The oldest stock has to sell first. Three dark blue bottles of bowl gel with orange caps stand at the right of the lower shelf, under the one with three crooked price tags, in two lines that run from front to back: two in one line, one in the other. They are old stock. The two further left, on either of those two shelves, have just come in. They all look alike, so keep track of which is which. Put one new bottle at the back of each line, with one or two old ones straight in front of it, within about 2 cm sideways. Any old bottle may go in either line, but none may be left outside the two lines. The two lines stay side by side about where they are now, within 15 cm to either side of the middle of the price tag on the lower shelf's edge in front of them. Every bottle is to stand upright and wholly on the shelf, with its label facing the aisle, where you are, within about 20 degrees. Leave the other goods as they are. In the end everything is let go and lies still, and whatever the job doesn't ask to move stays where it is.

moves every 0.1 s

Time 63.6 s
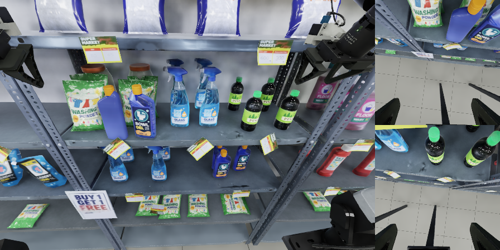C533 R586527350492588546599501516092 L413524325493587549599500515093

R494498498503501500477
R488495496507503500477
R478494496511503500489
R473492496513504501500
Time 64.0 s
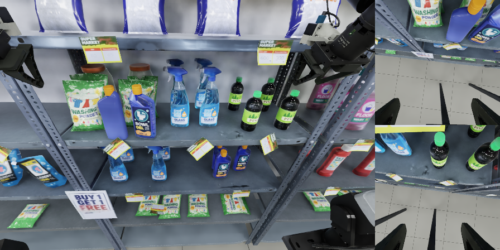C533 R581528349491585552598500517070 L413524325493587549599500515093

R466495499513505502500
R461499503513505502500
R451507508513504502500
R445512511513504502500
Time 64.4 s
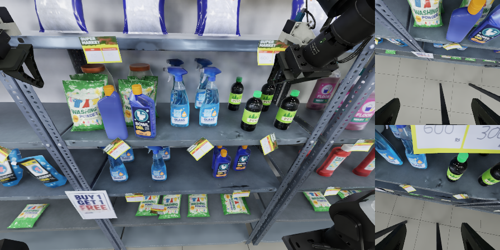C533 R562529351486576564597499523070 L413524325493587549599500515093

R443514510513503501500
R444512509513503501500
R442511509514502501500
R438510510515501501500
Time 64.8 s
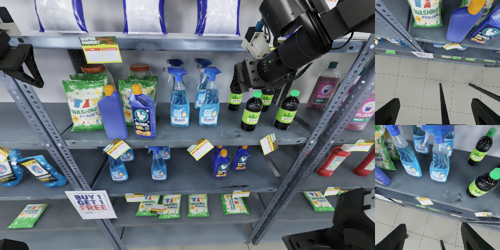C533 R538533353478564574596499529070 L413524325493587549599500515093

R435510508516500502500
R433511508516499501500
R432509507516498502500
R431507507516497502500
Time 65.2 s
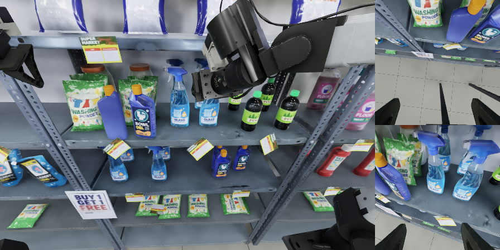C533 R510536355469547582593500535070 L413524325493587549599500515093

R431508507516497502500
R430511506516496500500
R430511507515495500500
R428506508515495501500
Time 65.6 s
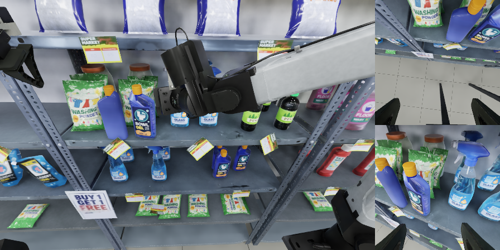C533 R485543356461532586591499542070 L413524325493587549599500515093

R435498519515498504500
R443496528515501505500
R457498534513505504500
R467500535511507503500
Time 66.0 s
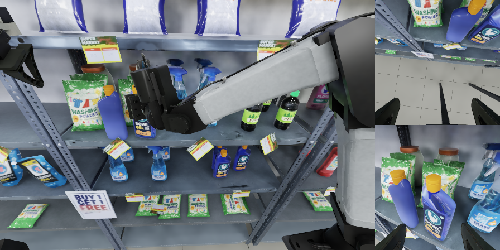C533 R465547363458517589590500543070 L413524325493587549599500515093

R477493528508506504500
R484486523507505505500
R492481516505503505500
R496482510504502504500
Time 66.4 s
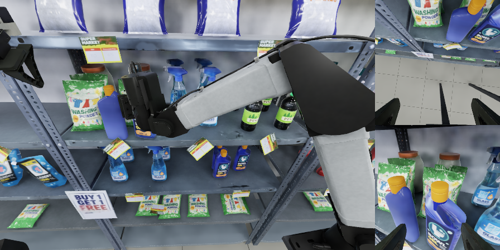C533 R460548368460512591592500540070 L413524325493587549599500515093

R498486507503502503500
R499488507502502502500
R499488507502502502500
R498489507502502502500
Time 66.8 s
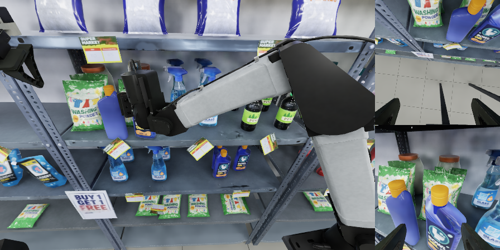C533 R459546369461510591592501539070 L413524325493587549599500515093

R499492505
R500497503
hold
hold
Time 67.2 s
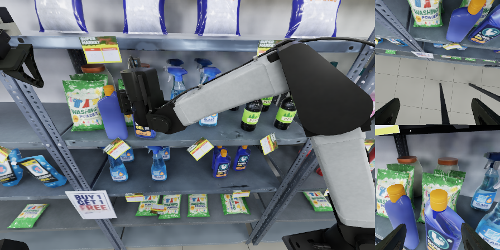C533 R459544370462509592592501538070 L413524324493587549599500515093

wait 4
R499502508501501500500
R498504516503503499500
R493507529505504500500
R488508536506504501500
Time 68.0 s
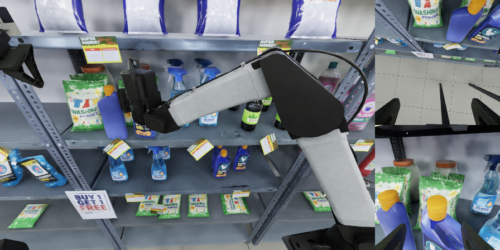C533 R457545376465505594594501535070 L413524324493587549599500515093

R490507536504504500500
R494504532503505499500
R494500522502504499500
R492501514502503499500
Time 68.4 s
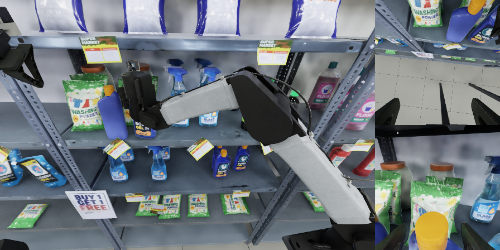C533 R454547387470502596596500530070 L413524324493587549599500515093

R494503506
R497505501
R499503499
hold
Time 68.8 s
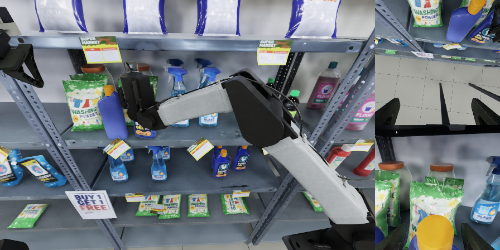C533 R453548388471501596596499529070 L413524324493587549599500515093

hold
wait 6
R499500499500500500460
R499500500500500500460
R500500500500500500460
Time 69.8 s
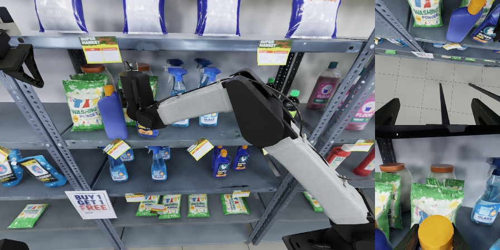C533 R453546388471501596596501529035 L413524324493587549599500515093

R500505500499500499463
R500506500499500498468
R500506500499500498470
R500506500499500498470
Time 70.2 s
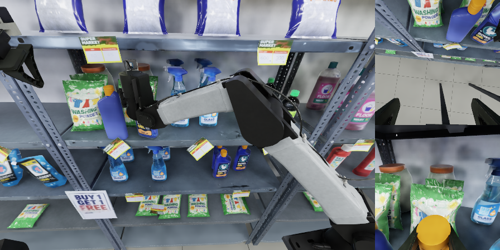C533 R453546388472500596596501528030 L413524324493587549599500515093

R500506500499500498470
R503469496503499507490
R507433493506499515490
R508434488506499514490
R511435483507499514490
R520435476507499514490
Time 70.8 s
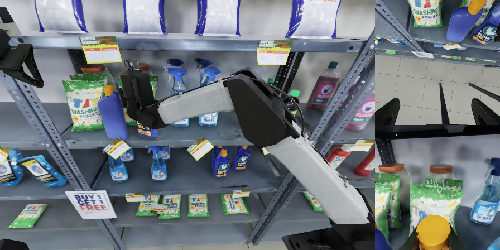C533 R454546388472501596596501528029 L413524324493587549599500515093

R528434469507499514490
R541431462506498514490
R551428459506497514490
R566432460506497515490
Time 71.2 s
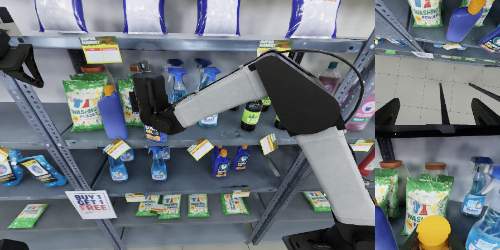C533 R466546378471503596596499530029 L413524324493587549599500515093

R574437462506496516490
R578447467505496516490
R578456472504496516490
R577465480505497516490
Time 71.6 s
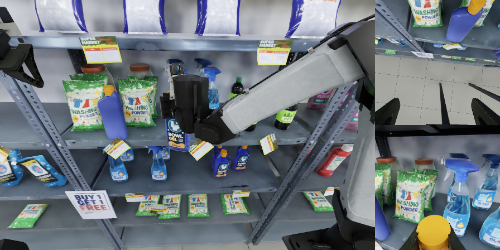C533 R491546369468506595595499532029 L413524324493587549599500515093

R574471483506497515490
R564473485507496514490
R555472486508495513490
R544469488509494514490
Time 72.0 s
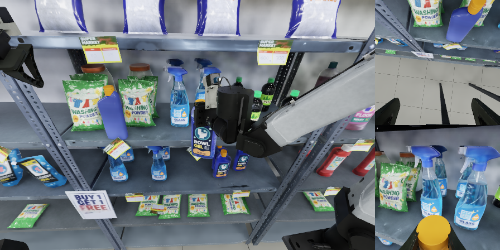C533 R514552366468507595595500532029 L413524324493587549599500515093

R538468489509494513490
R534469490510493512490
R533470490511492512490
R535473491511490511490
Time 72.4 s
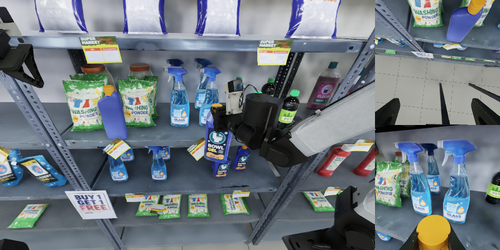C533 R528555365465506594594502535029 L413524324493587549599500515093

R537477490511488509490
R543490491509487506490
R546502492506485504490
R546504491507484503490
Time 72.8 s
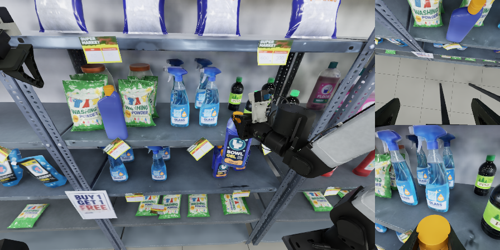C533 R549564366462508592593504537029 L413524324493587549599500515093

R543500489509482502490
R537496491510480501490
R534497492510479498490
R534498490509478497490
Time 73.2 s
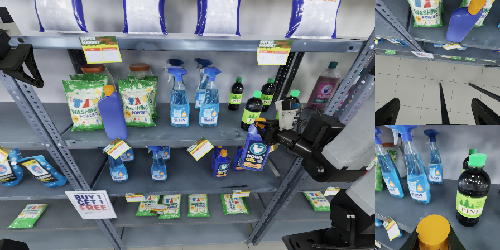C533 R570571367457507590590506542029 L413524324493587549599500515093

R535500486507478495490
R535499487508477495490
R536495491512476494490
R538508496513477493490
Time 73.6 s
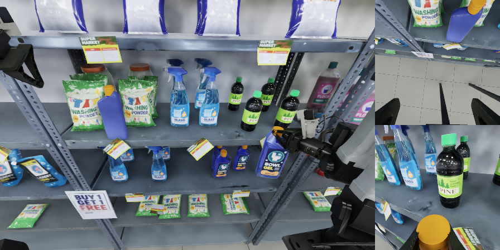C533 R588579366448509585585508551029 L413524324493587549599500515093

R541522498512478493490
R537536500511482493490
R534542501510486494490
R527546503509490494490
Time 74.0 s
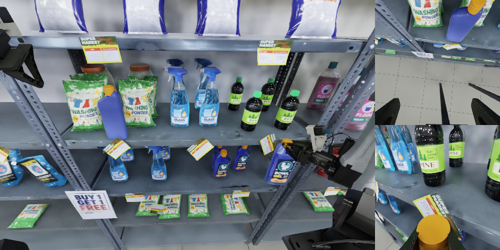C533 R604598368441508580581508559029 L413524324493587549599500515093

R525549505509493495490
R517546512508492496490
R511542518507491497490
R504535523507491496490
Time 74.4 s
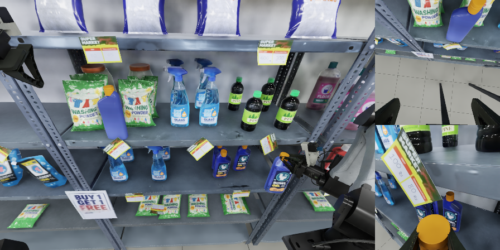C533 R611620373440508580580508560029 L413524324493587549599500515093

R500533525507491496490
R493528525506490497490
R491524525505491498490
R494515526504493499490
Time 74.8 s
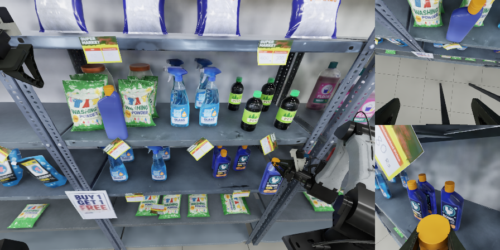C533 R609635379436507576576506564029 L413524324493587549599500515093

R497509529504495499490
R500502533504498498490
R502498537504501498490
R503492539504504497490
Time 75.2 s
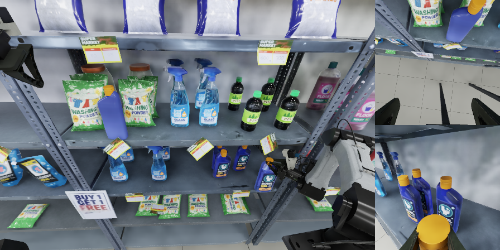C533 R608642388436508576577505564029 L413524324493587549599500515093

R504489539504506497490
R506485540504509497490
R508482541504512497490
R510480545504516497490
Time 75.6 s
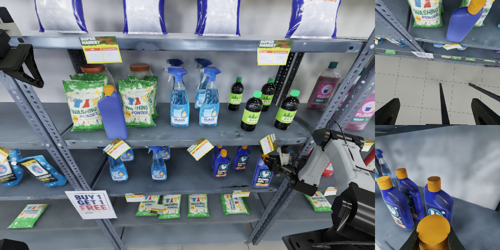C533 R608644397444511582583504556029 L413524324493587549599500515093

R512477549505520498490
R517475555506524498490
R522472559508527499490
R530469559511526500490
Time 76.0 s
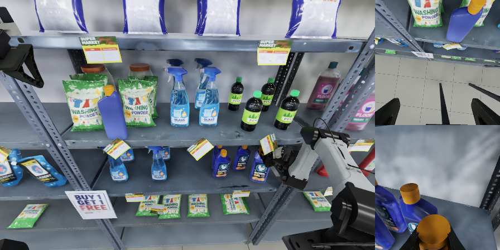C533 R609644410463513592593503537028 L413524324493587549599500515093

R536466557514525500490
R531464554516520501490
R522461553518515502490
R503463548516501502490
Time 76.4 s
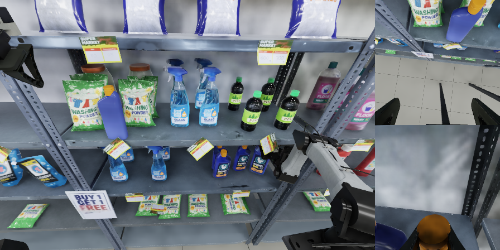C533 R616644425481505598598501519028 L413524324493587549599500515093

R487465543514490501490
R479466536511483500490
R475467530510480499490
R480468525508482499490
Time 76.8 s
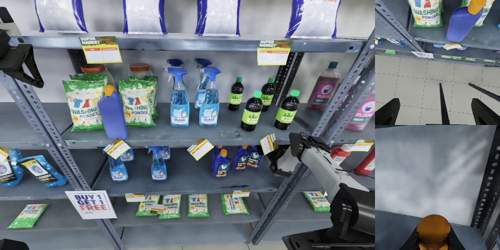C533 R612644434470503595595503530028 L413524324493587549599500515093

R485469522508485499490
R491472517508490498490
R494475513509494498490
R494491505504496500490
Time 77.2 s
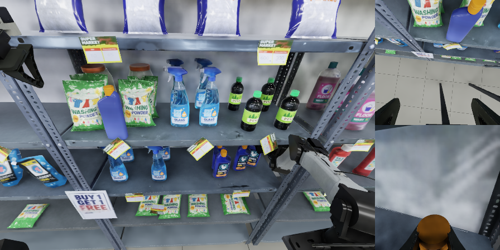C533 R611644436463502593593503537028 L413524324493587549599500515093

R492506498499497502490
R493506498499497502490
R493505498499497502490
R493505497499497502490
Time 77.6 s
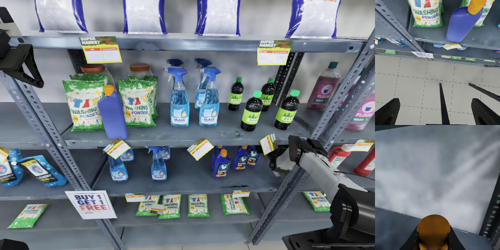C533 R611644437463501593593503537028 L413524324493587549599500515093

R493505497499497502490
R493505497499497502490
R492505497499497502490
R493505497499498502490
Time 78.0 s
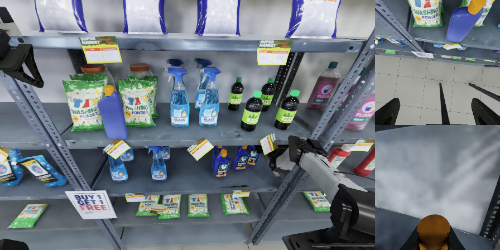C533 R610644437462501593593503537028 L413524324493587549599500515093

R494505497
R494505497
R494504497
R495504498
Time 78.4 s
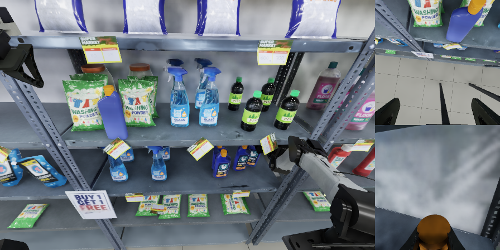C533 R610644437462500592592504538028 L413524324493587549599500515093

R495504498
R496504498
R496504498
R497504499
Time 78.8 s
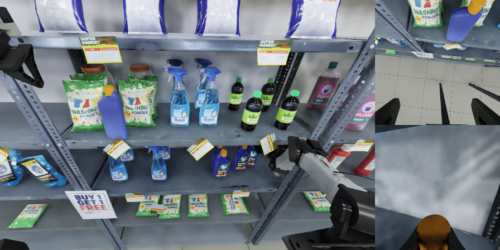C533 R609644436461500592592504539028 L413524324493587549599500515093

R498504499
R499503499
R500504498
R500504498
R505502499499502500540
R510501499499503500540
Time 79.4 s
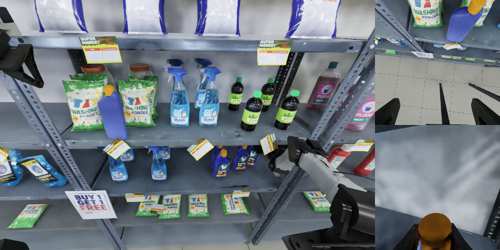C533 R608646436461501592592505539052 L413524324493587549599500515093

R510500500499503500540
R512492504502503499521
R512490504503503498514
R512488505503503498505
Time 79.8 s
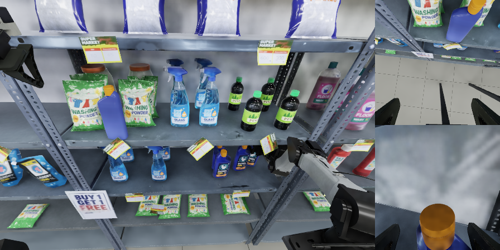C533 R608648435461503592592507539086 L413524324493587549599500515093

R513487506503503498500
R513487506503503498500
R512487506503503498500
R510488506503503498500
R508488506503503498500
R508488506503502498500
R507488505503502498500
R506488505503501499500
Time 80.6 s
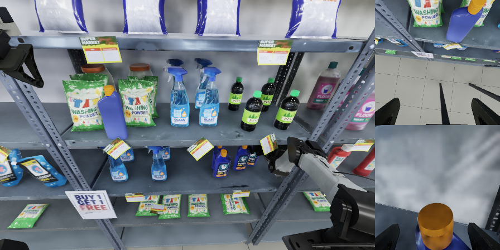C533 R608648435461503592592507538087 L413524324493587549599500515093

R505488505503501499500
R505488505503501499500
R503489505503500499500
R502489504503500499500
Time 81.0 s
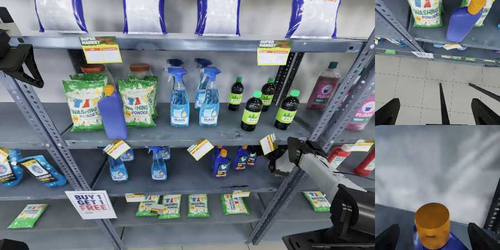C533 R609648435462503593592507537087 L413524324493587549599500515093

R502490504
R501491503
R501492503
R501493503
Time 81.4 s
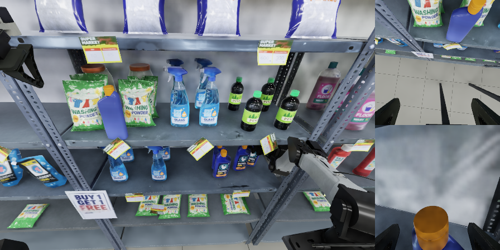C533 R610647435462502593593506537087 L413524324493587549599500515093

R501494503
R500495502
R500497501
hold
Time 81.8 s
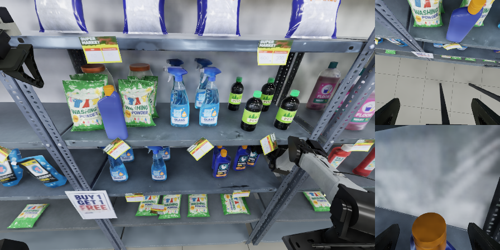C533 R610645436462501593593505538087 L413524324493587549599500515093

R499502499
R499502499
R499502499
R499491500501501499500
R498479502503502498500
R501482497502504499488
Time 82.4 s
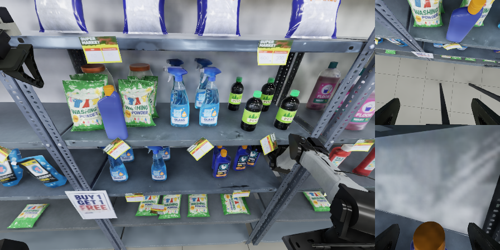C533 R610640437463498593593502537084 L413524324493587549599500515093

R503491491500505499488
R504505479496507500488
R504511471494509500493
R508511463492511499500
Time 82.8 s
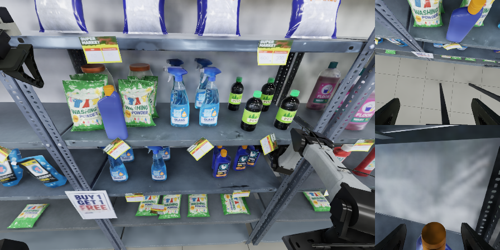C533 R611637431469499595595501531069 L413524324493587549599500515093

R510509457490512497500
R505516454487511496500
R500519455485510495500
R491540456482512496500
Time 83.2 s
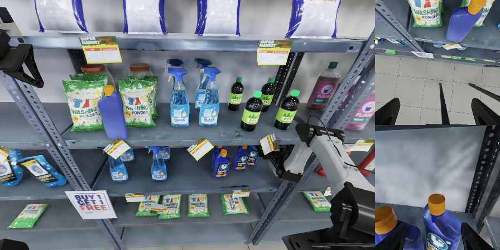C533 R613640417479512597598502520069 L413524324493587549599500515093

R486560454479514497500
R480570460478518498500
R471573466479520499500
R464569468481520501500
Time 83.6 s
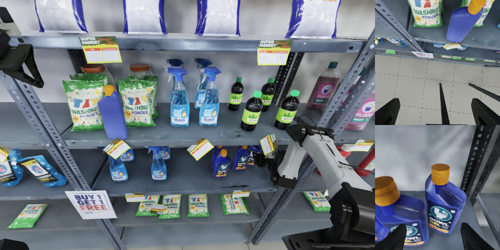C533 R607652410495527596600500505069 L413524324493587549599500515093

R465561467483521502500
R470533477489521503500
R473511486494520502500
R477498486496517502500
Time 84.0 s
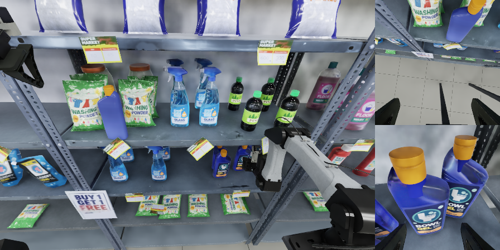C533 R594659407509535593600500490069 L413524324493587549599500515093

R481486488497514502500
R486474493500512502500
R488469497501510502500
R490470502503507502500
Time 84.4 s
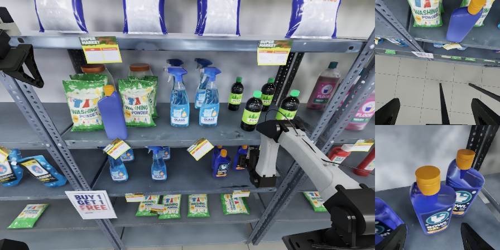C533 R589649407518533593598501481069 L413524324493587549599500515093

R491471509505505502500
R497501495499504501500
R502525482494503501500
R500525483494501501500
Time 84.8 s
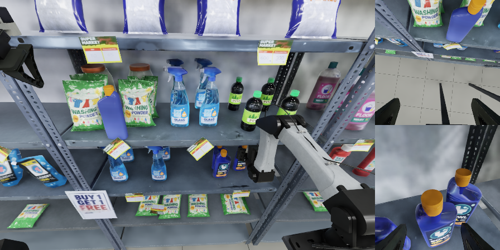C533 R589644410521529593597503477069 L413524324493587549599500515093

R499524484494501501500
R499524484494501501500
R499524484494501500500
R499524484494500500500
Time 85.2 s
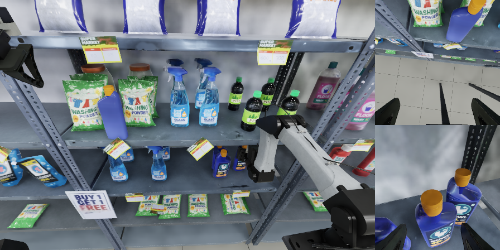C533 R589644410521529593597503477069 L413524324493587549599500515093

R499524484494500500500
R498521485494500500500
R498514490496500500500
R498507494
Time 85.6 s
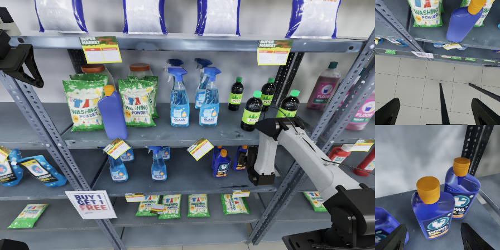C533 R589648407522532592597502477069 L413524324493587549599500515093

R498505495
R498504496
R499504497
R499502498
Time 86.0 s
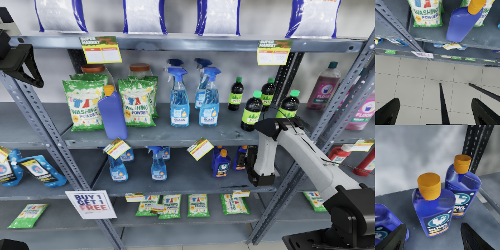C533 R589649406521533592597502477069 L413524324493587549599500515093

R500502499
hold
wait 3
R496499504502501500500
R492500507503503500500
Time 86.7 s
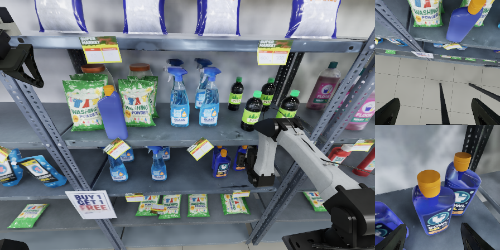C533 R588650405522534591597501477069 L413524324493587549599500515093

R496495519508506500500
R502488530512509500500
R508485532513511499500
R510486529511512499500
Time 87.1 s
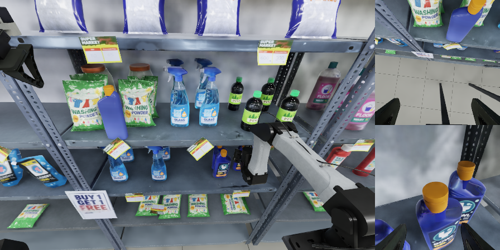C533 R587649413528525593595503470069 L413524324493587549599500515093

R509490522508513498500
R509491518507513497500
R509491514507514497500
R509492512506514497500
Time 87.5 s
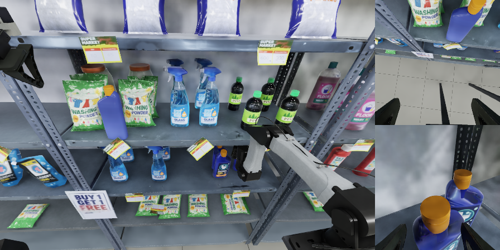C533 R589648418540519590591503459069 L413524324493587549599500515093

R509493509505514497500
R508492508504514496500
R508492507503514496500
R507493507503514496500
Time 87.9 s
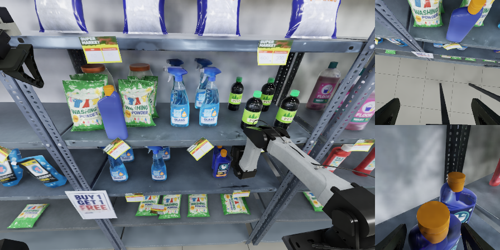C533 R590648420552516584585501448069 L413524324493587549599500515093

R506496506503514495500
R505499504502513495500
R504499504502511495500
R504496506503509496500
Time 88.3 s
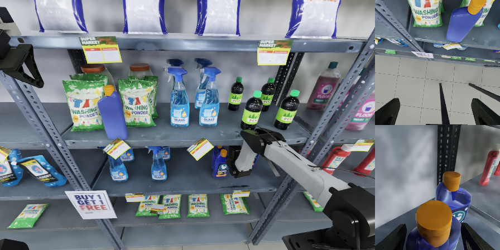C533 R591649421561512578579499438069 L413524324493587549599500515093

R504493506503506497500
R503492505502504498500
R501493504
R500494505
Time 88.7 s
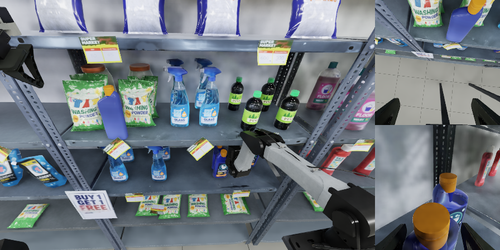C533 R592649421565510576576499435069 L413524324493587549599500515093

R500494505
R499494506
R499495504
R500497503
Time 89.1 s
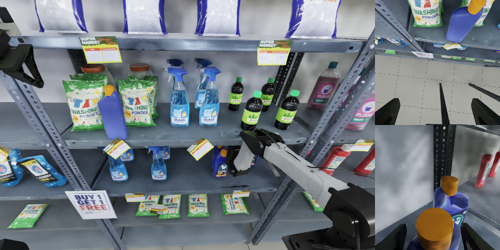C533 R592648422565509575576499435069 L413524324493587549599500515093

hold
hold
hold
hold
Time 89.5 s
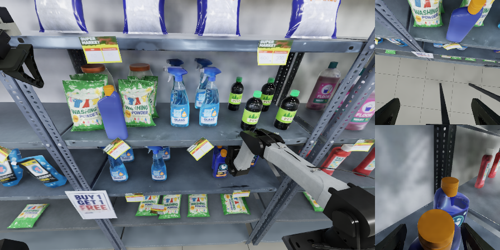C533 R591647423565509575576499435069 L413524324493587549599500515093

R500500500500500500460
R500500500500500500460
R501501499500500500460
R501501499500500500460
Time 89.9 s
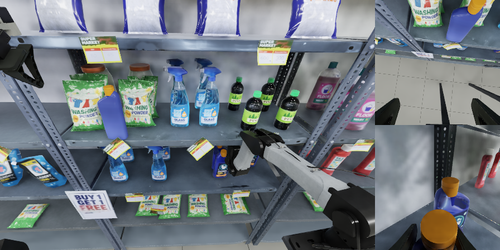C533 R591647423565509575576499435043 L413525324493587549599500515093

R501500499500500500460
R501500499500500500460
R501475510508500504490
R502448520517500508490
R506448515516499507490
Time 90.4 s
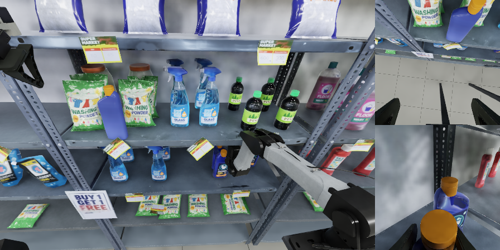C533 R591647422565509576576501435043 L413525324493587549599500515093

R508448512515498506490
R517447506514499504490
R526446503513501503490
R536460497510503502490
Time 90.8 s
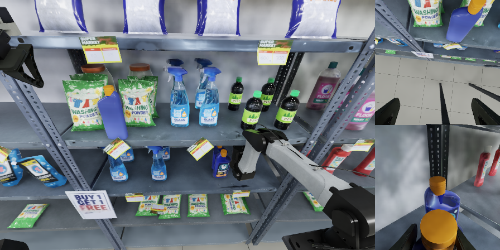C533 R597647416564510577577503436043 L413525324493587549599500515093

R543473493507503501490
R541473505508503501490
R538474516508504501490
R529475523507503501490
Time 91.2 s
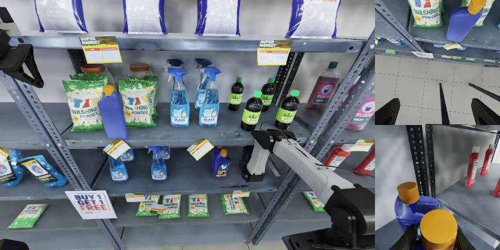C533 R610647414567509573573504432043 L413525324493587549599500515093

R523476526508502501490
R515479522508501501490
R509482517509501500490
R504494508504500500490
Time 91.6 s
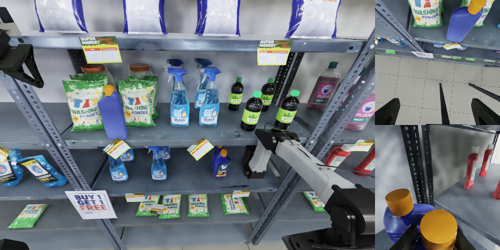C533 R614647417568509572572504431043 L413525324493587549599500515093

R503506500499499501490
R500504499499500501540
R498502499500500501540
R499502498500500501536
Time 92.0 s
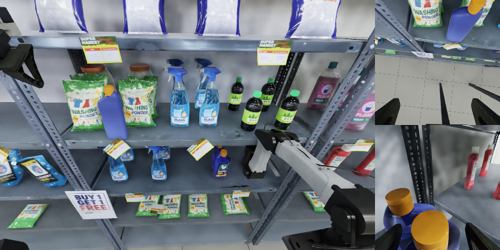C533 R613647417568509572572504431082 L413525324493587549599500515093

R501501499500501501507
R501501498
R501501498
R501500499
R501501499
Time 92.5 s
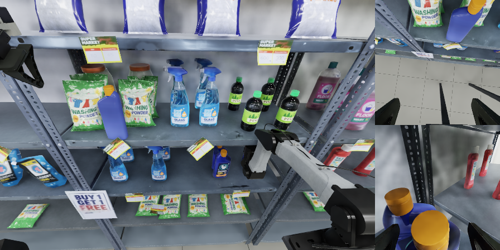C533 R614648417569509572572504431086 L413525324493587549599500515093

hold
hold
hold
R495489501502500501500 L504500503504500500477
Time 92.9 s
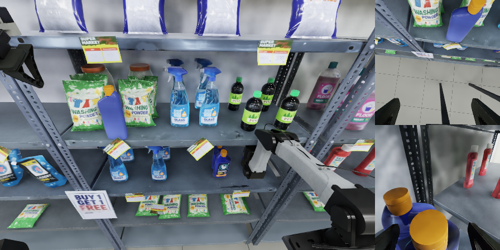C533 R614648417569510572572505430086 L413525325493587550599500515086

R490478503504500501500 L508499507508500501477
R484476499503500501494 L512502512512501501489
R479470501505499501494 L516504516515501501500
R477468497505498502485 L520509521517502500500
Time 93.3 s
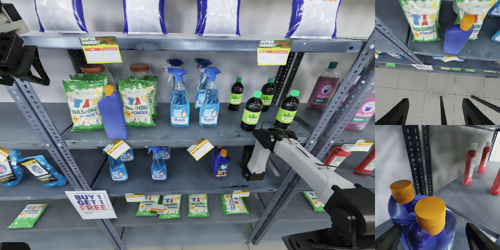C533 R609648413569512572572503431078 L416525331492576564599501511069

R477473490503498502488 L523513524518502499500
R470479482500496503494 L526516527520503499500
R463482479498494504500 L528518529521503499500
R450485477497488506500 L527527532519503498500
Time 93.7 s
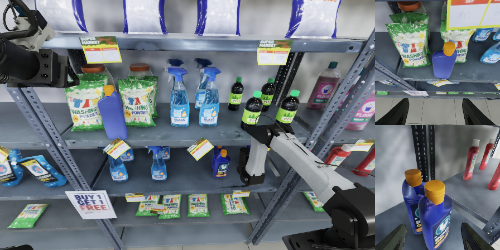C533 R600647403564519574576499435070 L425528344496554584600501504069

R442487477497484509500 L525535535515503498500
R434490476495478510500 L519536533514502498500
R428493477493472511500 L516532531514501498500
R424493481491466510500 L510529527513499498500
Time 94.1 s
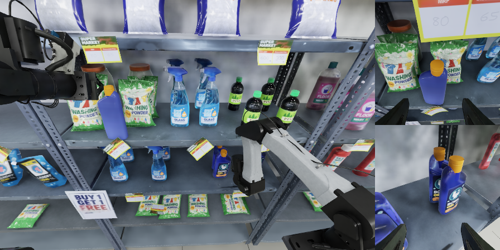C533 R581649389544534583589497454070 L431536358500531595600501500069

R421492486490462508500 L507527526511498498500
R428489496493463506500 L503525521508498498500
R436487503495464503500 L502523518506498498500
R452485513499470501500 L502514512505499499500
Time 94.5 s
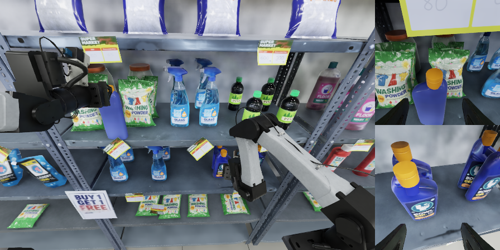C533 R562650384513546588599498486070 L432541366499518598600500501069

R462482519502475501500 L502506509505499499500
R475486523503482501500 L501503504503499499500
R485489525504488501500 L501504501
R493492519504494500500 L501507500
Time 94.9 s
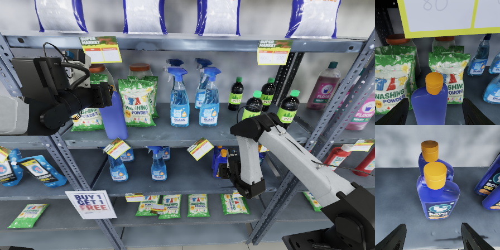C533 R556650387498546589600500502070 L432541367499513599600500501069

R497497509503497499500 L502506500
R497499504 L502506500
R497499503 L502506500
R498498503 L501505500
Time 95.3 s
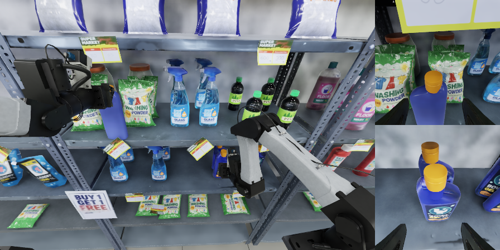C533 R556650388498546589600499503070 L432542367499514599600500501069

R498497504 L500502500
R498497504
R498497504
R498498503
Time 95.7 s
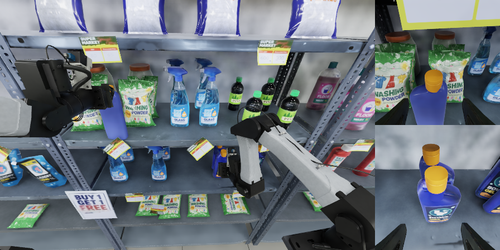C533 R555650388498545589600499503070 L432542367498514599600499502069

R498499502
hold
hold
hold
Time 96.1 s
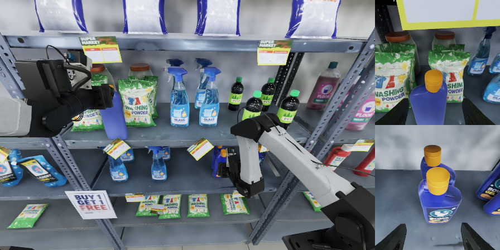C533 R555650389497544590600498504070 L432542367498514599600499502069

hold
hold
R500500508501498500500 L500501503502500500500
R499500516502496501500 L499502506504500500500
R500499526504496501500 L499509511505500500500
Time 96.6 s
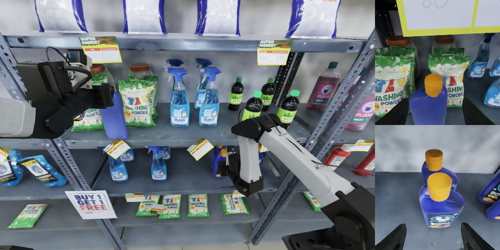C533 R555649393495542591600499506070 L432541369498509600600499502069

R500498531505495501500 L499513513505499500500
R497501530504496500500 L500513515505499500500
R495504528502496500500 L500509516506499500500
R496504522501498500500 L500506516506499500500
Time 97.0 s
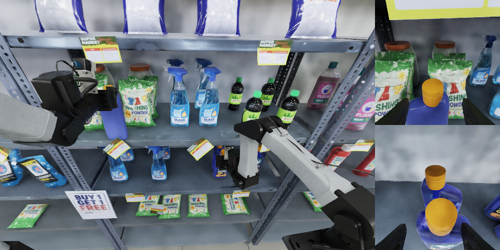C533 R553649403491536593600500509070 L432544374498500600600499502069

R500503518502499500500 L499505515505499500500
R503503510 L499502516505499500500
R503505503 L500497517507499500500
R502504499 L501494519507499500500
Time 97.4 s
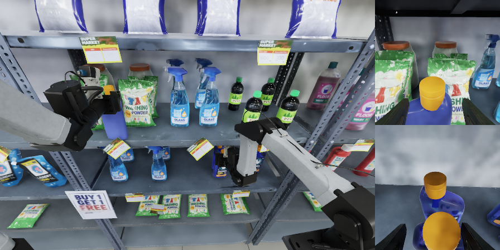C533 R553649407491534594600501509070 L432548378497495600600499503069

R501503500 L503493520507500500500
R501503500 L501499517505500500500
R501502500 L498505515
L498503511
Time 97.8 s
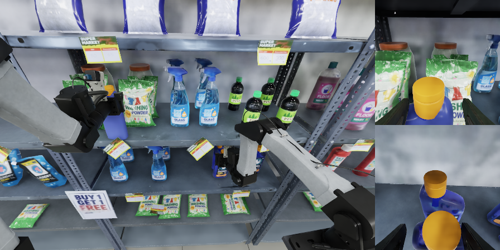C533 R553649407491535593600500510070 L432550382497491600600499503069

L498497508
L498497506
L498497505
L498497505
L498497505
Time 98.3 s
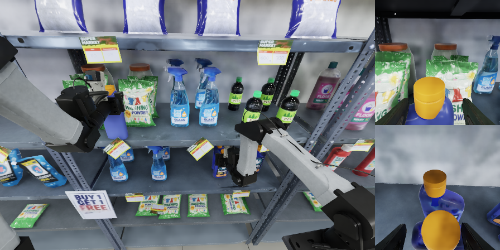C533 R554650407491535593600500510070 L432550383497490599600499503069

L498497505
L499497503
L499498502
hold
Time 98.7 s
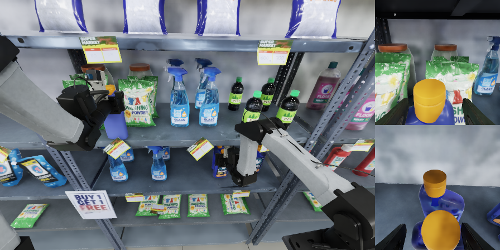C533 R554650407491535593600500510070 L432550384497490599600499503069

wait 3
L500499501
L500499502
R500500500500500500460 L500499502500500501460
R500500500500500500460 L500499501500500501460
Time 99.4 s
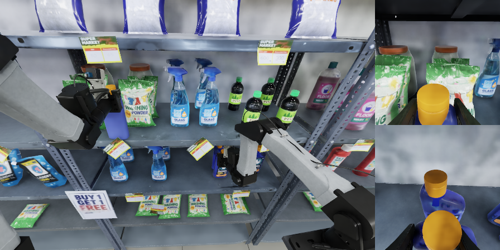C533 R553649407490535593599501510047 L432548385497489599600500503043

R500500500500500499460 L501502500499501501460
R500500499500500499460 L501505499498500500462
R500501499500500499460 L501505499498500500464
R500501499500500499460 L501505499498500500464
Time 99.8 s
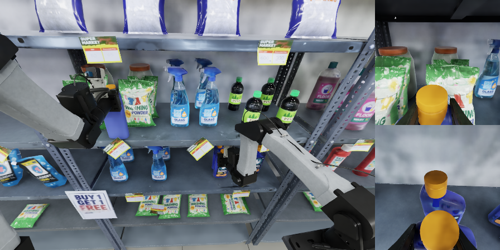C533 R553649407490535593599501510044 L432548385497488599600500503037

L500505499498500500464
R496474510505501505490 L499478495504499499490
R492448520511502510490 L499452491510499499490
R489458512510496509490 L500448486511496499490
R487467504509490507490 L501445482513494499490
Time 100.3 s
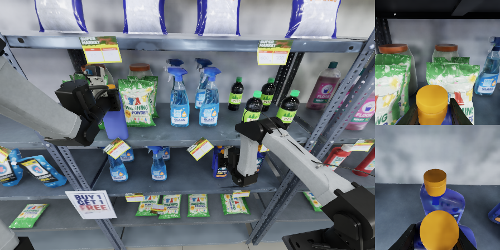C533 R553649406489535593599503511044 L432548384496493600600500504037

R481458506511481505490 L505441473514490498490
R478450509513475504490 L510436466515489498490
R481453503512470502490 L516436459515488497490
R483453497511466501490 L515440456515486497466
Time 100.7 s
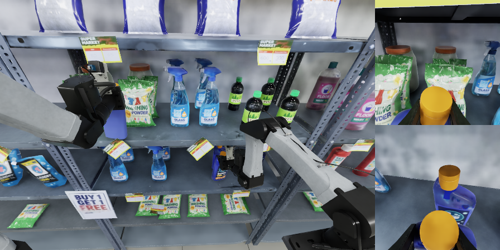C533 R552649401469536588595505532044 L439543376489492599599498511034

R490454488510465500490 L518461463512488498467
R494455479510465499490 L517481472508490499467
R500457475510469499490 L511489479507491499490
R504458475511472499490 L509488481508491499490
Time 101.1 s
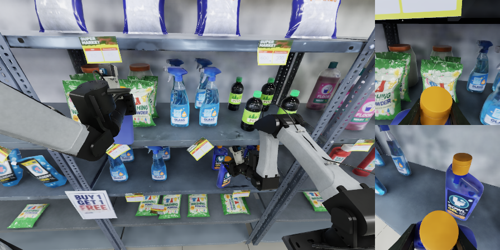C533 R556649390448540575583506555044 L447544369484492598599498516034

R509458475512476500490 L509490484508491499490
R514458476513478500490 L511495484507492499490
R519456478514482501490 L513498487508491499490
R523455481515485501490 L516499489508491498490
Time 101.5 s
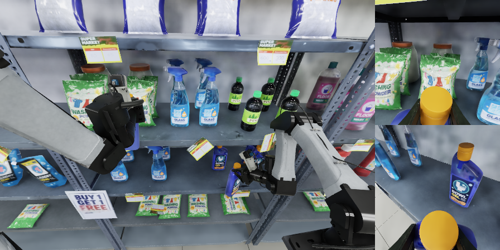C533 R566648378439541568576507565044 L453550366478490597597498522034

R524456485515489502490 L523508491506490498490
R525458488515491502490 L528516492504489497490
R526467486511495504490 L541520497502488497490
R527476483508498506490 L550518501502487495490
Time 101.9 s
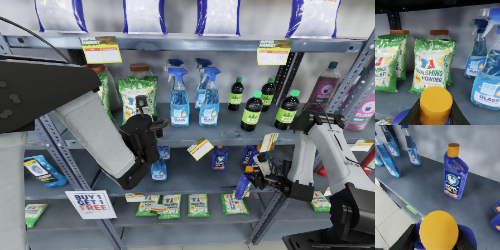C533 R578645371440539570577506563044 L466565365471494596596502529034

R540480490507505506490 L555516502503487494490
R550484497506510506490 L555517502503486493490
R561488508505515505490 L545526501503485493490
R567491518505518505490 L536534500502485493490
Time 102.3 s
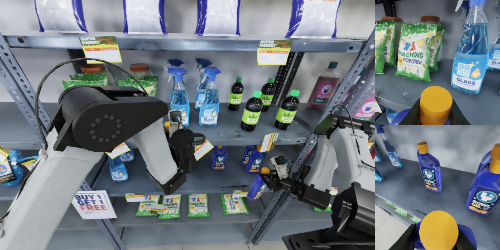C533 R598645370454537581588508547044 L487579367463496593593500537034

R558488532507516503490 L522543499501486494490
R549487539507515502490 L513546498501486493490
R532486540506513502490 L500545501502487492490
R521486539506511502490 L493544504503487492490
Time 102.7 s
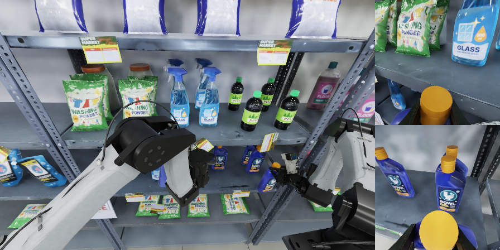C533 R615647381472535590596505528044 L490601367452500588588502548034

R511485539505510502490 L489541511504490493490
R507484540506509501490 L489540517504492494490
R505482540506510501490 L489536527504495495490
R506481540506510501490 L489532536505497496490
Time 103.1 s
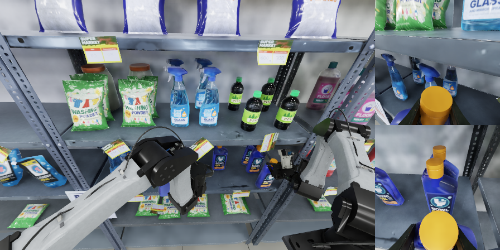C533 R616649390482536592598506517044 L487621371446501584584503554033

R504479539506511500490 L497528543507504496490
R503478539507511500490 L506525546508510496490
R500476536508511500490 L515517544509517496490
R499475534508511500490 L522509542510521496490
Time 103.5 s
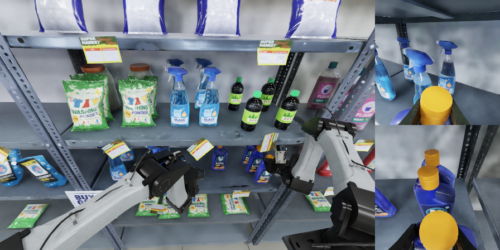C533 R614649397492537593600505507044 L485637382452499588588499548033

R496475530508510500490 L526498538511523496490
R493475528509508500490 L528491535511524496490
R495478524510504500490 L530483532511525496490
R497481520510501500490 L532478530512527496490
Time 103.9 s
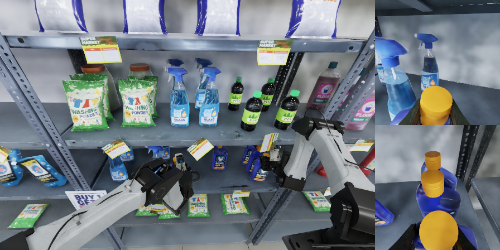C533 R611649401498536593600505500044 L489645389473497596596498527033

R499492510505500501490 L534472528512528496490
R497502501500501502490 L536471526513530496490
R498501500500500502540 L535470522513531497490
R500501499500500503540 L535469520513532498490
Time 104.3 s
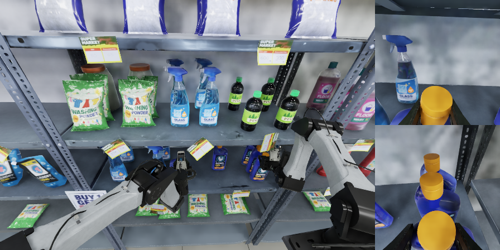C533 R612649402499535594600504500067 L496645396499493600600497500033

R499501499499500503535 L530471515511533499490
R497501499499499503505 L526472512510533500490
R496499500500499503500 L522473508510534500490
R496498501501499503500 L519473504510535500490
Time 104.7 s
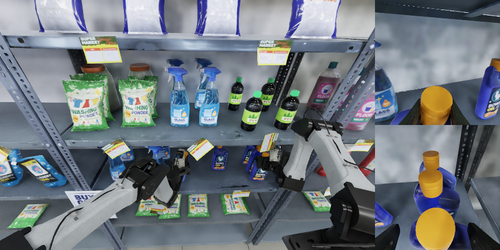C533 R612650401499536593600505499086 L501645399529492595596498471033

R496498500501499503500 L518473499510537499490
R496498500 L517473495509538499490
R496498500 L515474493509534499490
R497498500 L512476492509530498490
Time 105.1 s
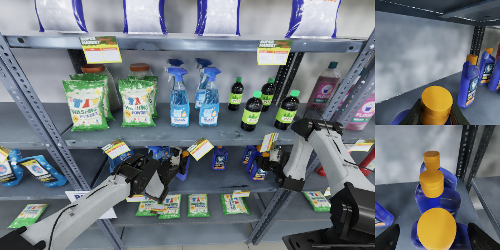C533 R611650401498536593600506500086 L502645398557492581582498442033

R498498500 L510477495509523498490
L507478498509517498490
L504481501508509497490
L502485503508504497490
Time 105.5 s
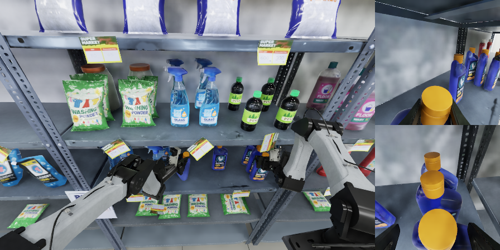C533 R611650401498535594600507500086 L503645397569490572572498431033

L499501499503502499490
L497517493498502502490
L496516493497501502490
L496515493498501502490
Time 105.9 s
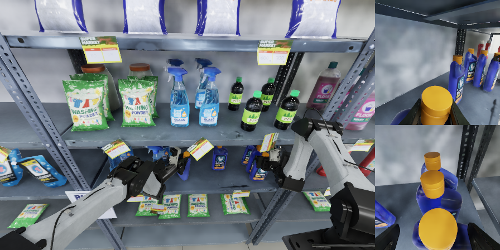C533 R611650401498535594600508500086 L503645397569489571572498430033

L496515493
L496515493
L496515493
L496515493
L496515493
L496515493
L496514494
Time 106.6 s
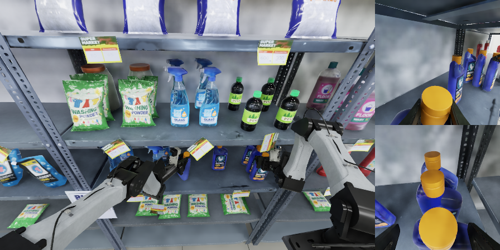C533 R611650401497535593600508500086 L503645397570488571571498430033

L496514494
R499489497500498499500 L495513496498500501540
R498478493500497499500 L495512497498500501540
R499476486498496499483 L495510501498500501540
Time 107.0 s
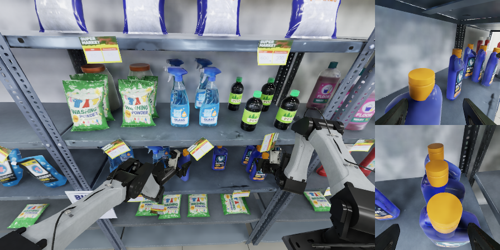C533 R609650396495540592600509501082 L502651395570494571571496430074

R505474485499496498483 L498497508501500500516
R512481473497498497492 L499480516505500498510
R514489461493499496500 L498471521507499497500
R511485449489503495500 L497472522507499497500
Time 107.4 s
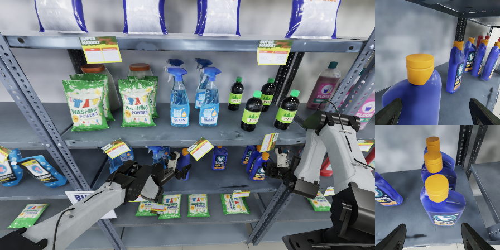C533 R612647383496548587600510499070 L501654396571496571570495429087

R509477444487506494500 L498476519506499497500
R498471451488505494500 L499477516506499498500
R491469458489505494500 L500477514506499498500
R483462470493502494500 L502476513506499497500
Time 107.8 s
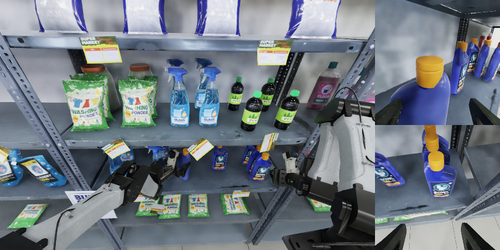C533 R610639364501561579600507493070 L500653399570496571571495429087

R478455480496501494500 L503475511507499497500
R478447492501498495500 L503476510507499497500
R481442499504498495500 L503477509506499497500
R486443503505500497500 L503477509506499497500
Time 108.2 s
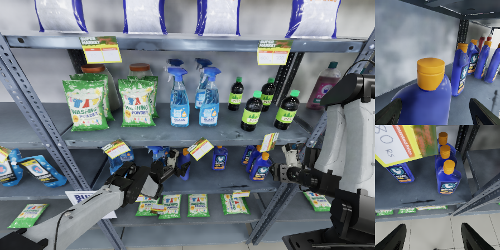C533 R601623358500563578600502498070 L500653399570495571571496429087

R487446507506501497500 L503477509505499498500
R488447511507502498500 L503477509505499498500
R488447514508503498500 L503478509505499498500
R487447515508504498500 L503479508505499498500
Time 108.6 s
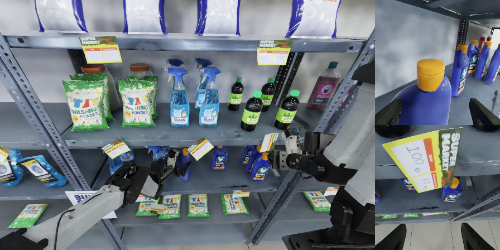C533 R595606360499559580600501500070 L500652399570494571571496429087

R485449515508504498500 L503480508504499498500
R485449518508504498500 L503482508504500498500
R484447523509505498500 L503484508503500499500
R482453529508504498500 L502486506
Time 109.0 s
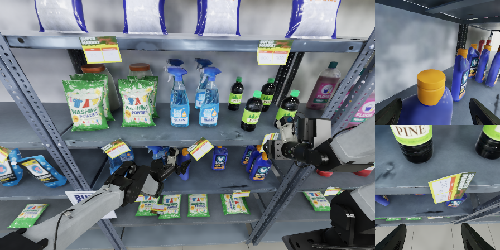C533 R586594363499557582600499501070 L500648401570491571571498429087

R480462533507503499500 L501493503
R482473537506502500500
R483480539506501500500 L499507497
R488491533504501501500 L499509496
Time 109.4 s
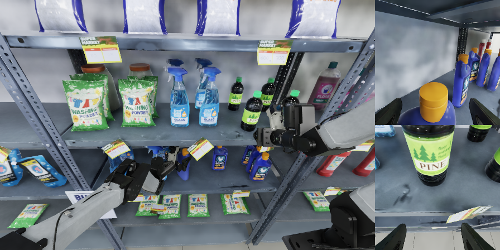C533 R579589372498554584600499503070 L501645403570489570571499429087

R491495528503500501500 L499509496
R496495519503501501500 L499508496
R497492514503501501500 L499508497
R497490511503501501500 L499506498
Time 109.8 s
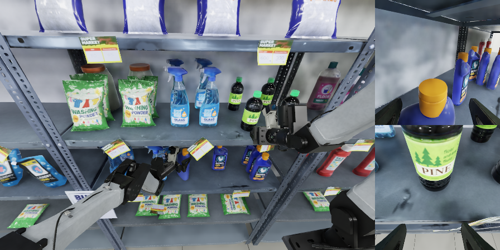C533 R578590375498554584600500503070 L501646402570490571571498429087

R497489511503501500500 L499504498
R497489511503501500500 L500503498
R498490510503501500500 L500504498
R500493507 L499503499
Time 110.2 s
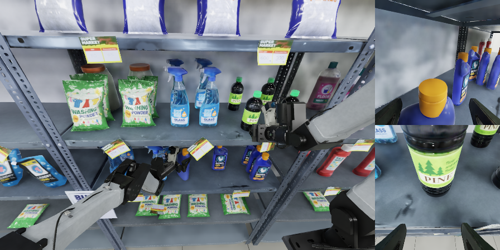C533 R577588377498552585600500503070 L501646402570490571571498429087

R500497503 L499503499
R500499502 L500503499
L500503498
L500503499
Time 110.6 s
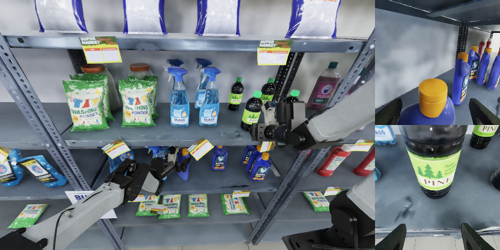C533 R577587378498552586600500502070 L501646402570490571571498429087

L499503499
L499503499
L500503499
L500503499
L500503499
L499503499
L500502499
hold
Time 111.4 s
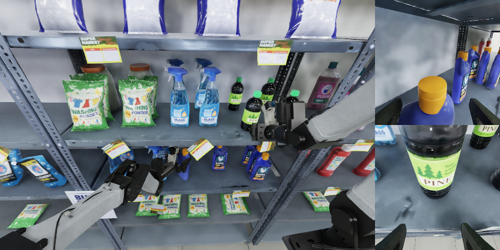C533 R577587378498552586600500502070 L501647402570491571571498429087

hold
hold
R500505498
R500509496499500500500
R500512495
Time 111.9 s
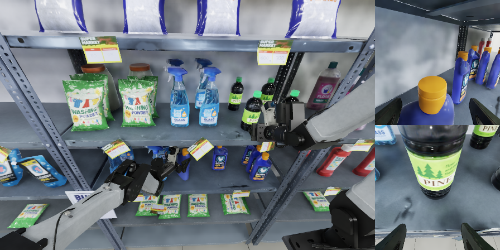C533 R577588379498551586600500502070 L501647402570491571571498429087

R500515494
R500517493
R499519491497500500500
R498520489497500500500
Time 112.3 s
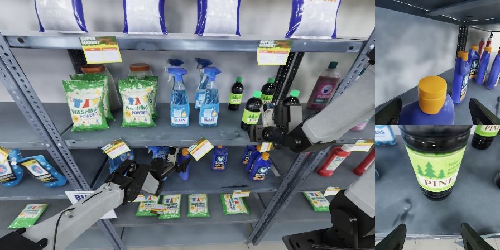C533 R577590380498550587600500503070 L501647402570491571571498429087

R498521488496500500500
R499521488496501499500
R499519488496501499500
R499515490497501500500
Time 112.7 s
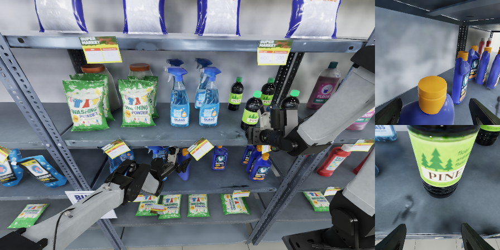C533 R575593380497550586600500503070 L501647402570491571571498429087

R499512493498501500500
R501510492
R501509492
R502507492
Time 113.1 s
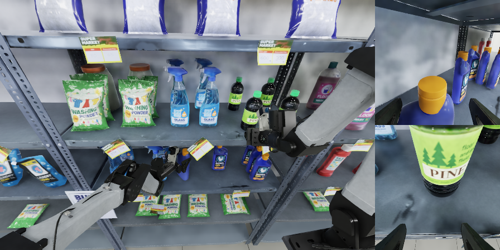C533 R575594380498550586600500503070 L501647402570491571571498429087

R502507492
R502507492
R502507492
R502507492
R501506494
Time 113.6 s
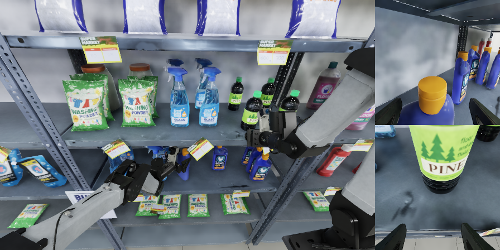C533 R575595379498551586600500502070 L501647402570491571571498429087

R501503497
R501502498
hold
hold
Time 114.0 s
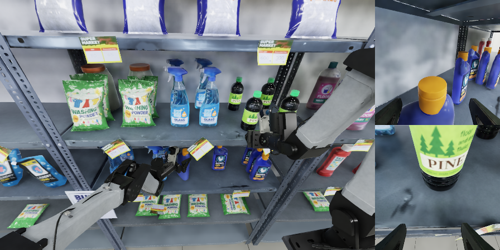C533 R575596378498552586600500502070 L501647402570491571571498429087

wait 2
R500490496504502500500 L501488502502498499500
R500481491507503501500 L502475505503496499500
R496490484505506500500 L501475502501495500500
R494499483505508500500 L501471502501494501500
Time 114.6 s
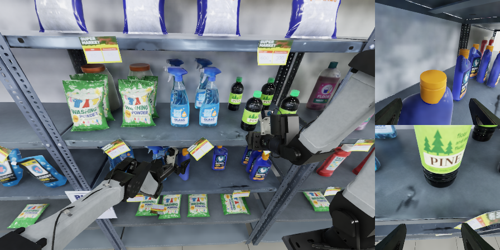C533 R574594374500548588600500500070 L499648400568493573573497432087

R490510486505510500500 L500468498501493503500
R489517490505512500500 L497472492499493506500
R488525494505513500500 L486480482495493510500
R489528497505514499500 L476485475493493513500
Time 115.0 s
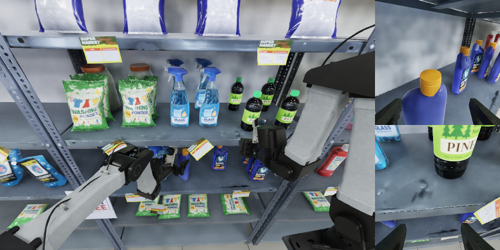C533 R567600370506542591600501493070 L496645393564504577577497436087

R491533500505514499500 L471487466491496516500
R490529507508515499500 L469488460490498517500
R488531512510517499500 L461481457489495517500
R487534513511518499500 L452475457488492516500
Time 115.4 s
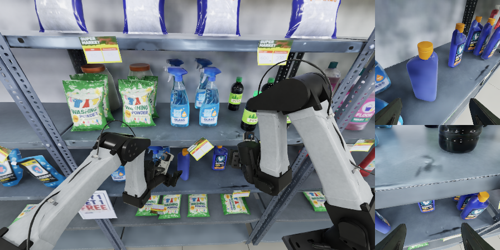C533 R561614371517536592598499482070 L486646375559530575579498438087

R483543518513520498500 L442469460487488516500
R479550521515521497500 L436467462486485516500
R478552525514519496500 L431465466486482514500
R480550526513517495500 L428464468487481513500
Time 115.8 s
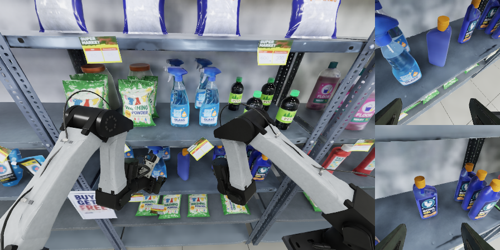C533 R551633378532524592595500467070 L467638358542556572587497451087

R486543534512515494500 L429465471488481511500
R490541539509513492500 L431466473489482510500
R493535542507510490500 L441469478491485508500
R493529544507508490500 L449472482493487506500
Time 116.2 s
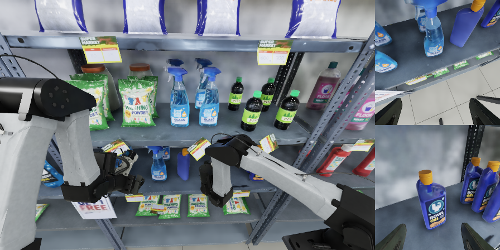C533 R544648390542510590591504458070 L446630348522572566595498470087

R498520544506506490500 L463482485495491504500
R500513543506504491500 L473491486495494502500
R503503538506503492500 L485497488496497501500
R504496535505503493500 L492496491
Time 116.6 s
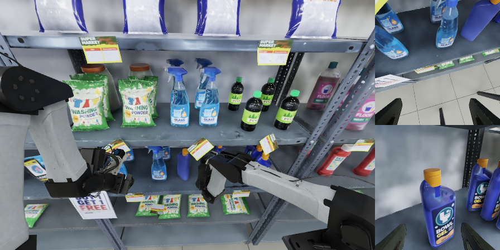C533 R543654403547499588588505453070 L438628345516576563597498477087

R506493527504503495500 L497494495
R506491521504502496500 L498494495
R504494514502501497500 L498494495
R503497509500500497500 L498495496
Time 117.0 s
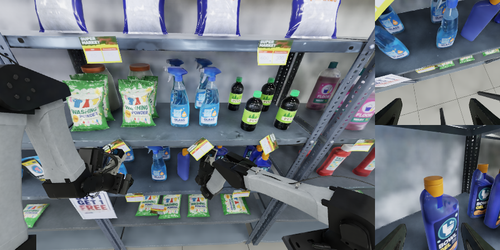C533 R545652407550495586586505450070 L438627344516576563597499477087

R502498507 L499497498
R501497507 L500499498
R501497507
R501497507
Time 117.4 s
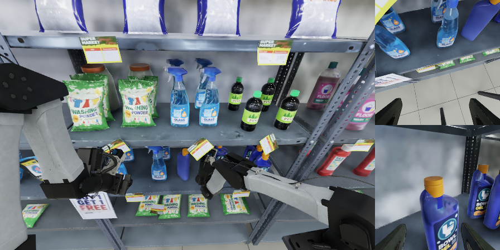C533 R545652408550494586586505450070 L438627343516576563597499477087

R501498506
R500499503
hold
hold
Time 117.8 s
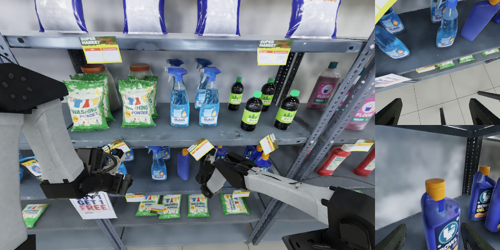C533 R545651409550494587587504450070 L438627343516576563597499477087

hold
hold
R501495506500499499500
R502491511500499497500
R507485519502500497500
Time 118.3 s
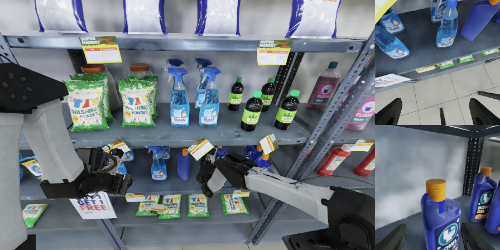C533 R546651411549493587587502451070 L438627343516576563597499477087

R510480524504501498500
R511474528505502501500
R510471529505504504500
R509476525502505505500
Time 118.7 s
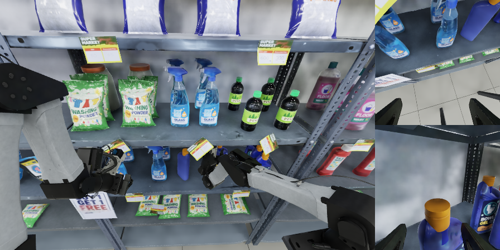C533 R550646419552492585585501448070 L438627343516576563597499477087

R507478522502506507500
R505479519502507508500
R504472519504508509500
R503468518505509510500
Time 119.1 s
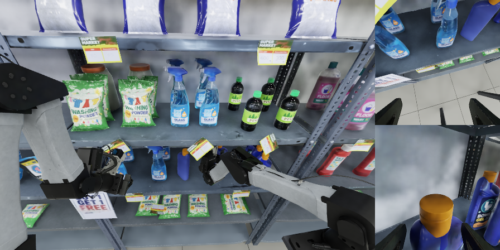C533 R552650422556499583583496444070 L438627343516576563597499477087

R503467518505509510500
R502469514505510509500
R501474509504510508500
R499474505503509507500
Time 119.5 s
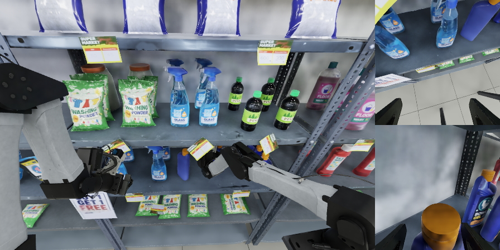C533 R553650424562505579579494439070 L438627343516576563597499477087

R495469506504508506500
R497478503505505505500
R501492499504502504500
R502498497503502502500
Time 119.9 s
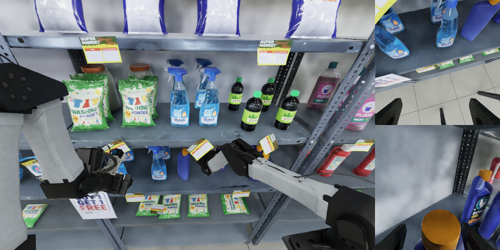C533 R554648425564506577577496436070 L438627343516576563597499477087

R500497498503501502500
R499495499503501502500
R499496499
R499496499
R499496499
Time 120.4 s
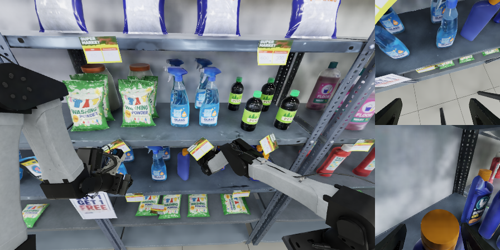C533 R554648425564506577577497436070 L438627343516576563597499477087

R499496499
R500497499
R500498499
R501498499
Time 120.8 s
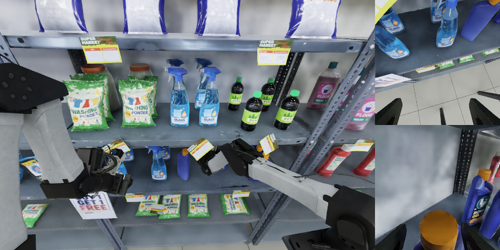C533 R554647424564506576577499436070 L438627343516576563597499477087

R501498499
hold
R499497501
R499496502
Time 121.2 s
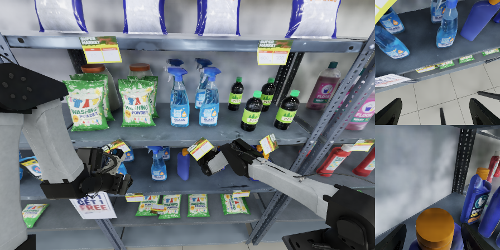C533 R554648424565506576576498435070 L438627343516576563597499477087

R499496502
R499496502
R499496502
R499496502
R499496502
R499496502
R499496502
R499497502
R499498501
hold
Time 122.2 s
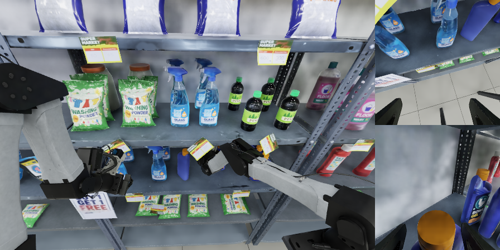C533 R554647424565506576576498435070 L438627343516576563597499477087

hold
R500499501500500500460
R500499501500500500460
R500499500500500500460
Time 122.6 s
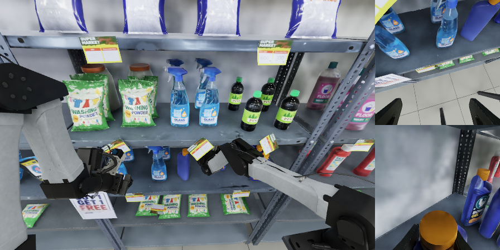C533 R554647424565506576576499435037 L438627343516576563597499477087

R500500500499500500463
R500500500499500500464
R499499500499500500464
R499500501499500499464
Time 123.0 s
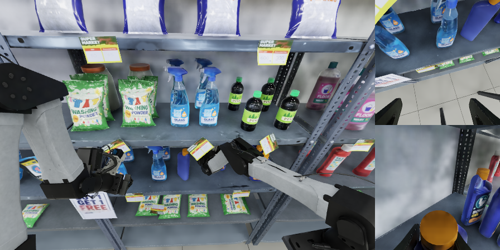C533 R554647424565506576576499435036 L438627343516576563597499477087

R497478507506501503490
R493456514512501507490
R500456514511501507490
R506456515511500506490
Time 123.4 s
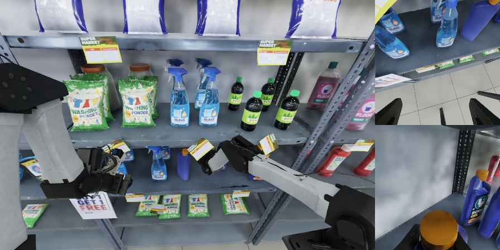C533 R554645424564506576576501435036 L438627343516576563597499477087

R512460511511500505490
R520467506510500503490
R525473493507502502490
R525477482504503501490
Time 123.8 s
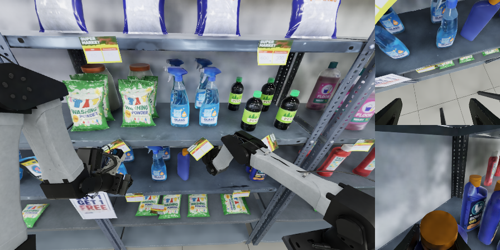C533 R562641420565504576576507435036 L438627343516576563597499477087

R519479470504504502490
R513480462505504503490
R508483461506506504490
R505488461506508504490
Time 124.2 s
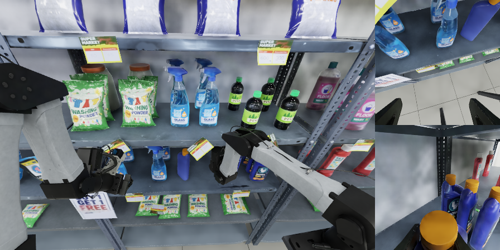C533 R570641406568505573573504432036 L438627343516576563597499477087

R500501465503507502490
R500511467500505501490
R498509483503503502490
R497506495505502502490
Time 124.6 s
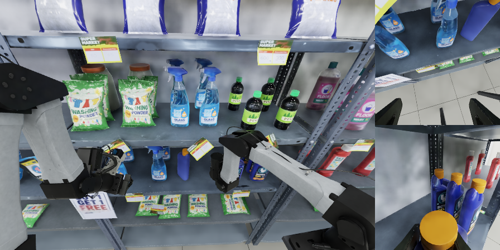C533 R570644397570506571571502429036 L438627343516576563597499477087

R498511497502501501490
R500518494498500499490
R501514495498499500540
R501508500500499501540
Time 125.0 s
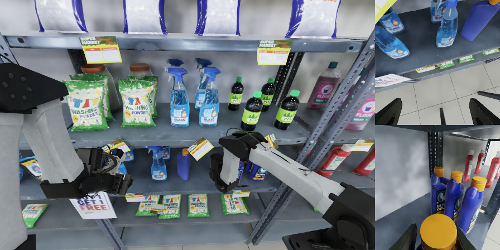C533 R571645397571506571571501429059 L438627343516576563597499477087

R500504502502499501540
R500504502502499501513
R499505501501499501507
R499507500
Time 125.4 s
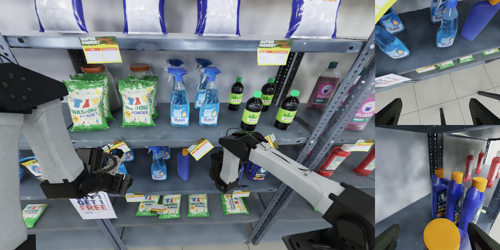C533 R570645398571505571571503429086 L438627343516576563597499477087

R499507500
R500507500
R500507499
R500507498
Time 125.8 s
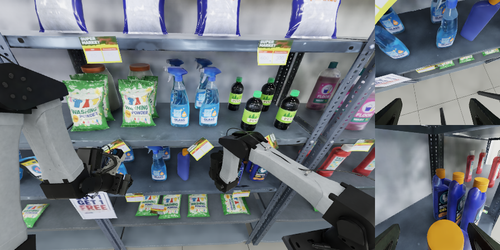C533 R570644398570505571571504430086 L438627343516576563597499477087

R501508497
R502508497
R502507496
R502506496
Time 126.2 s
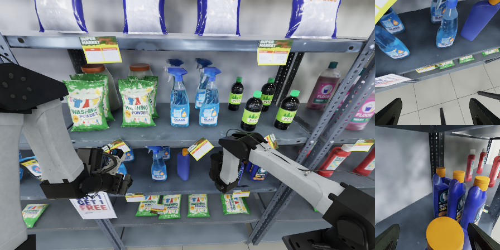C533 R570646398570506571571503430086 L438627343516576563597499477087

R501503498
R501501499
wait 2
R493493494501499501495
R487486488502498502495
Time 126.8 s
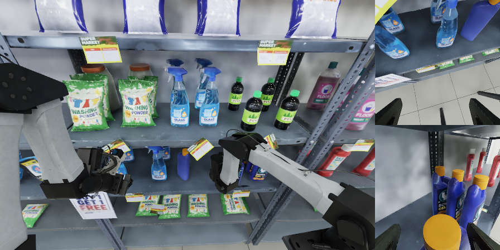C533 R570647396570506572572502430083 L438627343516576563597499477087

R481484483502494503491
R472477485503492505493
R464474486503488507491
R460475484502485509493
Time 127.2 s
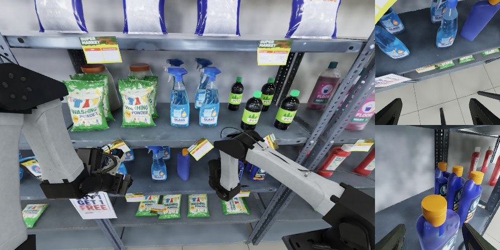C533 R564646388562510578578500438071 L438627343516576563597499477087

R457483483496478510500
R456490484492474510500
R458494488489468511500
R459496491486464511500
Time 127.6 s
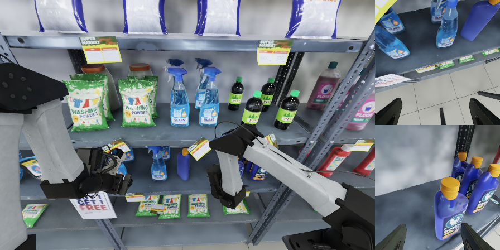C533 R554646379538525589592498461069 L438627343516576563597499477087

R457496492483460509500
R453495494483457507500
R451491497485454504500
R455490499487453502500
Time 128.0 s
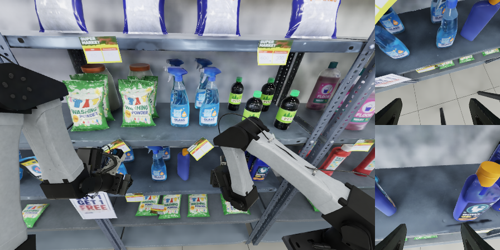C533 R544649374500546589600500501069 L438627343516576563597499477087

R460491502491453500500
R462491503495454499500
R468495500499456499500
R473498496501458500500
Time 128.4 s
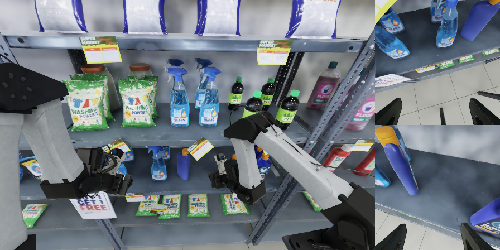C533 R538651374466554577592502539069 L438627343516576563597499477087

R473495498505459503500
R473493500508460505500
R472495503511461509500
R471495507512462513500
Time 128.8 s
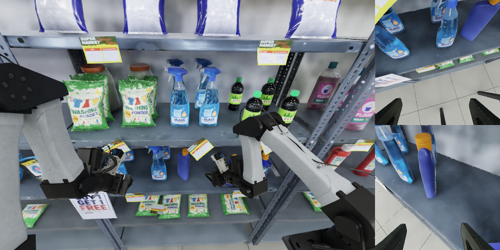C533 R532651377438546563573505568069 L438627343516576563597499477087

R470495518513468515500
R468492527513473517500
R463490528512479515500
R462489526509483512500
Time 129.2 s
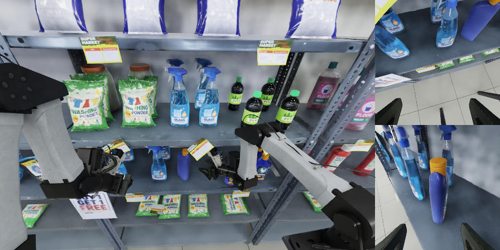C533 R522650388418526551554505584069 L438627343516576563597499477087

R470487523507489508500
R478483523507493506500
R485487512505495503500
R491493504502497502500
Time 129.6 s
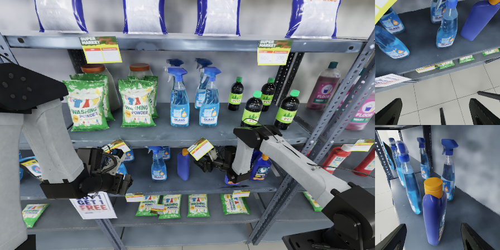C533 R516646396414518548549502587069 L438627343516576563597499477087

R494498498
R494498498
R494498498
R494498498
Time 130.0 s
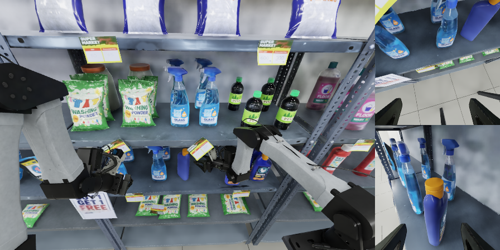C533 R516646396414517547548503587069 L438627343516576563597499477087

R495498498
R497499499
hold
hold
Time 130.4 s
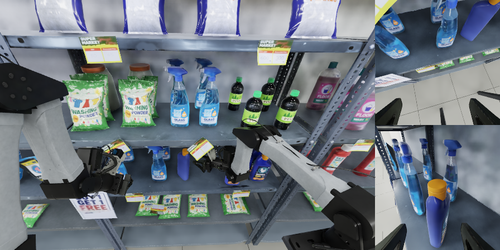C533 R515646395413517546547503588069 L438627343516576563597499477087

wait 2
R494498504501498501500
R488496508502496503500
R478496512502494504500
R471497514502492504500
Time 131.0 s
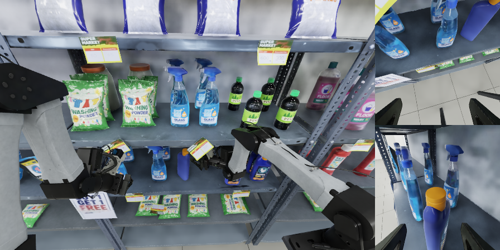C533 R510645399411513543543501590069 L438627343516576563597499477087

R469500512501490504500
R470501510501488505500
R479503507501488504500
R487504504500488504500
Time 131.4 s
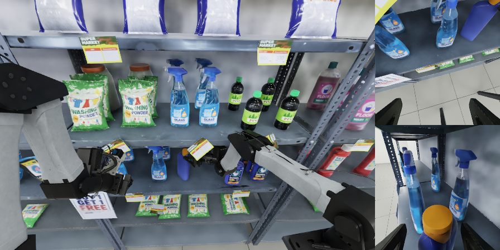C533 R500646403406507532532501595069 L438627343516576563597499477087

R494503502500488503500
R498502502500489502500
R500501502500490502500
R501500502500491501500
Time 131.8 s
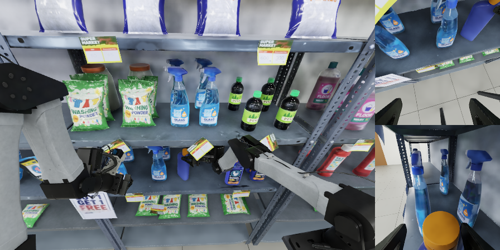C533 R496647403402505520520502598069 L438627343516576563597499477087

R501501502500494501500
R500500502501495501500
R501500503
R503500503
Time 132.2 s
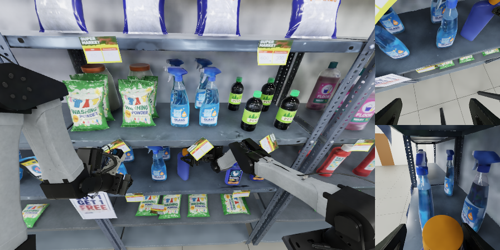C533 R495647402401504514514502599069 L438627343516576563597499477087

R504500503
R504500503
R504500504
R504501504
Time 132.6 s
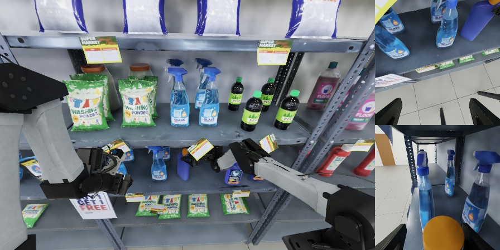C533 R495647402401504513514502599069 L438627343516576563597499477087

R504500503
R504500503
R503500502
hold
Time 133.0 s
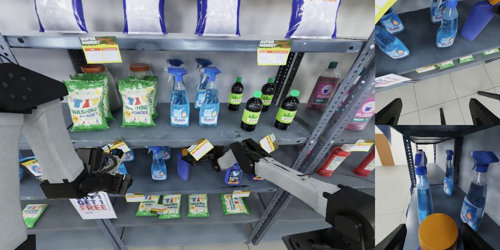C533 R496647403401504514514502599069 L438627343516576563597499477087

hold
hold
hold
R500500500500501500460
R500500500500501500460
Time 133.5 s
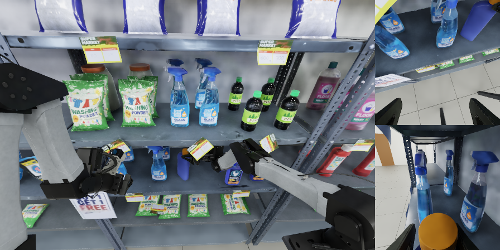C533 R496647403401504515515502599043 L438627343516576563597499477087

R500501499500501500460
R500501499499500500463
R500501499500500499464
R499501499500500499465
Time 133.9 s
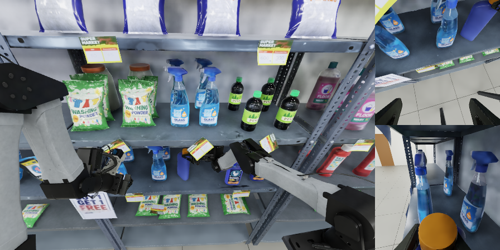C533 R496647403401504515515502599036 L438627343516576563597499477087

R499501500500500499465
R496472511505501502490
R493443522510503504490
R493443524510507505490
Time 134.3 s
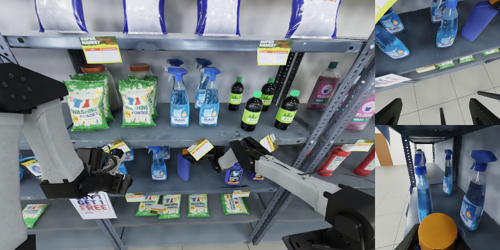C533 R497647403401504517517503599036 L438627343516576563597499477087

R492443526510510505490
R497443531511517506490
R501441536511524506490
R506440538512531507490
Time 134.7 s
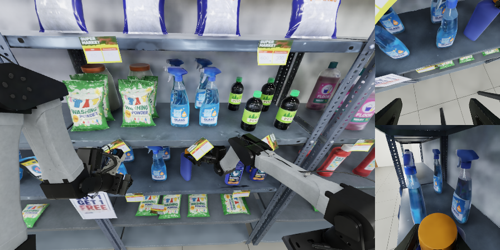C533 R500647404406505533534503594036 L438627343516576563597499477087

R509438540512536508490
R516435542512539508490
R522432543512542509490
R530432546512542509490
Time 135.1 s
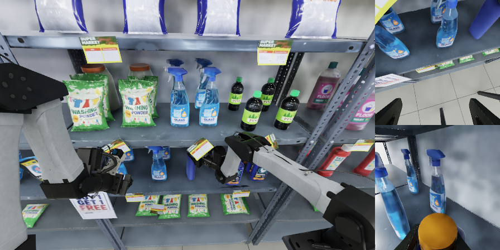C533 R508646407424507565565503576036 L438627343516576563597499477087

R536432547513542509490
R540432547514541509490
R543433546514541509490
R544447541512541508490
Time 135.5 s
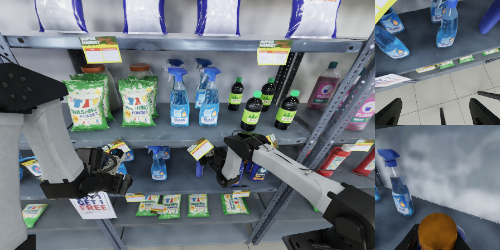C533 R523647415456508590590501544036 L438627343516576563597499477087

R544459536510541506490
R544458535511540506490
R544458535511540506490
R548458534511541506490
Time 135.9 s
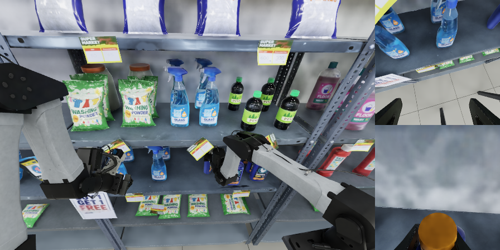C533 R537646421493509599600499507036 L438627343516576563597499477087

R552459532512542506490
R552461529513542506490
R551464525512542506490
R553468519512541506490
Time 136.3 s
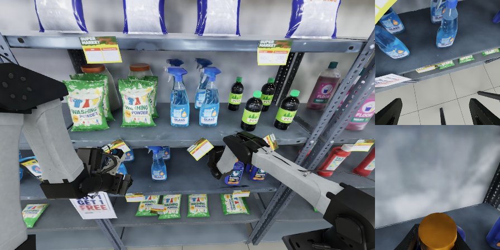C533 R551645428531507595595497469036 L438627343516576563597499477087

R557470515513540506490
R551471509512536506490
R544473505511532506490
R529473505511524505490
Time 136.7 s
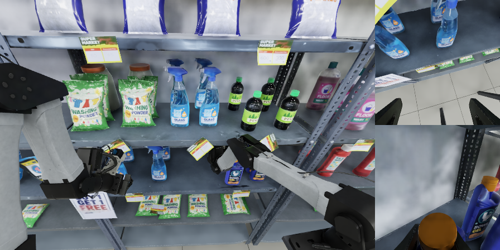C533 R566647429561506579580497439036 L438627343516576563597499477087

R518473507511517505490
R508476509510510504490
R502479511510506504490
R502492506506503502490
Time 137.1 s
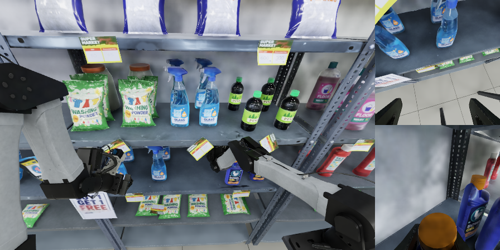C533 R569647429567504574574499432036 L438627343516576563597499477087

R504504500501502500490
R502503501501500500540
R501501502501499501540
R501501502501499501540
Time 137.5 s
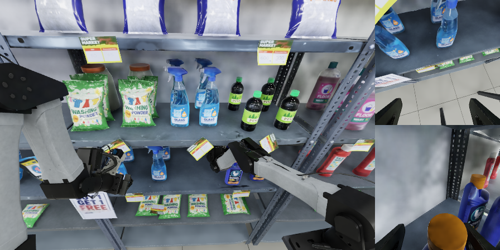C533 R569647429568504573573499432076 L438627343516576563597499477087

R501500503501499501514
R501500502501500501508
R501500502
R501499502
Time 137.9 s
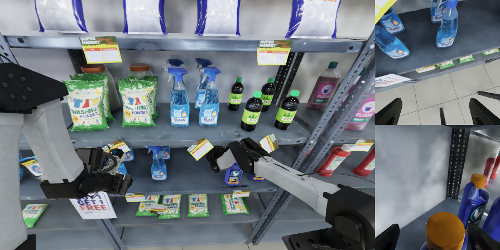C533 R569647429568504573573499432086 L438627343516576563597499477087

R501499502
R501499502
R501499502
R500499502
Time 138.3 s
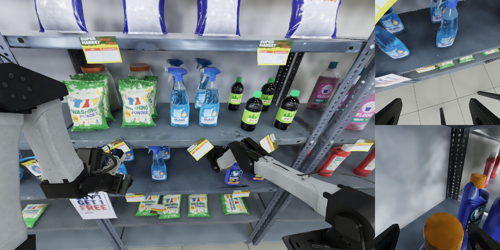C533 R570647429568504573573499432086 L438627343516576563597499477087

R499499502
hold
hold
hold
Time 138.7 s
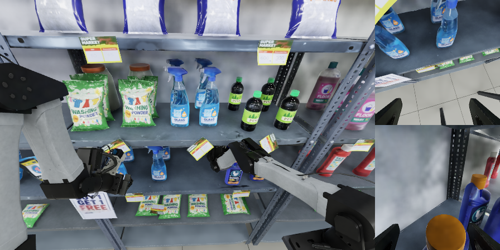C533 R570647430568504573573500432086 L438627343516576563597499477087

hold
hold
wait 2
R495487498503505502500
R490475496507511505500
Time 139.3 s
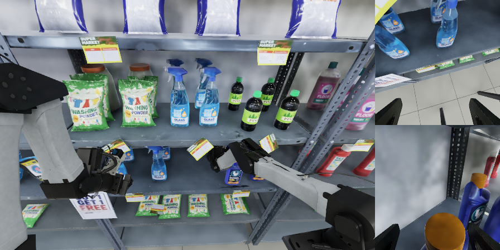C533 R570648429569505572572500431087 L438627343516576563597499477087

R484475492508513506500
R476472490510512507500
R467483486508507505492
R465495483505504503492
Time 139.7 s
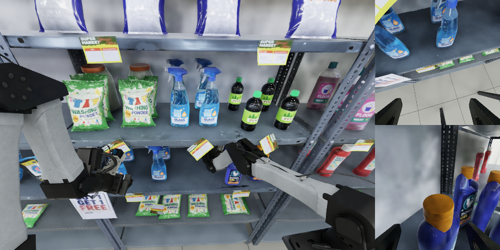C533 R565650424575506566566501425081 L438627343516576563597499477087

R460505484502495500490
R457511485501488499494
R462523480499485497500
R468534474496484495500
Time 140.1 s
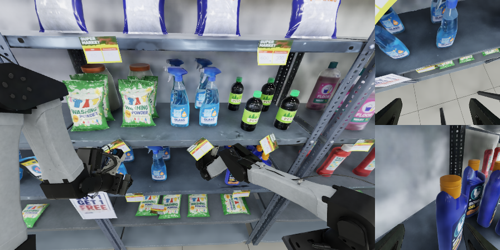C533 R553653418567504574574507433074 L438627343516576563597499477087

R465522472497489498500
R459505472499493501500
R460496469501495504500
R465487470502495507500
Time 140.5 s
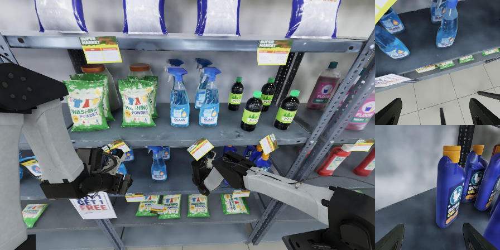C533 R544663405559508581581500441074 L438627343516576563597499477087

R474479471502494510500
R480477470501492512500
R489475468498490512500
R496476467494488512500
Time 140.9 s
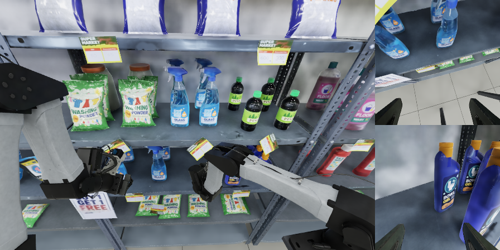C533 R543661393551517584586499448074 L438627343516576563597499477087

R506471469491486512500
R511467471489484512500
R516463471486480512500
R520463469483478511500
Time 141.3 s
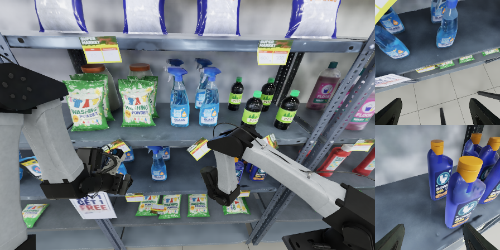C533 R551652380534535587593501463074 L438627343516576563597499477087

R527461464480475508500
R527459459478472507500
R529457455477470504500
R530456452477469503500
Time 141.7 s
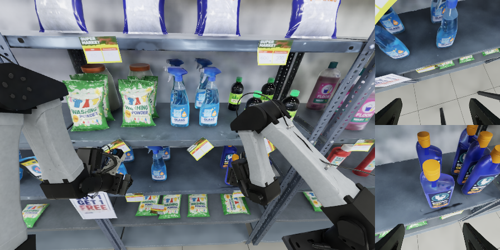C533 R567640365515559580598501481074 L438627343516576563597499477087

R529457456480472502500
R526459462484475502500
R518466471489480501500
R513471479494484500500
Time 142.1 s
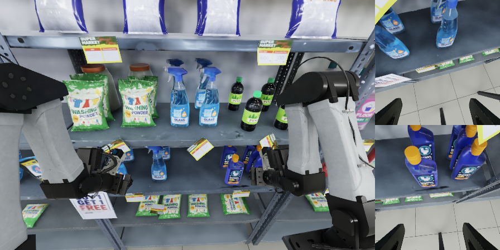C533 R581629353503574567600500495074 L438627343516576563597499477087

R508482484496489500500
R508490486496493499500
R503494490497495499500
R500493493500496499500
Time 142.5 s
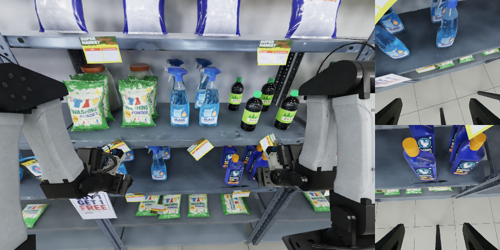C533 R584628350500578562600500500074 L438627343516576563597499477087

R498492496502497499500
R499493495501497499500
R500493495
R500493496
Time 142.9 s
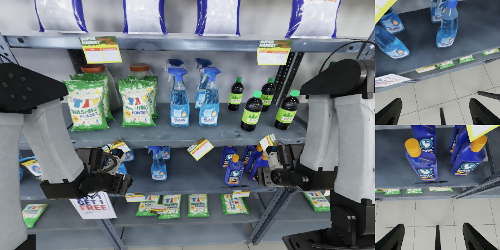C533 R584627350499578562600500501074 L438627343516576563597499477087

R500495497
R500498497
hold
hold
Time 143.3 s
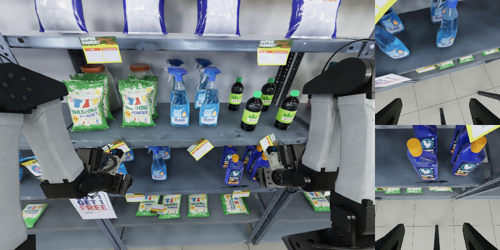C533 R584626349498578563600500503074 L438627343516576563597499477087

hold
hold
hold
hold
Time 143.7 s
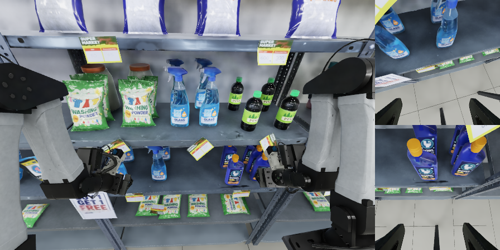C533 R584626349498578563600500503074 L438627343516576563597499477087

hold
hold
hold
hold
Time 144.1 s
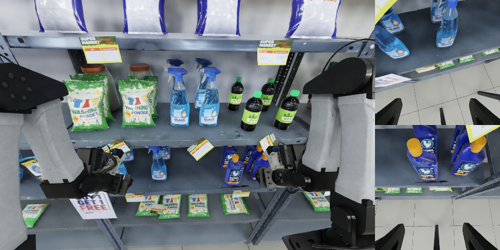C533 R584626349498578563600500503074 L438627343516576563597499477087

hold
hold
hold
hold
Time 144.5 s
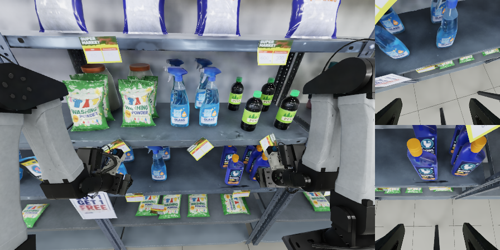C533 R584626349498578563600500503074 L438627343516576563597499477087

done
